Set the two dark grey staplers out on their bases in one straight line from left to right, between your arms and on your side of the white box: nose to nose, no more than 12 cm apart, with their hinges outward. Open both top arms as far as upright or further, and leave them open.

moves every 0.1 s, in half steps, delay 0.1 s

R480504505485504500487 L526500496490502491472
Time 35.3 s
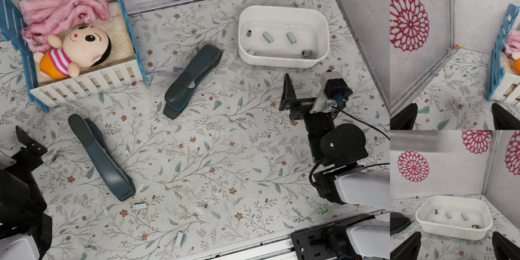C575 R562650325489504599599497511092 L390657285439527574578501563092

R461506509470510503487 L549502492482502483472
R443504515460514504493 L571498489473502477485
R448510518451520506500 L573494487469500474500
R459538515441524504500 L571506481462496472500
R465554510435526502500 L571520470456496470500
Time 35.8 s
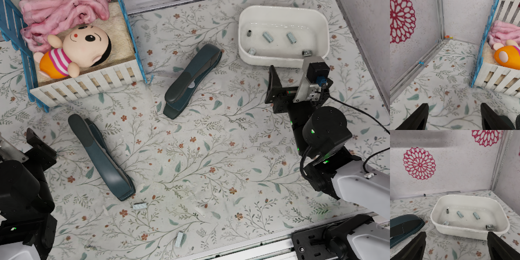C575 R550647328489517598599502511079 L402655286447540574581499559065

R464550503437524505500 L571526462454494470500
R462548503437524505500 L570524458453494472500
R461550499438524507500 L570516458455494472500
R462548497438524507500 L570512458455494474500
R461544492440524510500 L572514458455494474500
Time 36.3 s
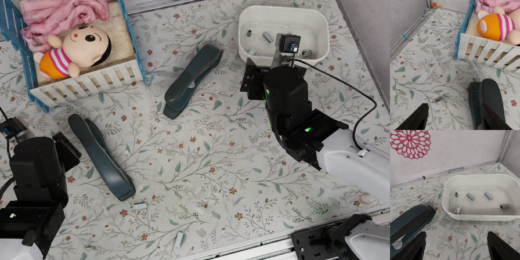C575 R537650332496549587600510500079 L418656284458565563582498557065

R461538492441522512500 L575520457453496474500
R455534489443520515500 L577522455451496473500
R452534486444520517500 L577516455451496471500
R450532485444518519500 L577512457453498472500
R449532483444518519500 L575510455455498474500
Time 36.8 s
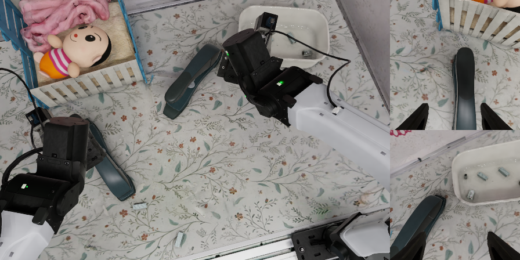C575 R526653336498573569597518485079 L434657282471584546583498556065

R449528483445518521500 L549510459465498483500
R447528483447518524500 L526508463476496490500
R447526481447516524500 L503506470484496496500
R447526483446516526500 L499500479490496500500
R452522484451516525500 L498496485494498500500
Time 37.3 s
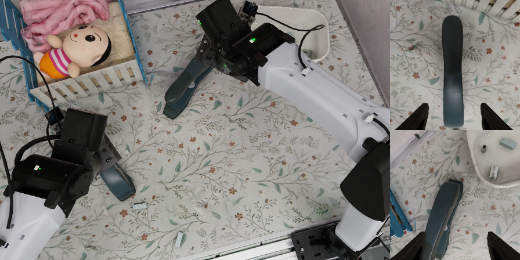C575 R512656338489588547592527471079 L443659278480592533583498556065

R459522482455514522500 L497496487494498500500
R472520481460514519500 L498494493
R486516480470510511500 L499494498
R490512483475510508500
R491510487478508507500
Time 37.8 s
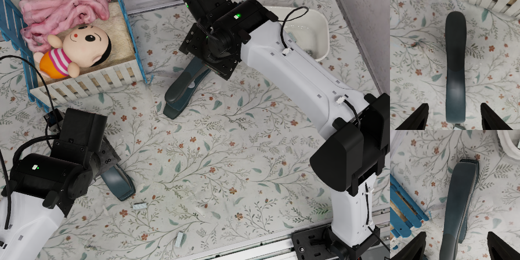C575 R503658337478593529585533459079 L443658277480593531582499557065

R487508495480508507500
R489512495480508507500
R494514492480508505500
R494514492482508506500
R494512492484506506500
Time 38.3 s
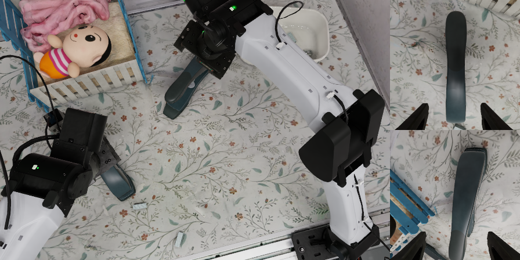C575 R499658338473593523582535454079 L442658277480593530582499557065

R500510494487504503500
R503508495490504500500
R507506496492504498500
R507508496492504498500
R507508496493504496500
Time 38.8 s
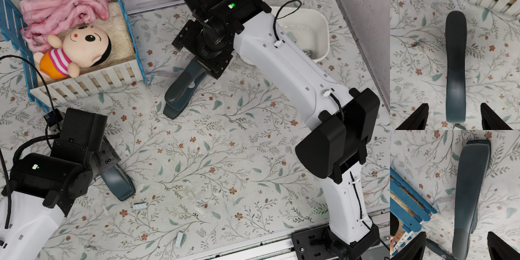C575 R498659337470593520580536452079 L442659277480593530582499557065

R509508496493504496500
R509508498495502497500
R509508496
R504504499
hold
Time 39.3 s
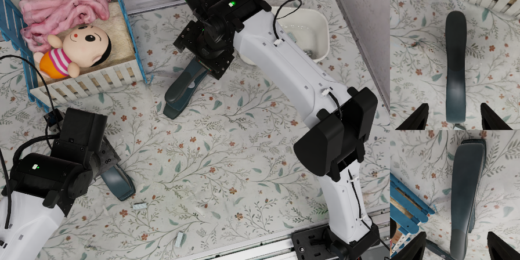C575 R499659337471594517580533450079 L442659277480593530582499557065

hold
hold
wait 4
R498524510495498503500 L500528502
R497550520489496503500 L501558504
R498574518485498500500 L500586502
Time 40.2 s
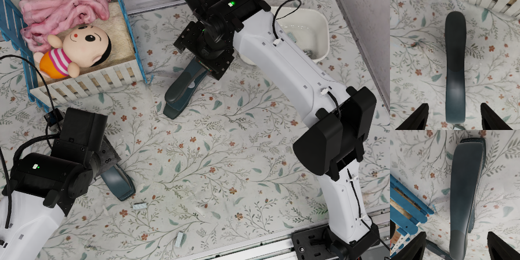C575 R498661337471594516579533449079 L443659277480593531582499557065

R501586511484496496500 L500598498
R502558499489496495500 L501568502
R499542498493494496500 L502554509508498500500
R498532500495494497500 L501546511509498498500
R498534500495494495500 L499554504
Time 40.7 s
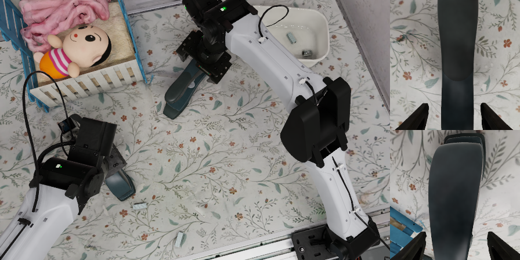C575 R499675340473596507580526446079 L442673277480593529582500557065

R501536496493496494500 L498550500
R504534493493496494500 L498542500
R504526493495496495500 L500534500
R503520495495496495500 L499530498
R503518497497496495500 L497530495
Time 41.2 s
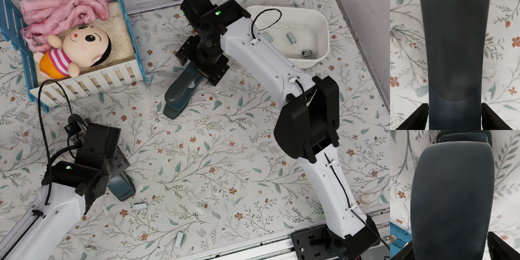C575 R499681340475597504580523445079 L442680278480593530582499557065

R503520497495496495500 L498530493
R506520493495496495500 L498532491
R506518493495496495500 L496530491
R506512491495496495500 L497524489
R506508493497496495500 L496516491
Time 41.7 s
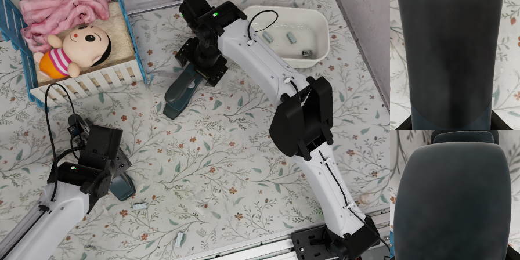C575 R498685340476597503581521445079 L443684278480593531582499557065

R506504493 L497512489
R506504493 L497514489
R506504493 L497514487
R506504493 L497514487
R505502495 L497512489
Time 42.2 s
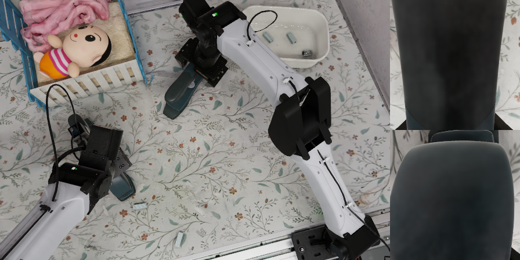C575 R499685340477597502581520445079 L442685278480593531582498557065

R503502495 L498506493
R503502497
hold
hold
hold
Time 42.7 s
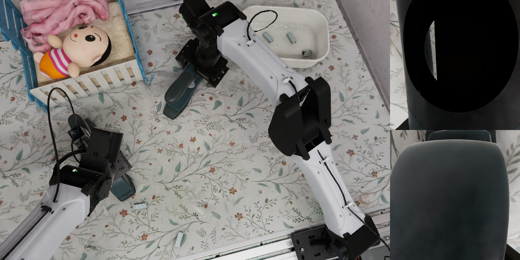C575 R499685340478597501582519446079 L442686277480593530582499557065

R500502498500500500460 L500500500500500502460
R500502498500500500460 L500500500500500502460
R498500500500500500460 L498500500500500502460
R500500498498502501460 L495500497498500501460
R500500498498502501460 L495500497498500501460
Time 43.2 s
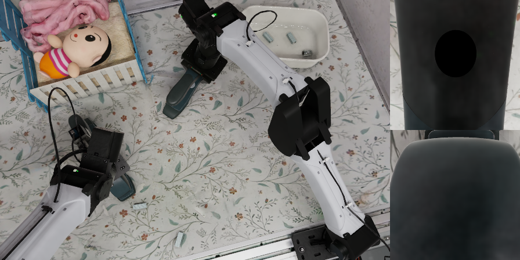C575 R499685340478598502583519447043 L443686277480593531582498557043

R500500498498502501460 L497500497500500502460
R500484490 L499484498
R500470484 L499470498
R500446469 L497444497
R499422456 L496416499
R500408444498502500490 L501404502504510499490
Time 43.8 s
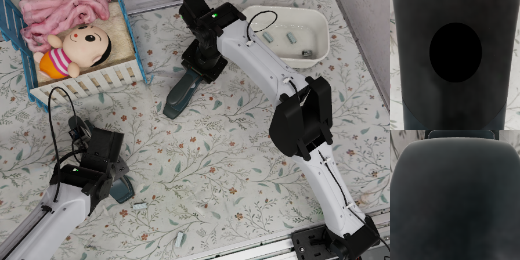C575 R500685339479598501582518446043 L442685275479594527582502557043

R498396442500504502490 L507398512511522497490
R499386446505510505490 L514414520517536496490
R501382455510516509490 L517430521518546494490
R510390461512522509490 L519446523516552494490
R512404468514524510490 L517458521516554494490
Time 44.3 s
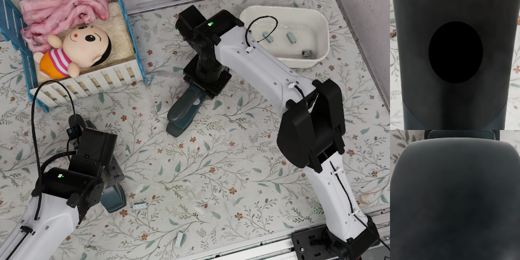C575 R503681324487599492582506443043 L443676272482595527590505543043

R514420470512526509490 L517466521516556494490
R516432471512528509490 L521464524518558492490
R516440471512528509490 L523460531521558491490
R517442471512530509490 L526458535523560489490
R518442476514530512490 L526458537526560488490
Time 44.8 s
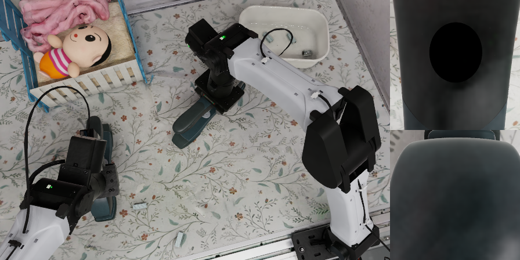C575 R511678314492599491573500431043 L444677268492596526599505512043

R518442478514530512490 L528460538526560488490
R522446479514530512490 L528460536526560488490
R523450481514530512490 L530458538526562488490
R525456482514530512490 L530458536526562488490
R527458482514530512490 L530458536526562486490
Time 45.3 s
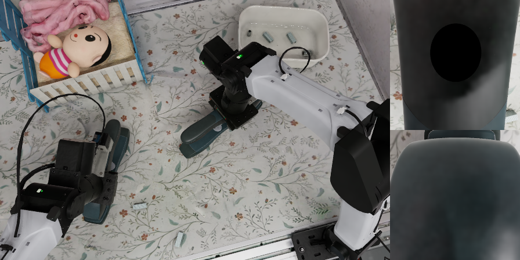C575 R519678305493599491562498422043 L445678266503597524598502482043

R529460484514530512490 L533460535526562486490
R530462487514532512490 L533462533524562485490
R532464489512532511490 L533466531522562485490
R533468490512532511490 L532468529520562484490
R532474487512530511490 L533472527518562484490
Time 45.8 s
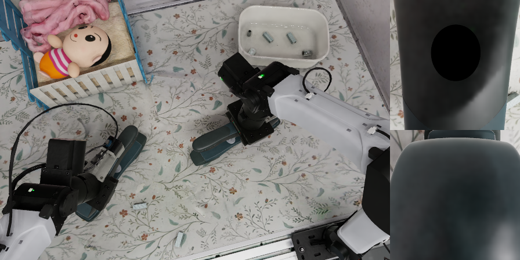C575 R529679296493599492547496412043 L447678266514596522585500448043

R532478485512530511490 L534472527518562484490
R530484487512528511490 L536468530519562482490
R527490492512528511490 L537464534521562483490
R514502503512522511490 L536464538521560481490
R501510513512516511490 L536466536521556481490
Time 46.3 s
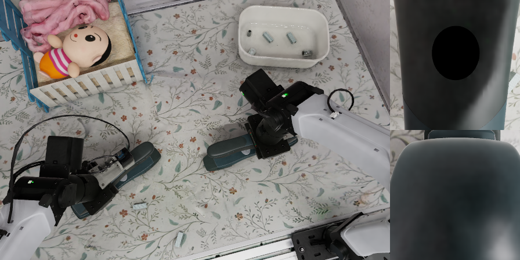C575 R539682288493599492532495405043 L448681263521597513563497422043

R489504520514510512490 L535466533519546480490
R484492523514508512490 L534470529517548480490
R484484525514506510490 L536476528516552479490
R484484525512506509490 L535480525514542479490
R484484523512506509490 L534484521514532479490
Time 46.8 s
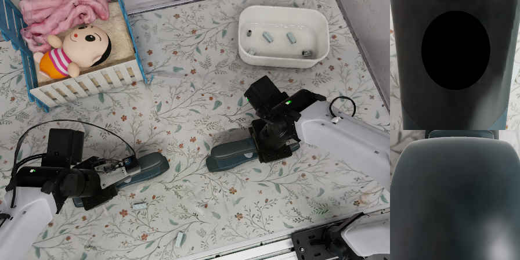C575 R541685287492599493529495404043 L449682265525596508539498408043

R486484523512506509490 L533486516512524478490
R484484523512506509490 L531488516509520480490
R486484521510504509490 L532492514507516479490
R487484517509502506490 L532494512507514479490
R494484509505500503490 L533490510507512479490
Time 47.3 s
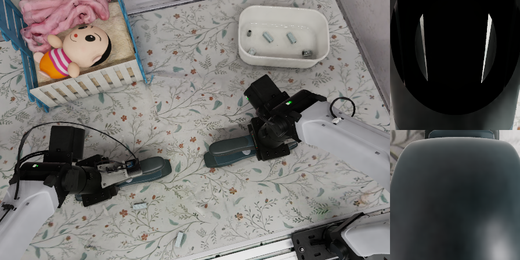C575 R539685289489599497526500403043 L449684266527596507529499404043

R498486501 L531486510507510479490
R500490500 L531484508505508479490
R500494498 L532482506505508479490
L532482506505506481490
L532482506505506481490
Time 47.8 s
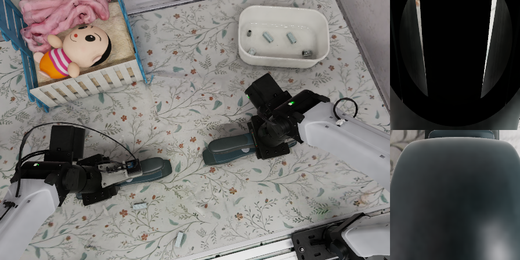C575 R539683290488599499526502403043 L449685266527596507527500404043

L529482507505504481490
L525484506504502483490
L521484507503502486490
L517486506502502490490
L510488509504500493490
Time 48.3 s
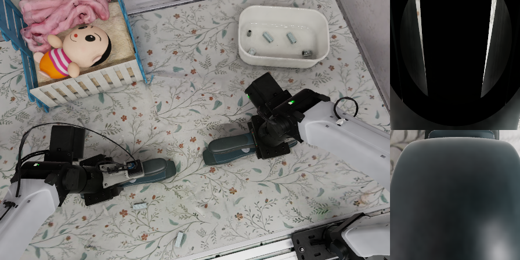C575 R539683290488599498526501403043 L452684266533594507525498403043

L504490507
L502492509
L500494508
L498494508
L498494508
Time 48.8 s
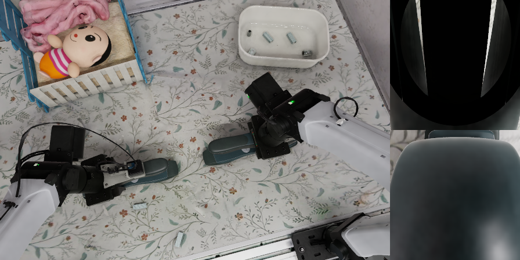C575 R539683290488599498526501403043 L453684266536593507524498403043

L498494508
L500494508
L500494508
L499494506
L499496504
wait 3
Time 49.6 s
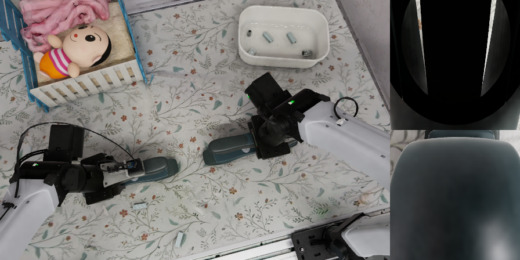C575 R539683290488599498526501403043 L453683267536593509524499403043

hold
R502506500 L499506498
R502512499 L499512498
R502516499 L497516495
R503520497 L498520491
R503520495 L499520487
R506520491 L498522483494500500490
R507520489496500499521 L499522481494500500522
R509520488496500499521 L499522481491500502522
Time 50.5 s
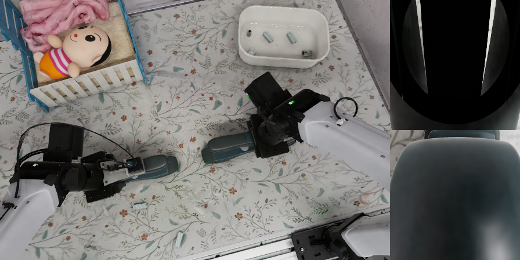C575 R538683291487599500526504403043 L453683269536593511524502403043

R509520488497500497520 L499520479491500502520
R510520484495500497500 L494524476489500503500
R512520484493500496500 L492524475489500503500
R509516488495500497500 L494524476489500503500
R506484491 L495492480491500504500
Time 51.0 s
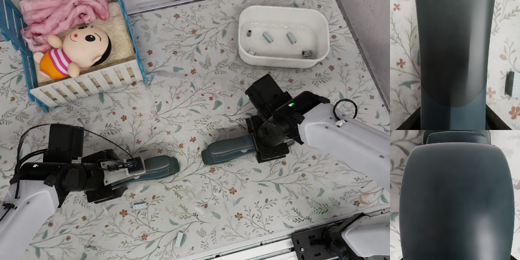C575 R538684291487599500526503403063 L454683269537592512524502403064

R504454493 L495460486493500504500
R503424495497492495500 L498430491499496504500
R500402500500486494500 L501404502507492504500
R503408497501472488500 L511404505517478504500
R513424489499462479500 L522418503519468505500
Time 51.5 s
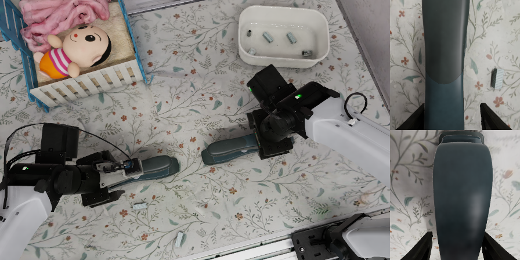C575 R538674292487599501528504404063 L454675267537592512526502404064

R517444482499454473500 L529442501523458506500
R516452484501450471500 L526464502523452506500
R517464488503448470500 L522482510525446506500
R518470492505448470500 L519482523531442508500
R517476496507446471500 L519482532535440509500
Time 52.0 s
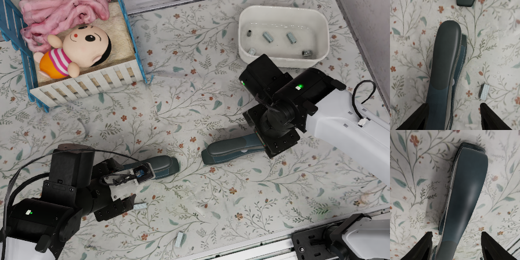C575 R538664291497600502553503415063 L462666264530590530543515411064

R515478500509446471500 L517480537539438510500
R514480501511446472500 L515480541541438510500
R511480505513446474500 L513480540543436511500
R511478507516446475500 L511480540545436511500
R508476510518446478500 L511480540544434513500
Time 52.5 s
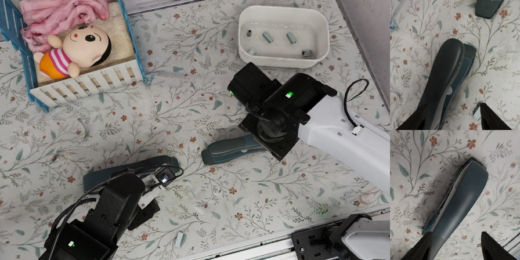C575 R539661290509599508577498436063 L470666264513585551562533429064

R508476510521446481500 L507486537542434515500
R510478511523446481500 L505484536543434517500
R510482511523446483500 L510470542548434516500
R505482514525446484500 L513464540549436516500
R500482515526446486500 L510466535547438518500
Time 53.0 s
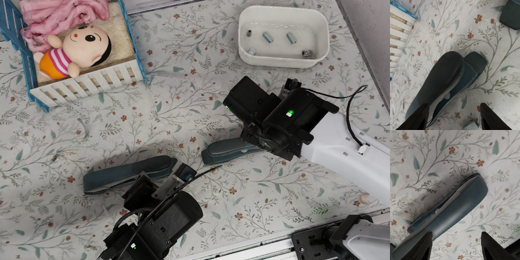C575 R539659290513597520592496461063 L475670265488577562572550452064

R498482516528446488500 L503472528544440521500
R498482518527448490500 L498474526541442525500
R495482519529448491500 L494476523540444529500
R493482519531448493500 L484480525539446532500
R489482520530446495500 L477482525536448536500
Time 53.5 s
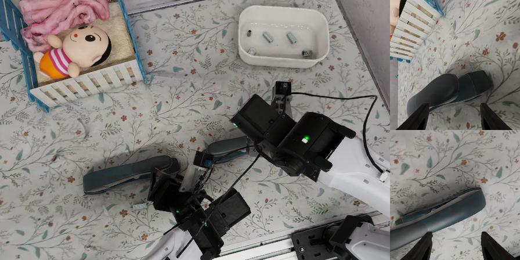C575 R541658289509593536600493494063 L482671270455561565575566490064

R489480520528454497500 L463480524530464530500
R486480521523464498500 L460476521523480522500
R485484519519474499500 L460476519519490515500
R487486517516480500500 L464480522515494514500
R490488514515484500500 L466484520513498516500
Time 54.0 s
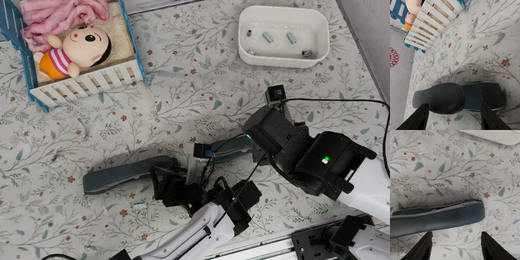C575 R540657290500589546598491517063 L480671273438550560568572510064

R491486512514486501500 L470488521510500517500
R491486512514486501500 L474488522509500515500
R491486512512488501500 L479486526509500513500
R491488512510492502500 L483486520509502513500
R491488512510496502500 L485486517509504515500
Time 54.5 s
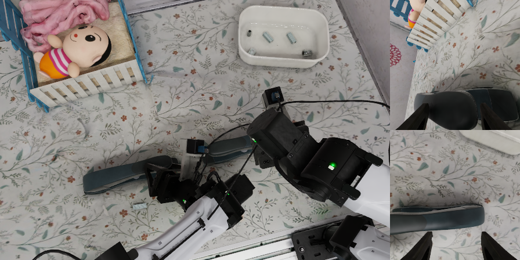C575 R540657290497587549596490525063 L476672275436549559567573513064

R493490511508498502500 L488486514509504515500
R494490509508498502500 L489486512509504513500
R493490511508500502500 L489486512507504512500
R496490509508500502500 L491486512507504512500
R496492507 L491486512508502510500
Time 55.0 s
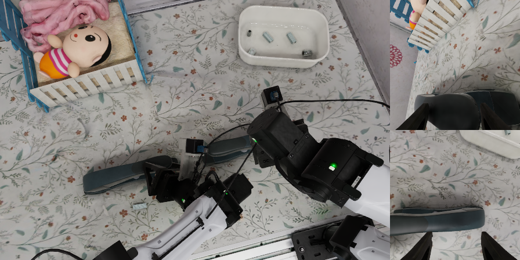C575 R539656291496586551596489526063 L476672275435548559566574513064

R497496503 L493488511506502508500
L497492505504500507500
L498496501
hold
hold
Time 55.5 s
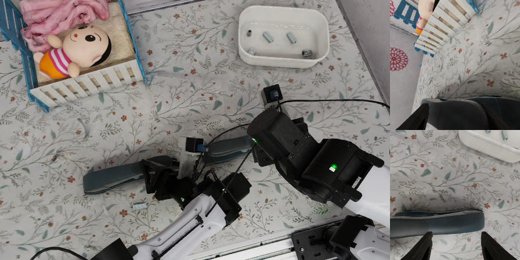C575 R539655292495584553596489526063 L474670277434542562563577515064

hold
hold
hold
hold
hold
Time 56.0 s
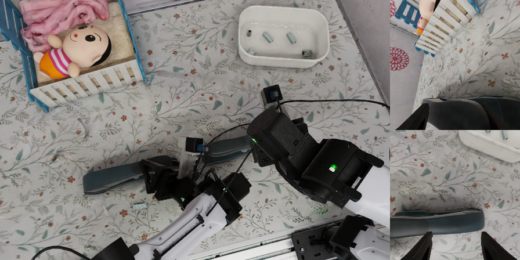C575 R539655292495584553596489526063 L474670277433542562562577515064

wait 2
L498488500
L494472499
L489452495499498489500
L483434494499496479500
L474418489499492465500
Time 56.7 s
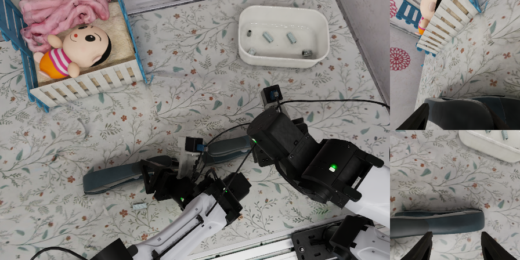C575 R539655292495584553596489526063 L474669277433542561562577515064

L465416485499490454500
L457422481496490451500
L456432479494490449500
R498508477503498486500 L454442478492492449500
R495514455509494473500 L452448476492494449500
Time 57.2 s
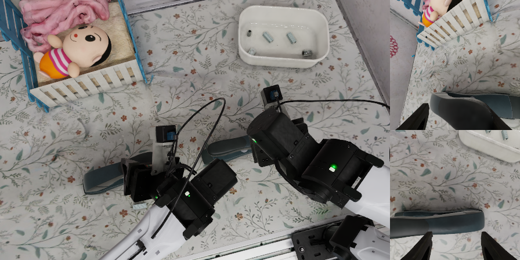C575 R539655292495584553596489526063 L468654275442559557579558521064

R492522440515494465500 L449452473492496449500
R500526442519500457500 L449456473492498449500
R501526453524504454500 L448464470490500448500
R497522462528506455500 L448468468490504448500
R484512475533506459500 L448474468490506448500
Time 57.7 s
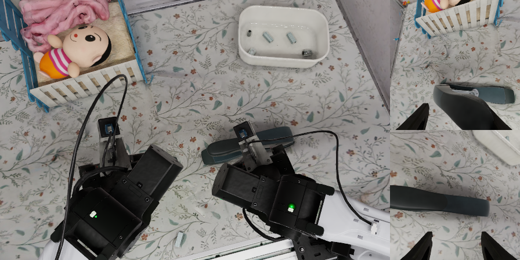C575 R533661278507579560587465536063 L456641271463578551593526527064

R467502485536504464500 L451478467490510448500
R451496498539502468500 L450484471495512447500
R443496506539502468500 L451488473500516449500
R442496518538500470500 L448492477503518453500
R440496526538498470500 L450494479504522458500
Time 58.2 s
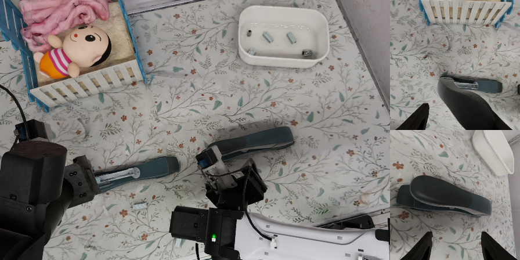C575 R522666274522564574574440530063 L440635266488587548594495533064

R458498545535498474500 L452496484505524462500
R470502561533496473500 L454498484507526465500
R499504572526496480500 L454500486511526466500
R513504581518498486500 L453502488512526468500
R514500559511498490500 L453506490513528474500
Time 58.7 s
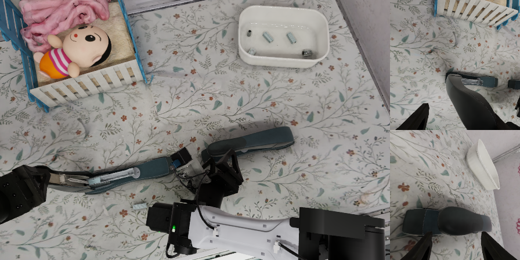C575 R515670282528547584565427520063 L423636261509588547590473535064

R506496534508496494500 L457504491513528483500
R496486516507496498500 L475494500515526491500
R496484507505496497500 L481488503515524498500
R499484504505498497500 L480486505516520502500
R501484504505498497500 L474488506516516502500
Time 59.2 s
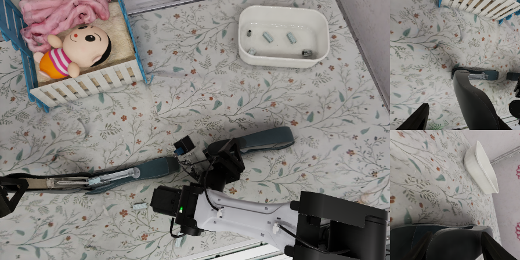C575 R516672288529545584564425519063 L413640257521587544588463531064

R501486504 L473490508516514504500
R501488502 L485486511516512504500
R502494500 L488484514516512504500
R504498501 L488484514517510504500
L484486513516508504500
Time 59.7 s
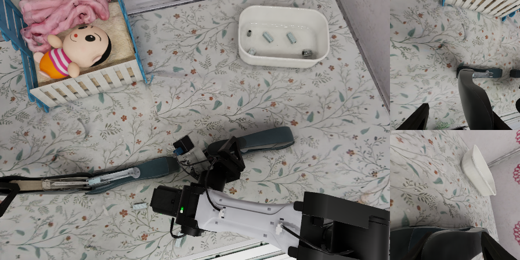C575 R516670288528543586563425518063 L409641256523587543588463529064

L483488512516508504500
L482488514516508504500
L484488515516508504500
L488484516517508504500
L494482517517508504500
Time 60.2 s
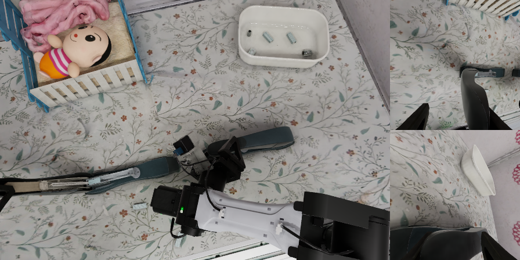C575 R516670288528543586563424518063 L406642255524587542588462528064

L496480517517508504500
L498480518517506504500
L498480518517506504500
L498480518516506504500
L498482516516506504500
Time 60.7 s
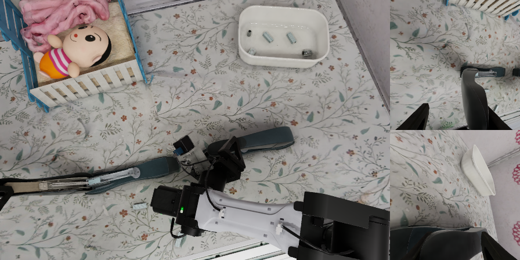C575 R516670288528543586563424518063 L406642255524587543589462527064

L499484514514504503500
L500488510510502502500
L501492504506502501500
L502494500
hold
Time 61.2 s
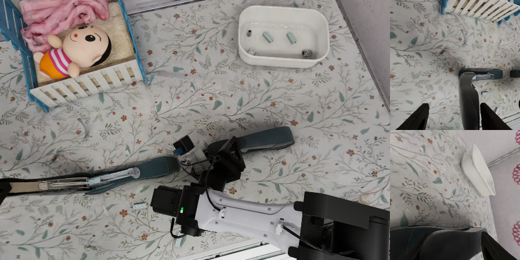C575 R516670288528543586563424518063 L406640257524585547590462522064

hold
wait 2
R504486499 L517492482
R506472500 L536484464
R514454501497502505500 L553486445498502501500
R518444502491504512500 L563502431492504498500
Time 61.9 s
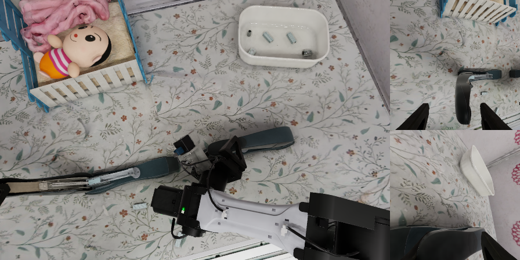C575 R517668288528543586563424518063 L407637255522584551591464521064

R526434502484508525500 L573530438483508496467
R534432504479512534500 L579548448478512497467
R540438504474512537500 L582558459475516500482
R542446504472512538500 L583560465475514502500
R545454503468510537500 L576560467476510504500
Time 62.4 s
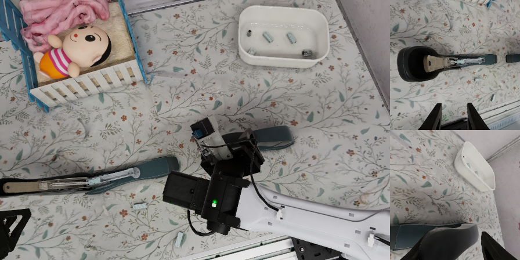C575 R522653289523557579578441520063 L423639246524586545593467513031

R545458503468508537500 L569562472476508506500
R547464501466504537500 L564560477477506509500
R547468501466502537500 L562560483479504511500
R549472500466500539500 L560560484480504514500
R549476500464498538500 L557560485482502514500
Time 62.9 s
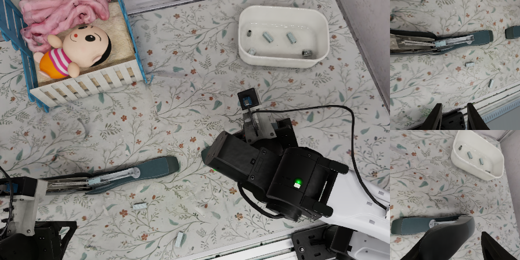C575 R534642291510574566592468522063 L441647241527591532596471500031

R548482500464494538500 L555558487484500516500
R546486499464492538500 L554558491484498516500
R547488503465488541500 L556558491485498519500
R546490507468486544500 L555558493487496519500
R547490512473482541500 L555560493489498520500
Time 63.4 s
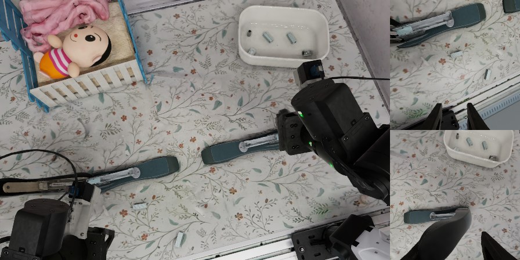C575 R549636294491585551598499519063 L457655237525594521597477489031

R542490513480480540500 L555560495489498520500
R539490516483476537500 L554560497491498520500
R538488520487476536500 L556558498493500521500
R539488524489476536500 L559558496495502521500
R540492531493476537500 L559556496497502522500
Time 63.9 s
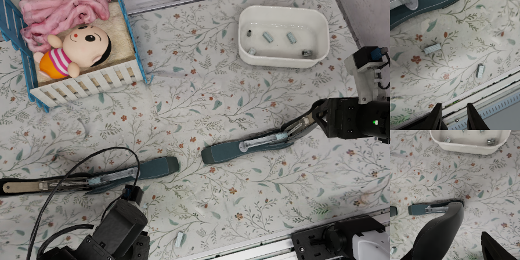C575 R566636297474588539596522516064 L472664234518598510597484480031

R544494532497476530500 L563552497499504520500
R540496531500476523500 L561544503501504519500
R522490526506478516500 L545530509505500514500
R518490527507482512500 L535526509505500514500
R518492527508486510500 L528524505505500514500
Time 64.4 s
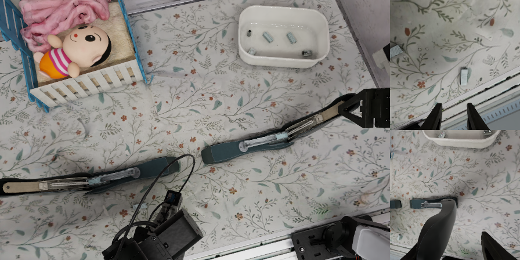C575 R578638299461587530592535518064 L485672232511599505596491473031

R524494529508488508500 L526526502502502515500
R521496530508490508500 L520526501502502515500
R512492528509492506500 L509522504503500513500
R508492527509492506500 L499516504505498512500
R508494527509494506500 L493514504505498512500
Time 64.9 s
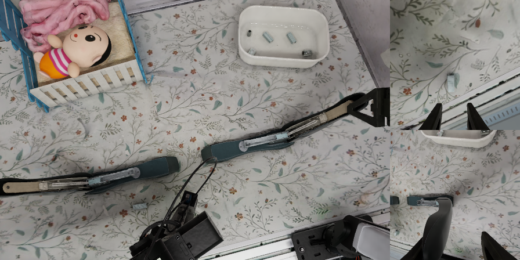C575 R583639300459587528591536521064 L491675231508600504595493470031

R513496530509496506500 L491512504505498512500
R513496530508496508500 L489512503505498512500
R513496530509496506500 L489512503503498511500
R511496530509496506500 L489512503503498511500
R505492528509496506500 L489510503504498509500
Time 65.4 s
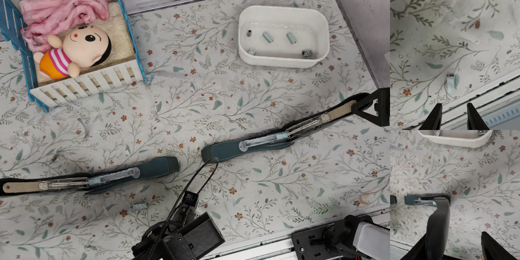C575 R585641301459587527591536522064 L491675232507600505595495470031

R501490527509496506500 L491506502502498507500
R500490527509496506500 L494502500
R500490527509498506500 L496502499
R500490527508498508500 L497502497
R499492522506498508500 L497502497
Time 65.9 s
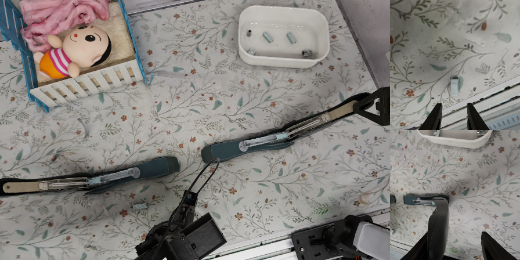C575 R586641302459587527591536523064 L490676232504600506596498471031

R498492518507498506500
R497494512505498503500
R497496505
hold
hold
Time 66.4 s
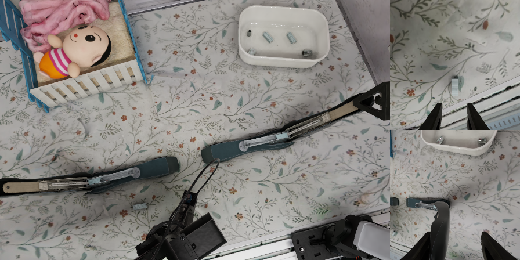C575 R586640304456585529589538525064 L490676232503600506596499471031

hold
hold
R512508501
R522514503
R530516505
R530518505
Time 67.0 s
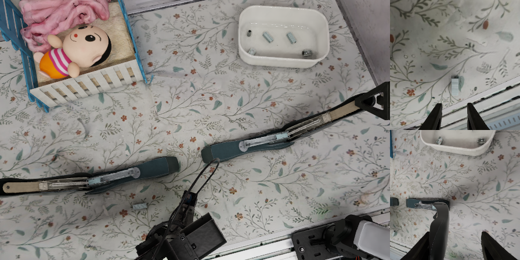C575 R588641305455584530589539524064 L490676232503600506596499471031

R522512503
R514508501
R491496520
R471490540
R464490563499500496500
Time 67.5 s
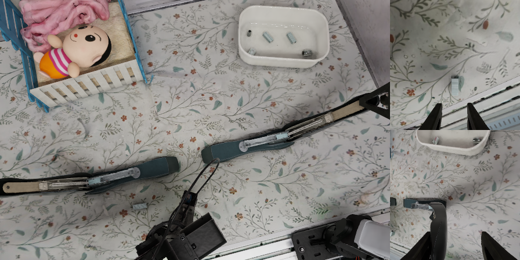C575 R590642307455584530589539525064 L490676232503600506596499471031

R465494576498504493500
R474510578495504488467
R480524580494504484467
R484534579493502478483
R484538579494500474500
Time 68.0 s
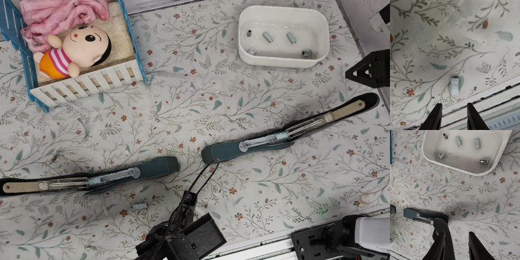C575 R581642322456586527588535531031 L490676232503600506596498471031

R487540577497498470500
R489542578498498468500
R491544576498498468500
R491544578498498467500
R491546576500496467500
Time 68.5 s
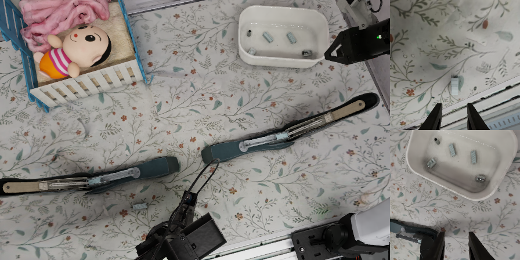C575 R576649337468592523590522537031 L490676232504600506596498471031

R490546574500496467500
R490548572500496467500
R492550572502496467500
R493556568501496469500
R494558565501496471500
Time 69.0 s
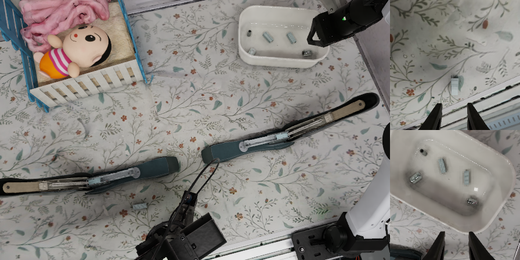C575 R571658353481596523590507543031 L490676232504600506596498471031

R501542546500498477500
R503540538501498480500
R502538532500498482500
R500540531500498484500
R500536525500498485500
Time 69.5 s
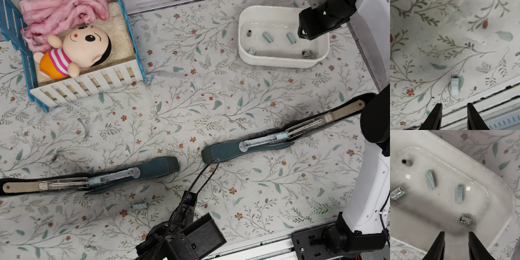C575 R569666362490597523589498545031 L490676232504600506596498471031

R502536517499498489500
R503530513500500492500
R504528516500500492500
R504528516500502492500
R502528515500502492500
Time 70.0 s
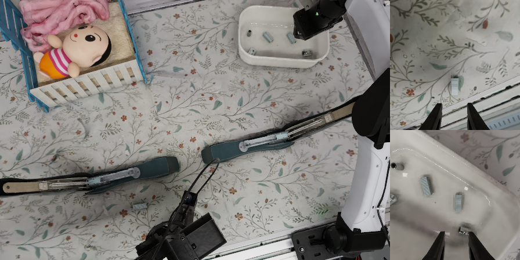C575 R568671365492597523588497546031 L490676232504600506596498471031

R503528511500502492500
R503526513500502492500
R501524513502500492500
R501520511501500494500
R501516504500500494500
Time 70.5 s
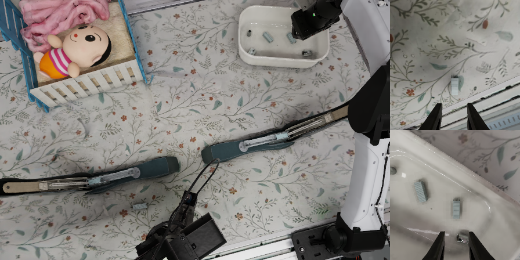C575 R568674367492597523588496546031 L490676232504600506596498471031

R501516502500502494500
R502516500498502493500
R502516500498502493500
R502516500498502493500
R502508500
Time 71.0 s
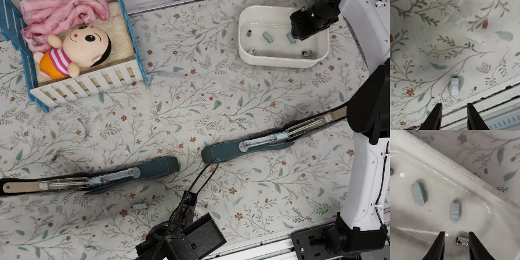C575 R568675368494597523588495547031 L490676232504600506596498471031

hold
R502494500
R502496500
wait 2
R497512503501502502500 L500516500
R496524507501504502500 L500528500
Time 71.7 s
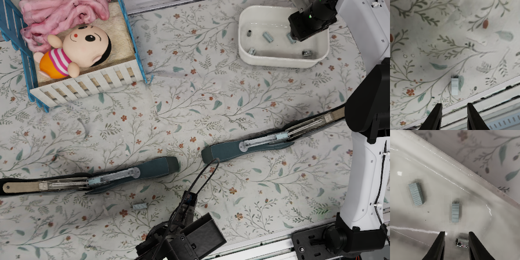C575 R568676368495597523588493547031 L490677232503600506596498471031

R496532509500506502500 L502536500
R497532503 L507524504
R498538501 L511518505
R497532503 L511514505
R497528503 L507518504
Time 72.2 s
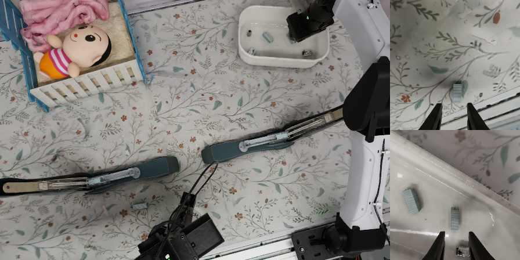C575 R568680369495597523589494544031 L489682231502600505596499471031

R495530503 L508520502
R495530503 L510520502
R496528501 L509514504
R497530497 L507510504
R499530498 L507510504
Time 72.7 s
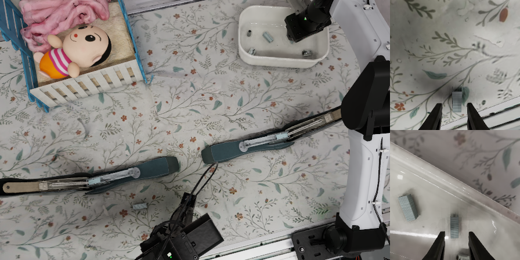C575 R568682371495597525590493544031 L489685231502600505596499471031

R499524496 L506508501
R499522496 L504506501
R500520494 L504502501
R500520494 L504502501
R500520494 L504502501
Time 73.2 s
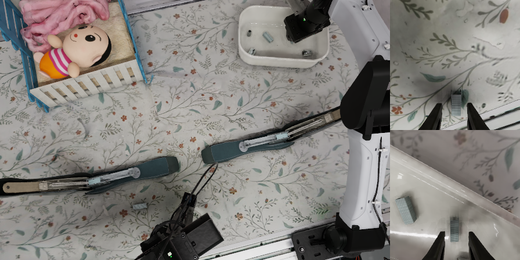C575 R568683371495597525590493544031 L489686232503600505596499471031

R500520494 L504502501
R500520492
R500514494
R499508496
hold
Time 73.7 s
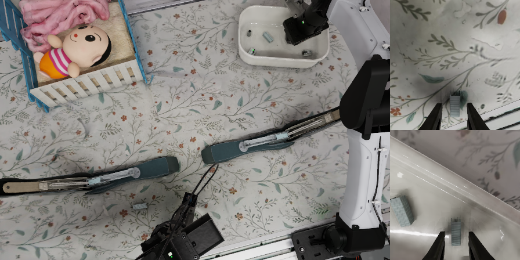C575 R568686370495597523590494544031 L490686232504600506596498471031

hold
hold
hold
R500498500502500500476 L500500500500498500476
R500498500502500500476 L500500500500498500476
R500494500502500500489 L500500500500498500489
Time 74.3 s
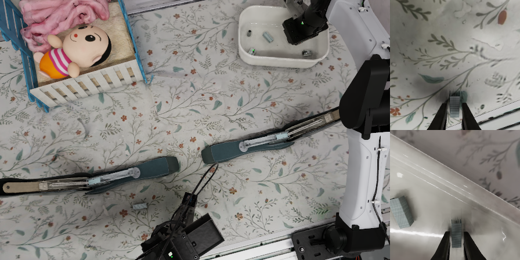C575 R568686370495597523590494544015 L490686232504600506596498471015

R500492500
R500492500
R500492500
R500480498 L500486500
R501468494 L500474500
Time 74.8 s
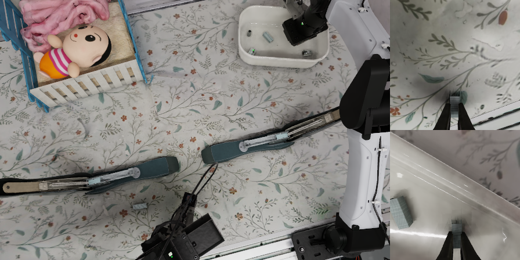C575 R568686370495597523590494544011 L490686232504600506596498472010

R502444484 L491454510501508502500
R502418476 L484434521501514502500
R503394470 L473430541505530503500
R501380469504498501500 L455436555507540506500
R498384460504494499500 L442450560510550511500
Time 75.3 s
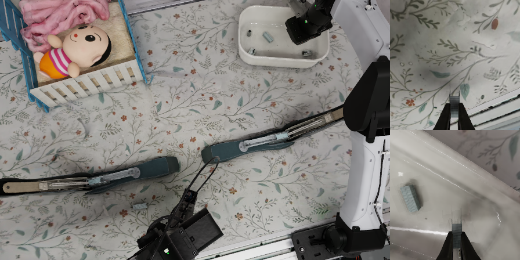C575 R568680367496598522590494544011 L488680234502600505594500466010

R494394451502490499500 L437458561509556513500
R486408439503480497500 L442460566511560513500
R483422428503474497500 L445458571514562512500
R478438422503466495500 L447460571516562510500
R473448425505460495500 L447460571516562508500
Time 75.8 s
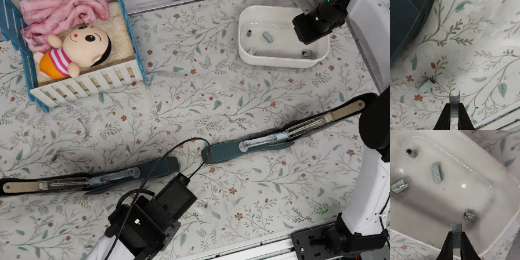C575 R566665356495598521586493550011 L476676245496600508580508441010

R467458432509454496500 L449460572516564508500
R465468435511452497500 L450460576519564507500
R460478438513450497500 L453460579521564505500
R459482440515448500500 L454460583524564504500
R457484442516448500500 L456466584524564502500
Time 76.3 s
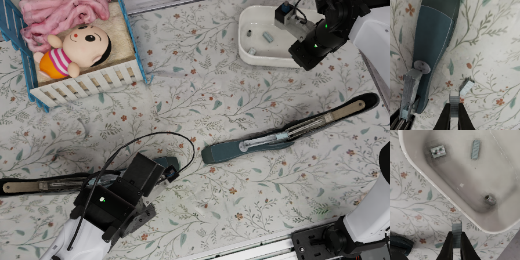C575 R561662338494598519570491571011 L464674256494599513557515419010

R456486444516446500500 L456470584526564502500
R456486444518446500500 L470486571523554500500
R454488445516446502500 L484504558519544499500
R456488444516448502500 L498508534513532497500
R454488443516448502500 L503504521509520496500
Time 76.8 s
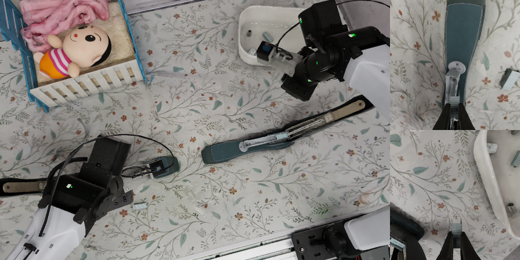C575 R554664323490597521545486588011 L455674267496597523531524408010

R455490439516448504500 L506498516507512496500
R455492439516448504500 L505494514505508495500
R455494439514448503500 L503496511503504495500
R453496439514448503500 L502496509503504495500
R453498439513448505500 L502496507
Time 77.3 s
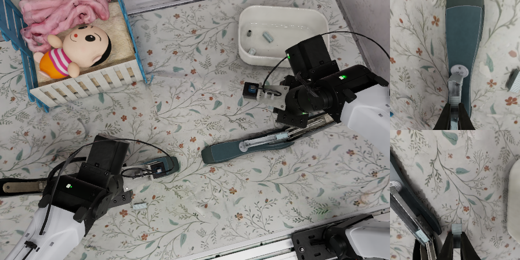C575 R547667307484596522517481597011 L455675269498597526525526407010

R455500439513450507500 L503496505
R467494461511464507500
R468496469509468506500
R471498476509472506500
R472502470507472506500
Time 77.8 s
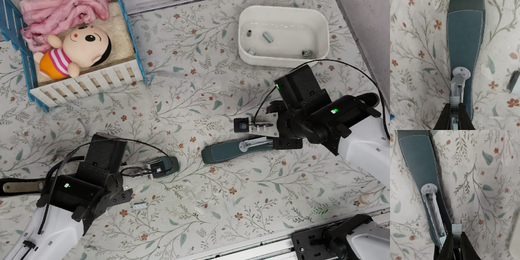C575 R541669296478595521493477597011 L455674269500596527525526407010

R476498473507476506500
R481492487507482506500
R483494494505486505500
R486500497505488505500
R487504495503490505500
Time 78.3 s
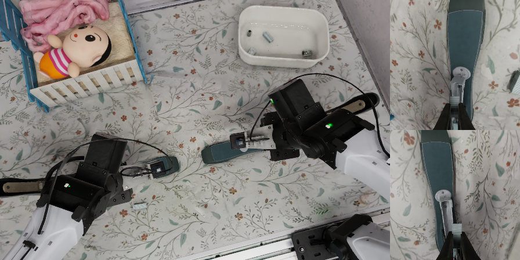C575 R539671292476595521483475595011 L455674270500596527525526407010

R487506495503490505500
R486502499502490507500
R486502499504490507500
R486500499502492507500
R488496499503492505500
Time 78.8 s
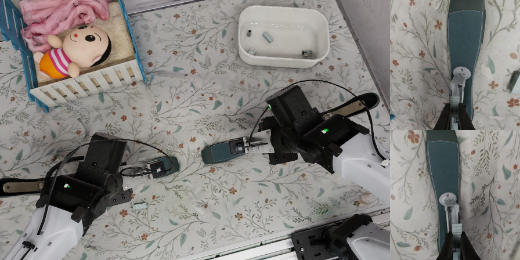C575 R538675290475595520481475595011 L455674270500596527525526407010

R487490503503494505500
R489490503503494505500
R491490502501494504500
R491490502501494504500
R492490500501496504500
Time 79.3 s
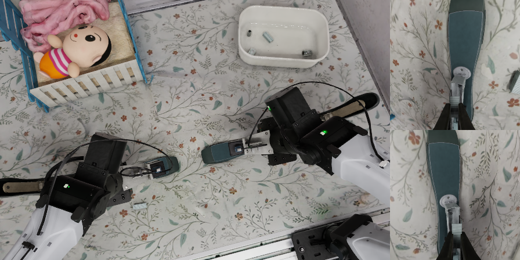C575 R538675290474594521480474594010 L455674270500596527525526407010

R493490502
R495492503
R497492503
R497492503
R499494504
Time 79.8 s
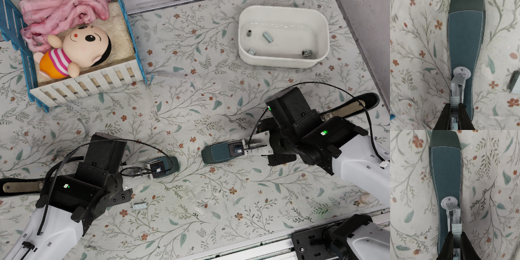C575 R537674290472594520478474594010 L455674270500596527525526407010

R499496504
R499496504
R499498504
hold
hold
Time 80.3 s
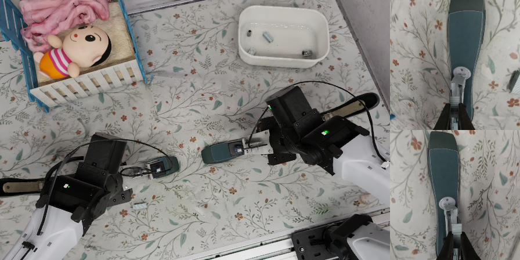C575 R537674290472594521479473594010 L455674270500596527525526407010

hold
R496504499499498498500 L501502502
R490506500 L505502505
R492512498495498497500 L505506503498502501500
R495522495493498494500 L506508501
R500524494491498494500 L506510501
R500520492493498494500 L506512500496502501500
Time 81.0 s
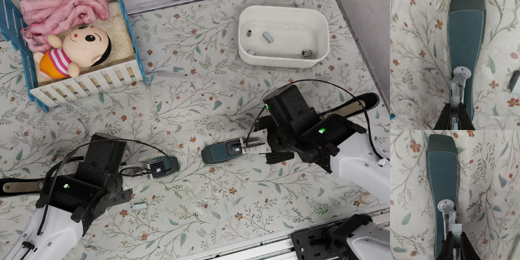C575 R535674291472594520478473594010 L455674270500596527525526407010

R500516490495498497500 L507512496
R501514488 L508514494496504501500
R504514484 L509514490494504500500
R504514483 L509514490496504501500
R504518483495498497500 L509516490494504500500
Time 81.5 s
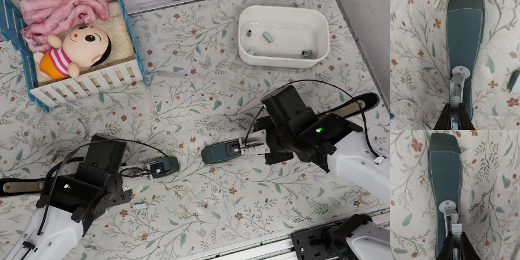C575 R535675290472594519477474594010 L455675269499596527525526407010

R507522481493498494500 L508518492493504502500
R507524481493498496500 L510518494494502499500
R507526481492496498500 L512518495493500496500
R506526483488498497500 L511518497487500495500
R506524485483498496500 L511518497483500494500
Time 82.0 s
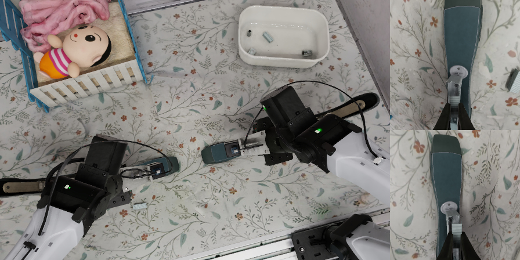C575 R535675290472594518476475594010 L455675268499597526524525406010

R505522489479498495500 L513516499477502492500
R504516493477498494500 L513516499476502490500
R503510495481498495500 L514514501480502491500
R504508493483498494500 L514510503484502492500
R505508489487498495500 L514510503487502495500
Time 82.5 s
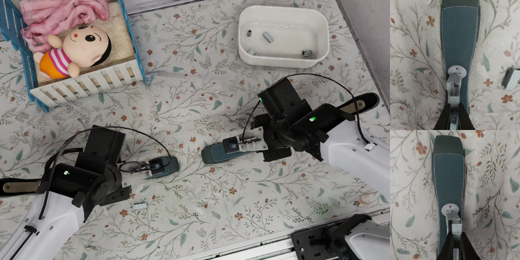C575 R534676290473596510475483595010 L455675269501599517526516405010

R505510489488498497500 L512510503491502496500
R505510489490500498500 L514510503493502494500
R504510491492500498500 L513510505495502495500
R504512491492500498500 L513510505495502495500
R504512491492500498500 L513510505495502495500
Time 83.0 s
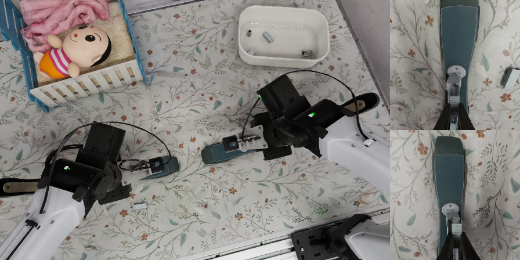C575 R534676290474596508475485596010 L455675269501599515526514404010

R504510491495500497500 L514510503495502495500
R504508493 L512510503497502495500
R503506495 L512510503499502496500
R503506495 L512510503
R503506495 L512510503
R503506495 L512510503
R505506495 L512510503
R505506495 L512510503
R505506495 L512510503
R505506497 L512510503500502494500
R505506497 L512510503
R505504497 L512510503
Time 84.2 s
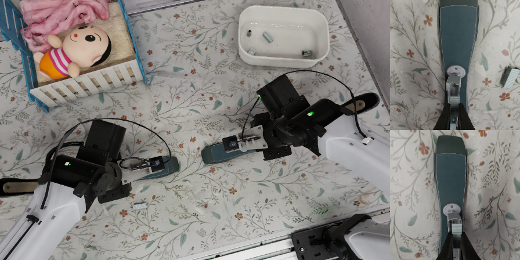C575 R535676290474596507475486596011 L455675269501599513526512404010

R503504495 L512510503
R503504497 L512508503
R503502497 L508502502503502497500
R502500499500500500500 L506496501505502497500
R503500497 L507494504511502499500
R503500495 L510494509516502500500
R504500493 L508496510518502500500
R506500491 L507498512518500500500
R506500491 L507502512514500501500
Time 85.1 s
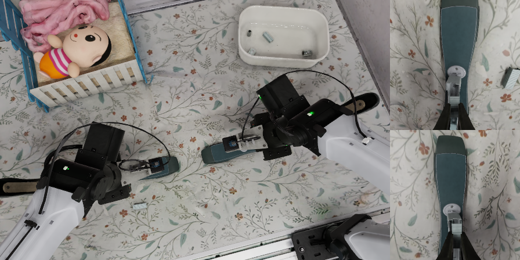C575 R535676290474596507475486596011 L455675269502599516526515404010

R507500489 L507504512510500500500
R507502487 L508504510508500500500
R507502487 L508506510508500500500
R507502487 L508506508508500500500
R508502485 L509506504508502502500
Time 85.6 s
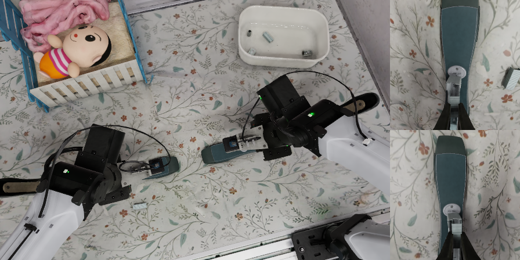C575 R535676290473596508475486596011 L455675269501599517525516405010

R507504487 L510506502508502502500
R507504487 L510506500508502500500
R507506489495500497500 L511506499506502500500
R506506491495500497500 L511508497
R506506493495500497500 L509510496
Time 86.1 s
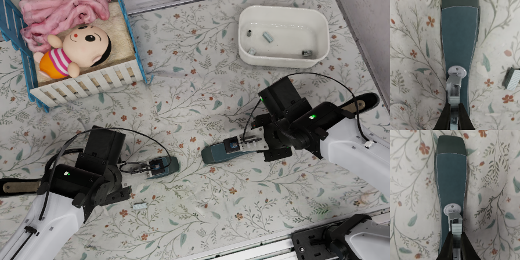C575 R535676290473596508475485596011 L455675269501598518525518405010

R505506495495500497500 L511514497502502500500
R505506497495500497500 L511514497497500497500
R504504499 L511514499493500496500
R502504499 L510512502489500495500
R503504497 L509510504485500494500
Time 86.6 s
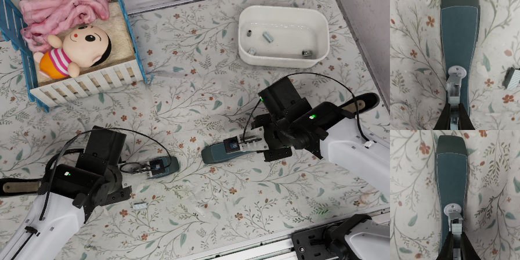C575 R535676290473596508475485596011 L455675269500598518525517405010

R503504497 L512510503489500493500
R502504499 L514510501494500492500
R503504497 L514510501500500494500
R503504497 L512508503500500494500
R503504497 L512508503500500494500
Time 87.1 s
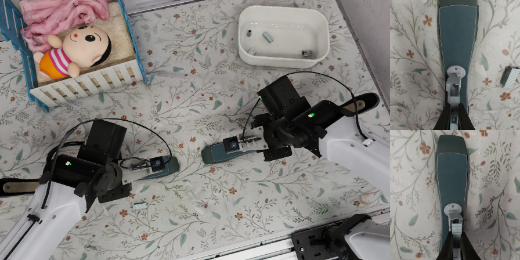C575 R535676290474596507475486596011 L455675269500599513525512404010

R503504497 L512508503500500494500
R501504496 L514508501500502494500
R501504496 L514510501500502494500
R501504496 L514508503500502494500
R503504497 L514510503500500494500
R503504497 L514508503500500494500
R503504497 L514508503500500494500
R503504497 L514508503500502494500
R504502493 L506500500501500496500
R505498489500500500500 L499490498504500499500
R505498489 L499490498
R507498487 L499486498
R510498484 L497482497507498498500
R510498484 L496480501516498500500
R510500484 L493478504524500502500
R510500486 L490484506526500504500
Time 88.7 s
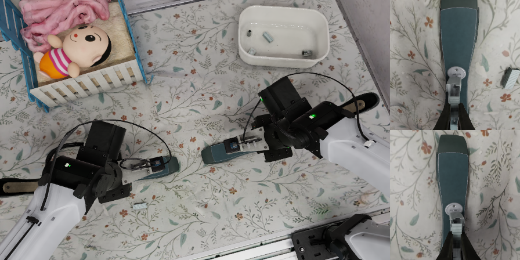C575 R535676289473596507475486596011 L455675269502599515525514404010

R510500486 L489488510525500506500
R509500488 L489490510521500507500
R509502488 L489490510516500508500
R509504488 L489490510513498507500
R509506490497500497500 L489490510511498507500
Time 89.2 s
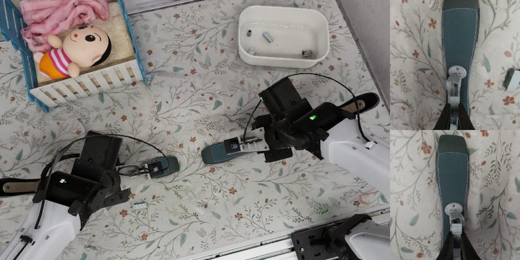C575 R535676289473596508475485596011 L455675268503598522525521405010

R508508494495500497500 L489490510511498507500
R507508498495500497500 L489490510511498507500
R504506499495500497500 L489490510511498507500
R502506500495500497500 L492490506507498506500
R502506500495502497500 L496490499
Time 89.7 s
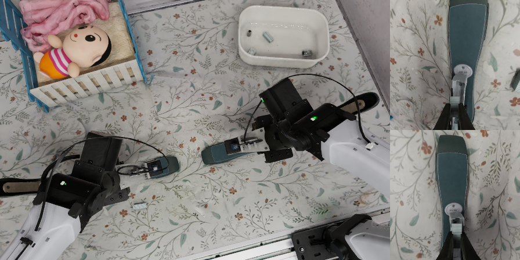C575 R535676289473596508475485596011 L454675270500596526525526407010

R502506500495500497500 L501494494
R502506500 L501498494
R502506500 L502500492
R502506500 L501500494
R502506500 L501500496
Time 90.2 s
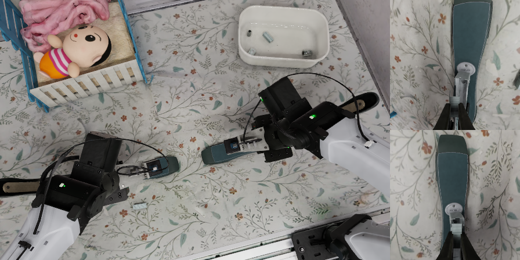C575 R535676289473596507475486596011 L453674270499596528525527407010

R502506500
R502506500
R502506500 L504498501
R502506500 L503498503
R502506500 L503498503
R502506500 L503496503
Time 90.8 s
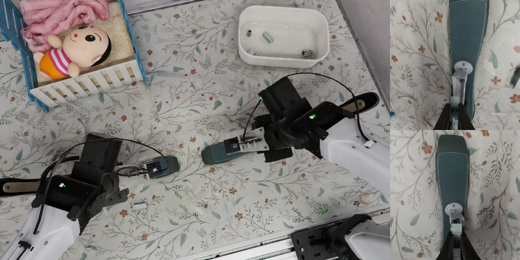C575 R535676289473596507475486596011 L453674269498596526525526407010

R502506500 L503498503
R502506500 L501498502
R502506500497500497509 L504500501
R502506500497500497509 L504504499498502501500
R502506500497500497507 L504506499
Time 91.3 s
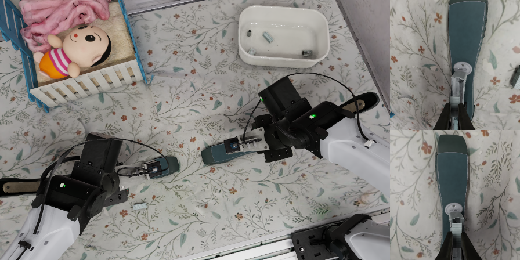C575 R536677288475597505475488596015 L454674269499597526524526406010

R492494515505500503500 L502508500
R492482516507502504500 L500510500
R492470516507502504500 L498512500
R494458523507506504512 L498512500
R494446532507510504512 L500512500
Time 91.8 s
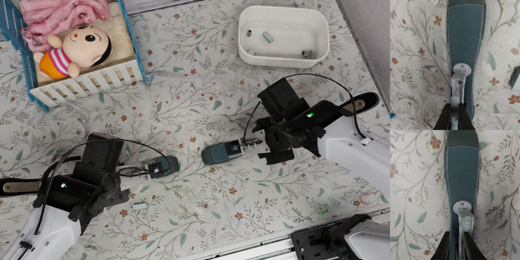C575 R537678286477597501475493596022 L454674269499596526524526406010

R493442568512520509506 L498512500
R495444596514530510500 L498512500
R500454609514538510500 L498510500
R501458612515540508500 L498510500
R501460610515542508500 L499506498
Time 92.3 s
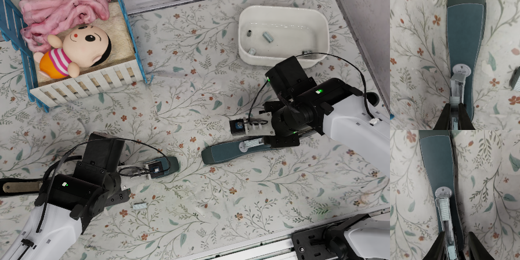C575 R540673295480598502489496599031 L454675269499597526524525406010

R501460614516542508500 L499504498
R502460614516542508500 L499504498
R504462616516544508500 L499504498
R504462616516544508500 L499504496
R506462617516544508500 L499502496
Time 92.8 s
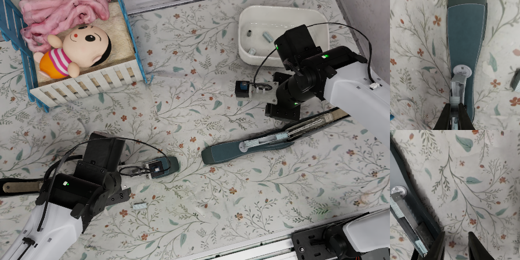C575 R544671312482598506514496599031 L454675270499597526524525406010

R506462615516544508500 L499502496
R506460615517544506500 L497502495
R508460615517546506500 L497502497
R508460615517546506500 L497502497
R510462616517546506500
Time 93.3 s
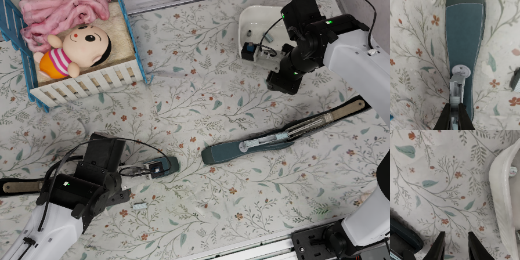C575 R547670329485598511539496592031 L454676269499597525524525406010

R513464614517546506500
R511466614517546506500
R511470612517544504500
R511474612517544504500
R512480610517542504500
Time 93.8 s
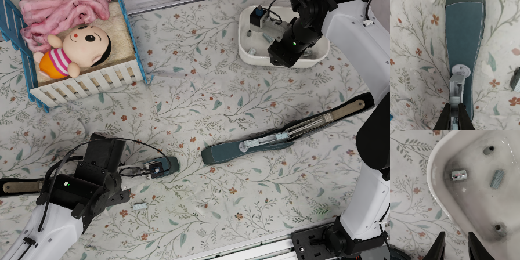C575 R550669346488598515561495579031 L454676269499597525524525406010

R506480584516532504500
R504486575516526504500
R499490570516522504500
R498490576519520505500
R496488565519516505500
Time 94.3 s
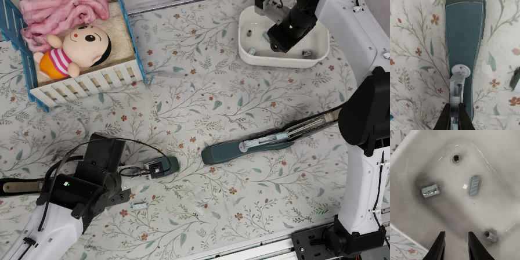C575 R552672357492598515573496568031 L454676269499597525524525406010

R497488555519512505500
R495484554519508505500
R492484556521506505500
R492486556521506505500
R493486552521504505500
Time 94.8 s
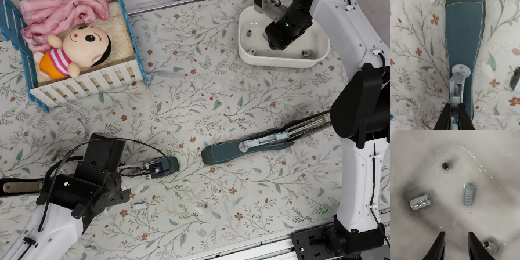C575 R553676360493599514576496565031 L454676269499597525524525406010

R490484555523504506500
R490484557523504506500
R489480559525504506500
R490474557525504506500
R490470555525504506500
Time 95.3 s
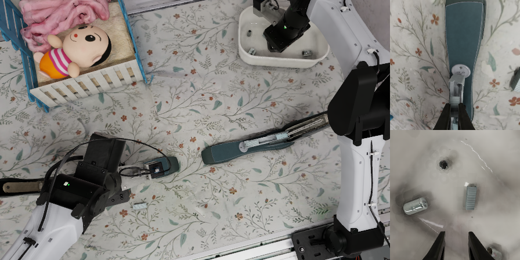C575 R553680360493599512576497565031 L454676269499597525524525406010

R490466555525504506500
R491468553525504506500
R491468551525504506500
R493472546521504505500
R493474535517504504500
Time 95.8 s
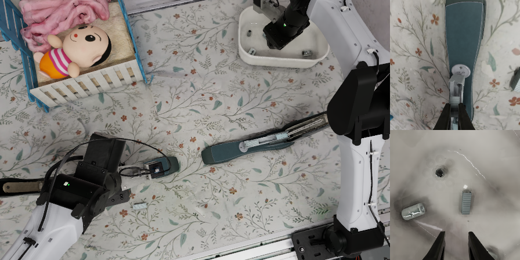C575 R552679362492598516576496564031 L454676269499597525524525406010

R494480525514502503500
R497492512506500501500
R500498502
R500498498
hold
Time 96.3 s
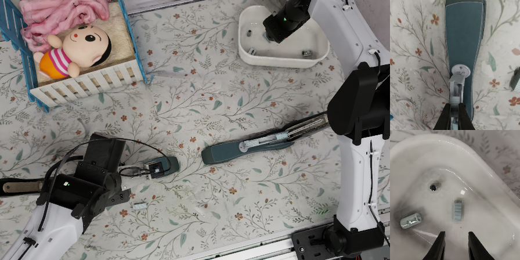C575 R551676367491597524577492563031 L454676269499597525524525406010

R498516508500502498500 L501500496
R498534516 L501500494
R498534516 L501500494
R499540514 L503496497
R498540508 L503496495500502500500
R498532510 L504496493
R496530509 L504496491
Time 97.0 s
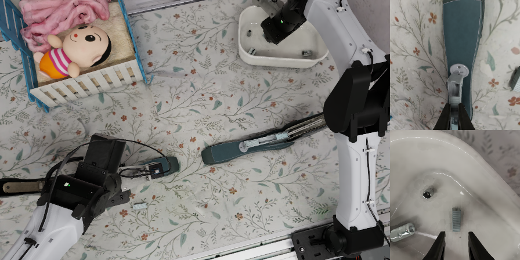C575 R551681369491597524578492562031 L454676269498597525523525406010

R497530505 L504498491
R497532503 L504498491
R500526502 L504502493
R500520500 L504504493496502499500
R500516500 L504508491495500497500
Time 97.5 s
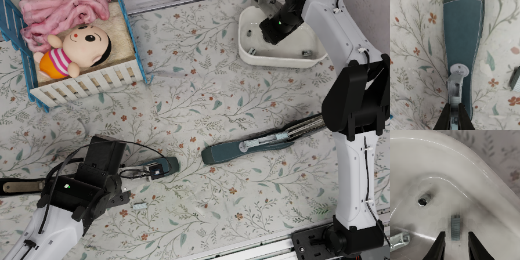C575 R551683371491597525578491562031 L454676269498597526523525406010

R500516500 L504510491493498494500
R499516498 L506510491487498493500
R499516498 L508510492484498492500
R500514498 L514508495478500488500
R500510498 L515506498476500490500
R500506498 L517500498478500490500
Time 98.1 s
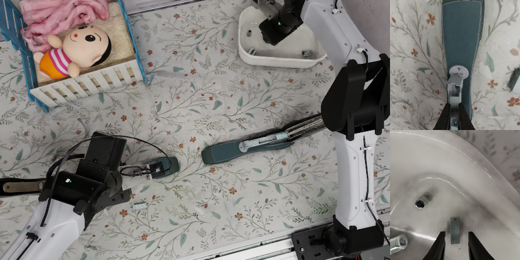C575 R551685371492597524578491562031 L454677269499598521524521405010

L518498502482500489500
L516498500488500489500
L513498499492500492500
L510498500494500492500
L508498500496500493500
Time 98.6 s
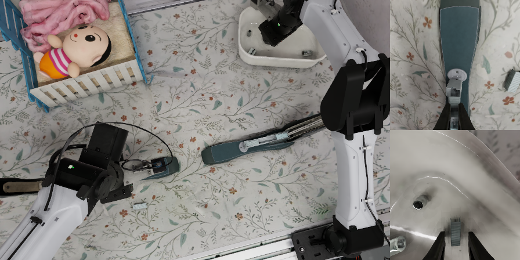C575 R551686371492597524578491562031 L456677269501599515524514404010

L508498500494500492500
L508498500495500495500
L508498500495500495500
L506498500
L504500499
hold
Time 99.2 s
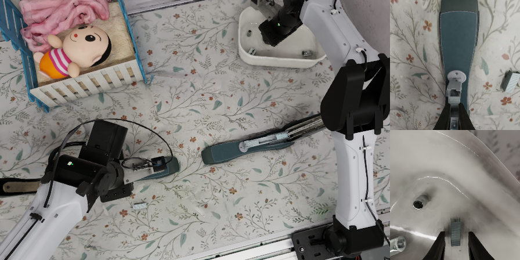C575 R551686371492597524578491562031 L456676269503599513524512404010

hold
hold
R500498500500502500477 L502500499500500500510
R500498500500502500477 L502500499500500500510
R500498500500500500489 L500500500500500500507
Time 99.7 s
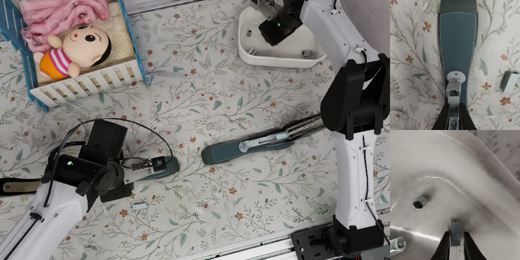C575 R551686371492597524578491562019 L457676269504599513525511404013

L497500503
L497500505
L497500505
R501486496 L498476500503500503512
R502474492 L500454494503500503512
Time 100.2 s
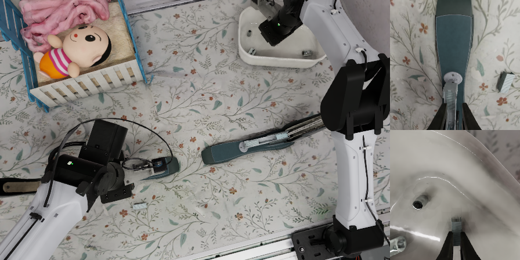C575 R551686371492597524578492561011 L457677268505599511524510404019

R504450484 L511460472501502502506
R505426479 L521472450500502500500
R507400473 L528496429494506499500
R505380470506498501500 L525518416486506499500
R503376462508494502500 L523528415482508500500
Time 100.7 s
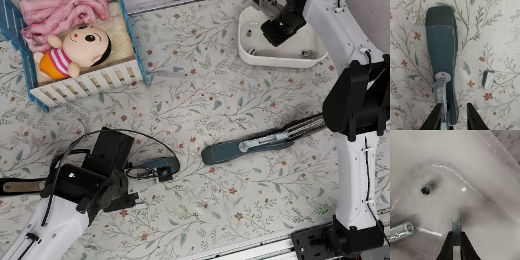C575 R552681367493598521578493562011 L461673262505599510521509403031

R503384453508490500500 L526526420480510497500
R501404436506482500500 L518514445487508495500
R499426423503474497500 L508502467493502496500
R492448418503466497500 L502496482
R483458419507460498500 L500496485
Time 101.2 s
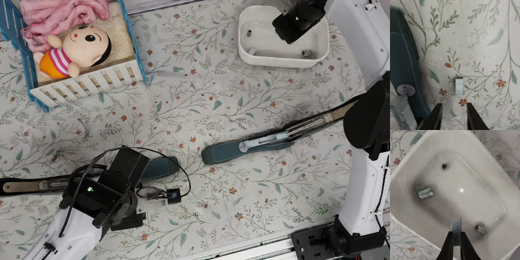C575 R554664357492597522575491566011 L465677252506600501515500401031

R477470418511454499500 L499496487
R474474421513452499500 L499494487
R473480425516448502500 L499496487
R472488429516448502500 L499500489
R472494429516446502500 L500502494
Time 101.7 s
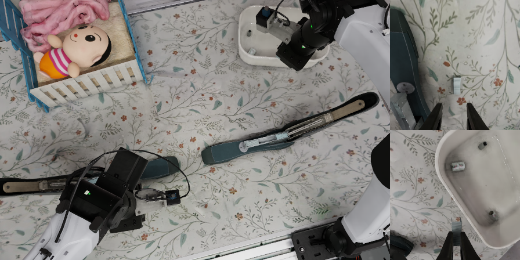C575 R553661340491598520559489580011 L465676251507600501516500401031

R472496429516446502500
R471498427517446504500
R473498425517446504500
R471498425516446504500
R471500425515446506500
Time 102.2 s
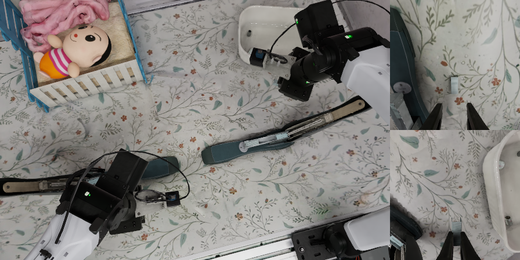C575 R551664322485597521530485594011 L465676250506600500516499401031

R472504423515446506500
R475508419513448505500
R473510419513448505500
R474510423513448505500
R479508445511460507500
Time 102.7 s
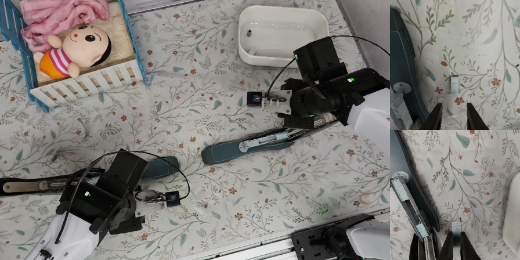C575 R548666306479596520502479598011 L465676250506600500516499401031

R481508454509466506500
R482512458509470506500
R481516454507470506500
R484512457505472505500
R486506472504480507500
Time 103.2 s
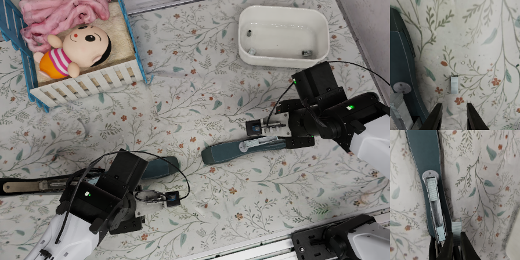C575 R546669297475595520485476596011 L465676250506600500516499401031

R488508481504484507500
R488514483503486505500
R488516481503488505500
R488518481503488505500
R490518481503488505500
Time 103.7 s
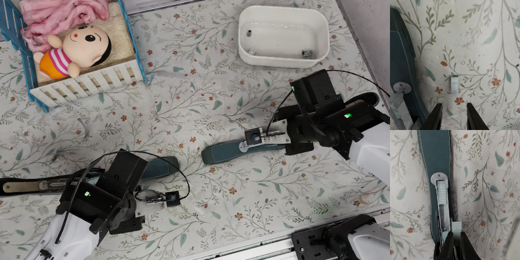C575 R546671294473594519479475595011 L465676250506600500516499401031

R492516484502490507500
R491510487502490507500
R490504489502492507500
R490500489503492505500
R491500487503492505500
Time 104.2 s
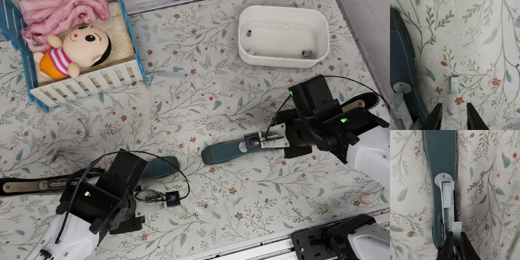C575 R545674294473594519478475594011 L465676250506600500516499401031

R493502488501492504500
R493502488501494504500
R494500490501494504500
R496500493
R497498497
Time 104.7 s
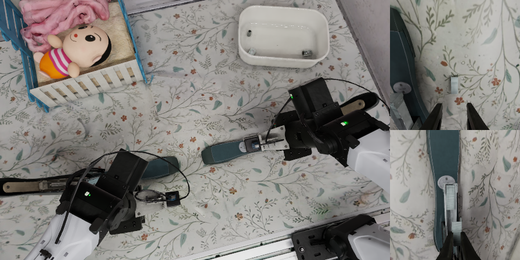C575 R545674292471594519476474593011 L465676250506600500516499401031

hold
hold
hold
hold
R500504500 L500516500
R500504500498500500500 L502528500
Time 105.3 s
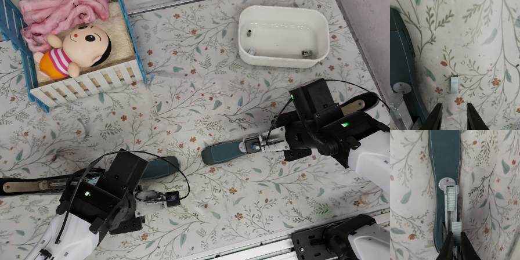C575 R544673292470593519475473593011 L465676250506600500516499401031

R500506500 L502538499
R500506500 L499532496
R502508500 L500526498
R502510500497500497500 L500522500
R502512499 L498524500
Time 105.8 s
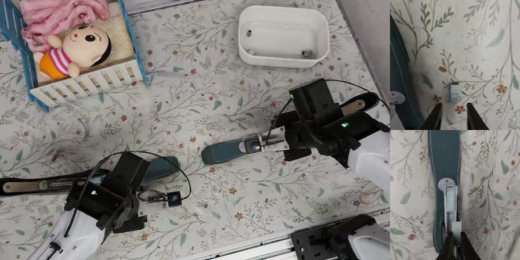C575 R544673292469593519475473593011 L465681251507600500515499401031

R502512499495500497500 L497526495
R502514499493502496500 L497526497
R502514499493502496500 L497520495
R502512499495502497500 L497518495
R502508500 L497516495
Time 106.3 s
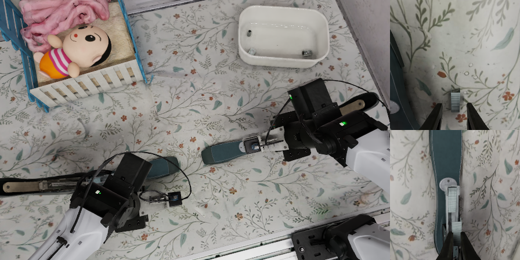C575 R544675292470594518475474593011 L465685251507600501515499401031

R502508500 L497514495
R502508500 L497512495
R502508500 L497508495
R502506500 L496508493
L496506493
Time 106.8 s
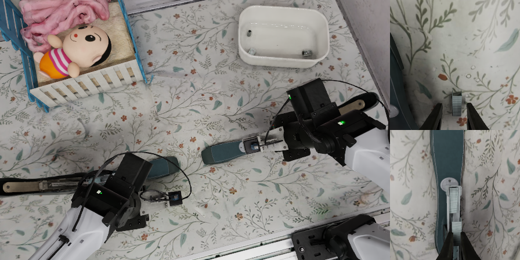C575 R544675292471594517474475593011 L465686251507600501515500401031

L496506493
L496506493
L497504495
hold
hold
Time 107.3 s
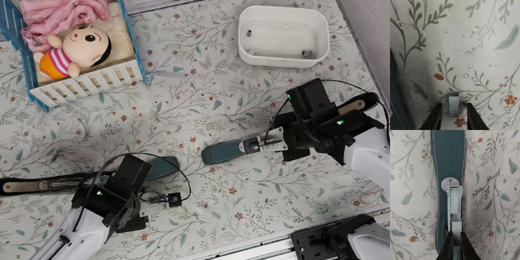C575 R544676292471594516474476594011 L465686250506600500516499401031

hold
R502498499 L500500500499500498477
R503500497 L500500500499500498477
R501498494 L500500500499500498488
R502500490
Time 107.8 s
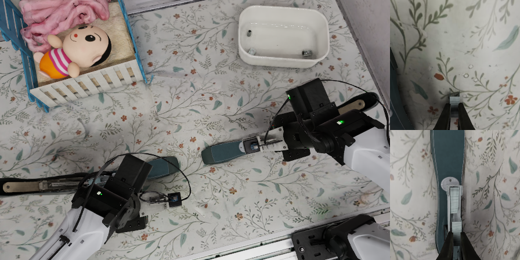C575 R544676292471594516474476594011 L465686250507600500516499401010

R503500488
R505500489
R505502487
R507502487500498500500
R505506489
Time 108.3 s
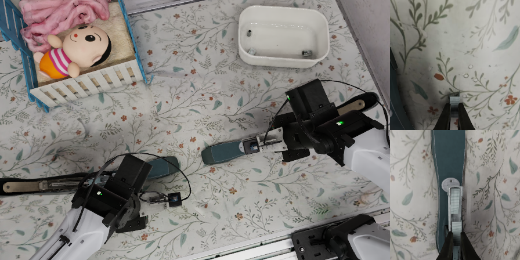C575 R544676291471594516475476594011 L465686250507600500516499401010

R504506491498498500500
R505510489496500501500
R505512489
R505512489492500500500 L500486500
R505512489486500499500 L500474500
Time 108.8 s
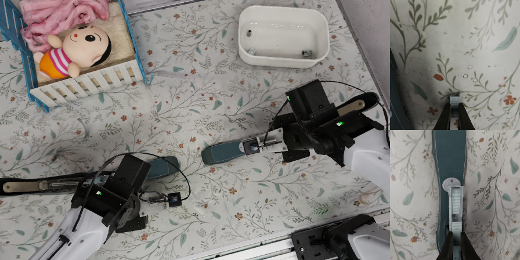C575 R544676291471594516474476594011 L465686250508600500516498401010

R504510491480500497500 L492450506503498503500
R501506494478498497500 L483428520509498504500
R501504494480498497500 L465420541521496505500
R501500496486498499500 L446424550527494507500
R501500496491498502500 L433440555530492512500
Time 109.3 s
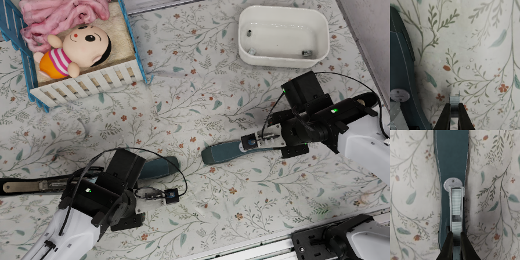C575 R544676291474596508475485596011 L464679253509600502518500402010

R501500496493498502500 L430448557530494514500
L449458549526498513500
L454462550528498513500
L460464552528498511500
L458464553530496512500
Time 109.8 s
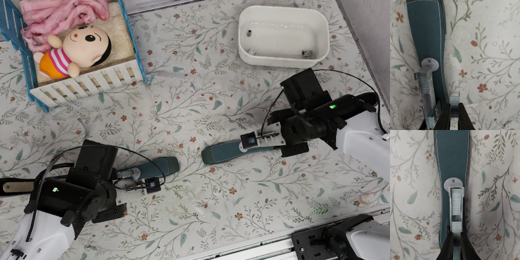C575 R544676291474596506475487596011 L455675258506599511521509403010

L461466550528496511500
L471468542524498510500
L477478533520498509500
L480486530518498509500
L481492528516498508500
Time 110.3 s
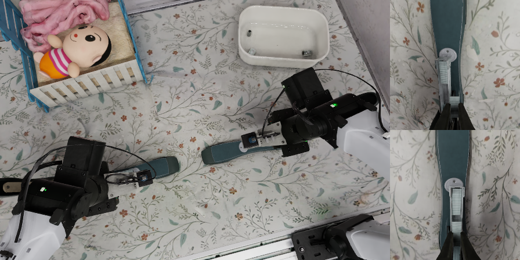C575 R544676291473596505474488596010 L450673264504598519522518404010

L478498523515496508500
L479504519513496507500
L479506517512496509500
L482500516510496509500
L484496515510496509500
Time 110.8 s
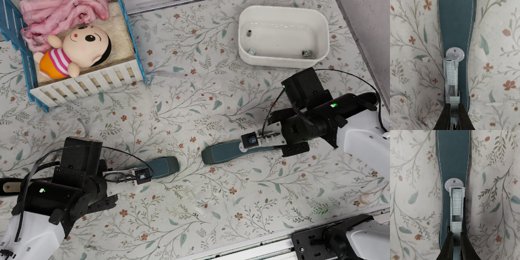C575 R544676291473596505474488596010 L449675266504597523522521405010

L484494515508496508500
L485494511508496508500
L485494511506496508500
L484494508506496508500
L486494507507498506500
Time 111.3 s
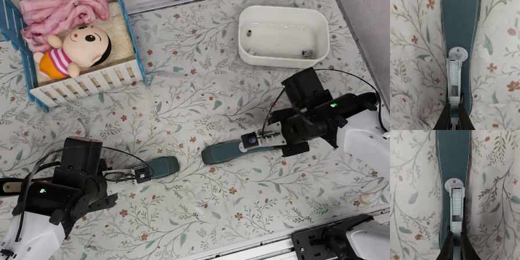C575 R544676291473596505474488596010 L448675267502597524523523405010

L490494506505498505500
L495494503
L499492504
L501494502
L503494503
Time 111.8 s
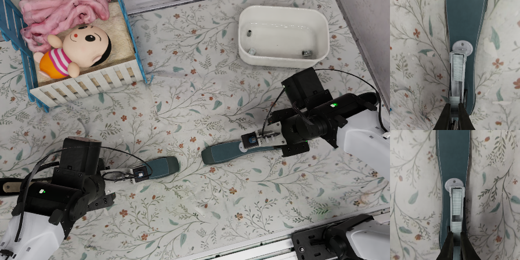C575 R544676291473596505474488596010 L446675267499597526523525406010

L504496501
L504498501
hold
hold
R500500500500500500509 L506502501
R500500500500500500509 L508504500498502500500
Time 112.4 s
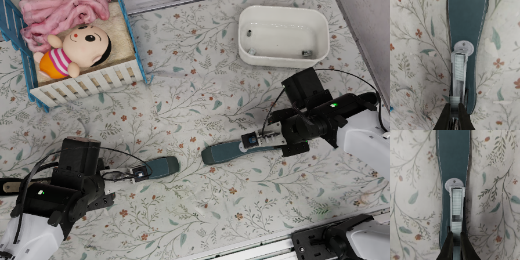C575 R544676291473596505474488596012 L446674267499596527523526406010

R500500500500500500507 L506506501
L506508500496502501500
R498472501502500500531 L504510499
R496446501502500500530 L504510499
R491428502504500501515 L502510500
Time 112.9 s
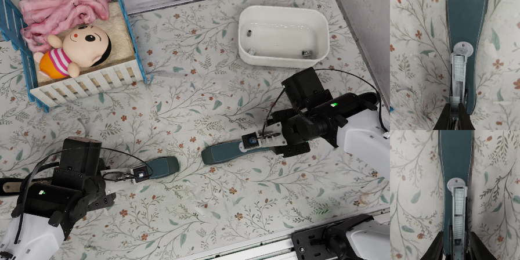C575 R544675291473596503474489596042 L447674267499596527523526406010

R490424498 L502510500
R492436490 L502510500
R497460487 L502508500
R499468487 L501502502
R497472489 L501498502
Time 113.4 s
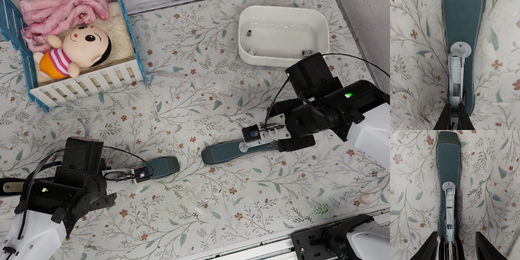C575 R543664292472596505473487595049 L447676267499597525522524406010

R493468494 L501498504
R493468496 L501498502
R496470499 L501498502
R497472497
R496470499
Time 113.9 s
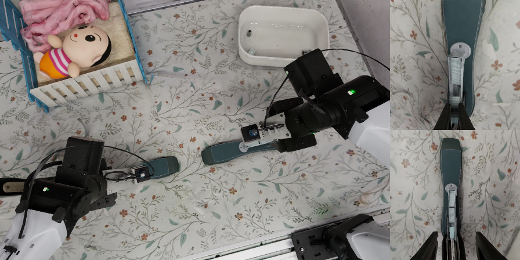C575 R541660291473596503473489596049 L447676267499597525522524405010

R496472499
R498478500
R498484500
R500488500
R500488502
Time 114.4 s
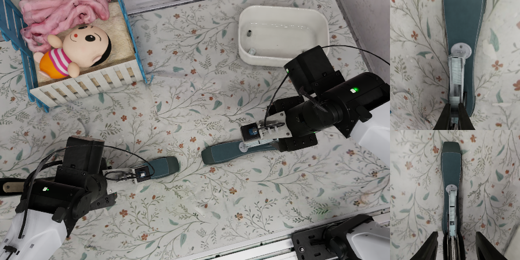C575 R541658290473596503473490596049 L447676267499597525522524406010

R499488504
R499488504
R499488504
R499492504
hold
hold
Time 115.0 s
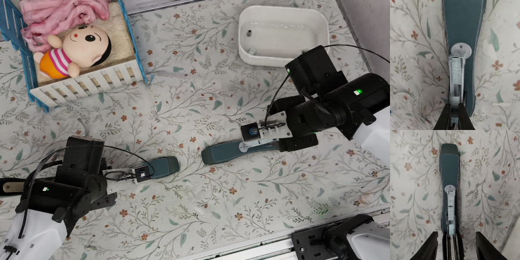C575 R541656290472596505474488596049 L447675267499597525522524406010

hold
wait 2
L502500500
L502502500
L502502499
L501502494500502500500
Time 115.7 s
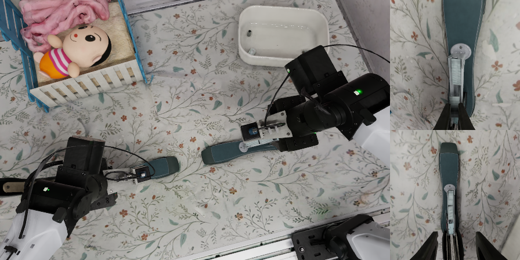C575 R541656291473596505474487596049 L447675267499597525522524405010

L502502492498500500500
L502502490498496500500
L501504488
L501504486
L499504487
L498506485
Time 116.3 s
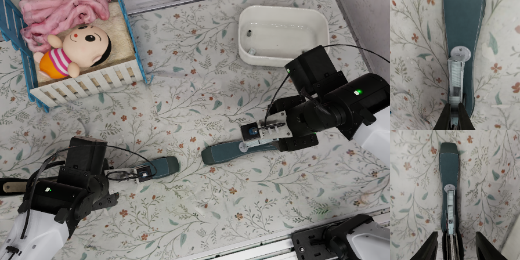C575 R541656291473596505474487596049 L448675267499597525522525406010

L497508487
L497510487496500501500
L498512485495500497500
L498516483493500494500
L498516485489500493500
L500516485483502494500
L495514486479500493500
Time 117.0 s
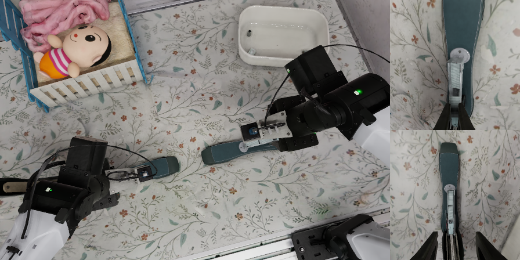C575 R541656291473596505474487596049 L449676267500597524523524406010

L496508493479500493500
L496500493481502493500
L496498493484502496500
L496498493488502497500
L496500493493502496500
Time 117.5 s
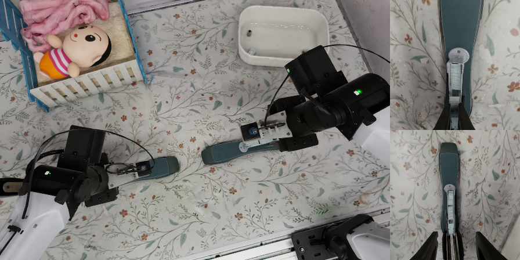C575 R541656291473596505474487596049 L448676268502599515524514404010

L496502493495500497500
L498502493
L498504493
L498504493
L498502493
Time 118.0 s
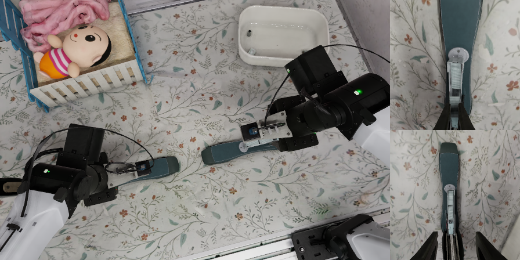C575 R541656291473596505474487596049 L448676268503599515524513404010

L498502493
L499502496
hold
hold
hold
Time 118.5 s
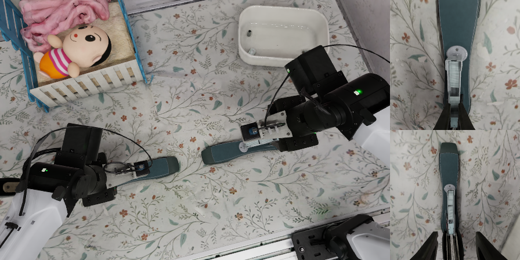C575 R541656291473596505474487596049 L448676267504599513524512404010

hold
L500500498500500500510
L500500498500500500510
L500500498500500500507
hold
hold
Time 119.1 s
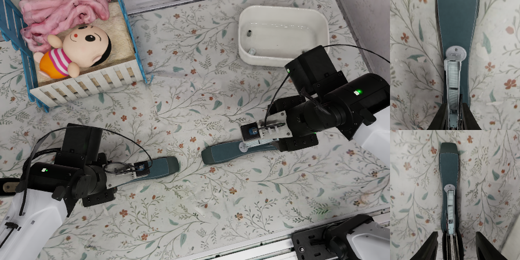C575 R541656291473596505474487596049 L448676267504599513524511404019

hold
L502474500500500500531
L502448500500500500531
L508422502500500500516
L514408501
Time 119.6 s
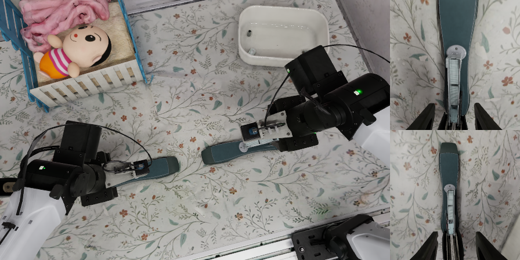C575 R541656291473596505474487596049 L448673267504599512524511403049

L520406495
L521410489
L516440484
L507468481
L501488480
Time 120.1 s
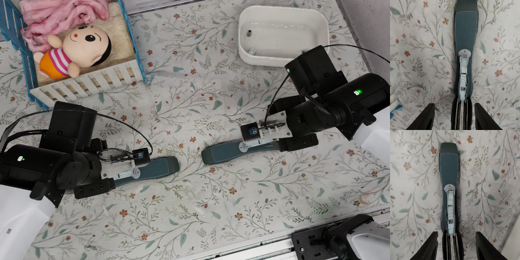C575 R541656291473596505474487596049 L451658270505599513523512403049

L501492486
L504490493
L503490497
L503490497
L502492499
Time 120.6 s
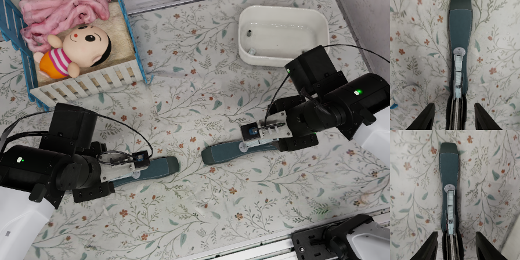C575 R541656291473596505474487596049 L451657268504599511524510403049

hold
hold
hold
hold
hold
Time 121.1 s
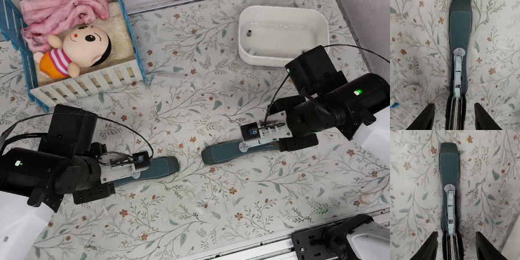C575 R541656291473596505474487596049 L451656268504599512524511404049

hold
hold
hold
hold
hold
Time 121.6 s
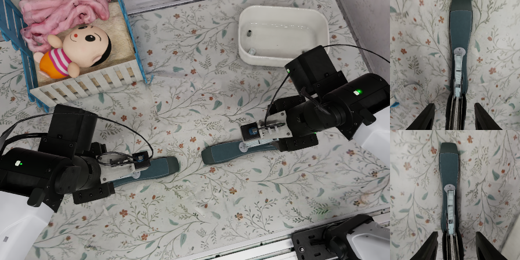C575 R541656291473596505474487596049 L451656268504599512524511404049

hold
hold
hold
hold
hold
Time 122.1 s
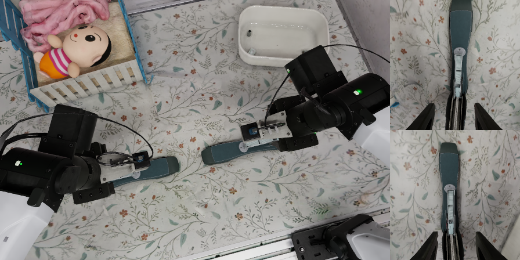C575 R541656291473596505474487596049 L451656268504599512524511404049

done
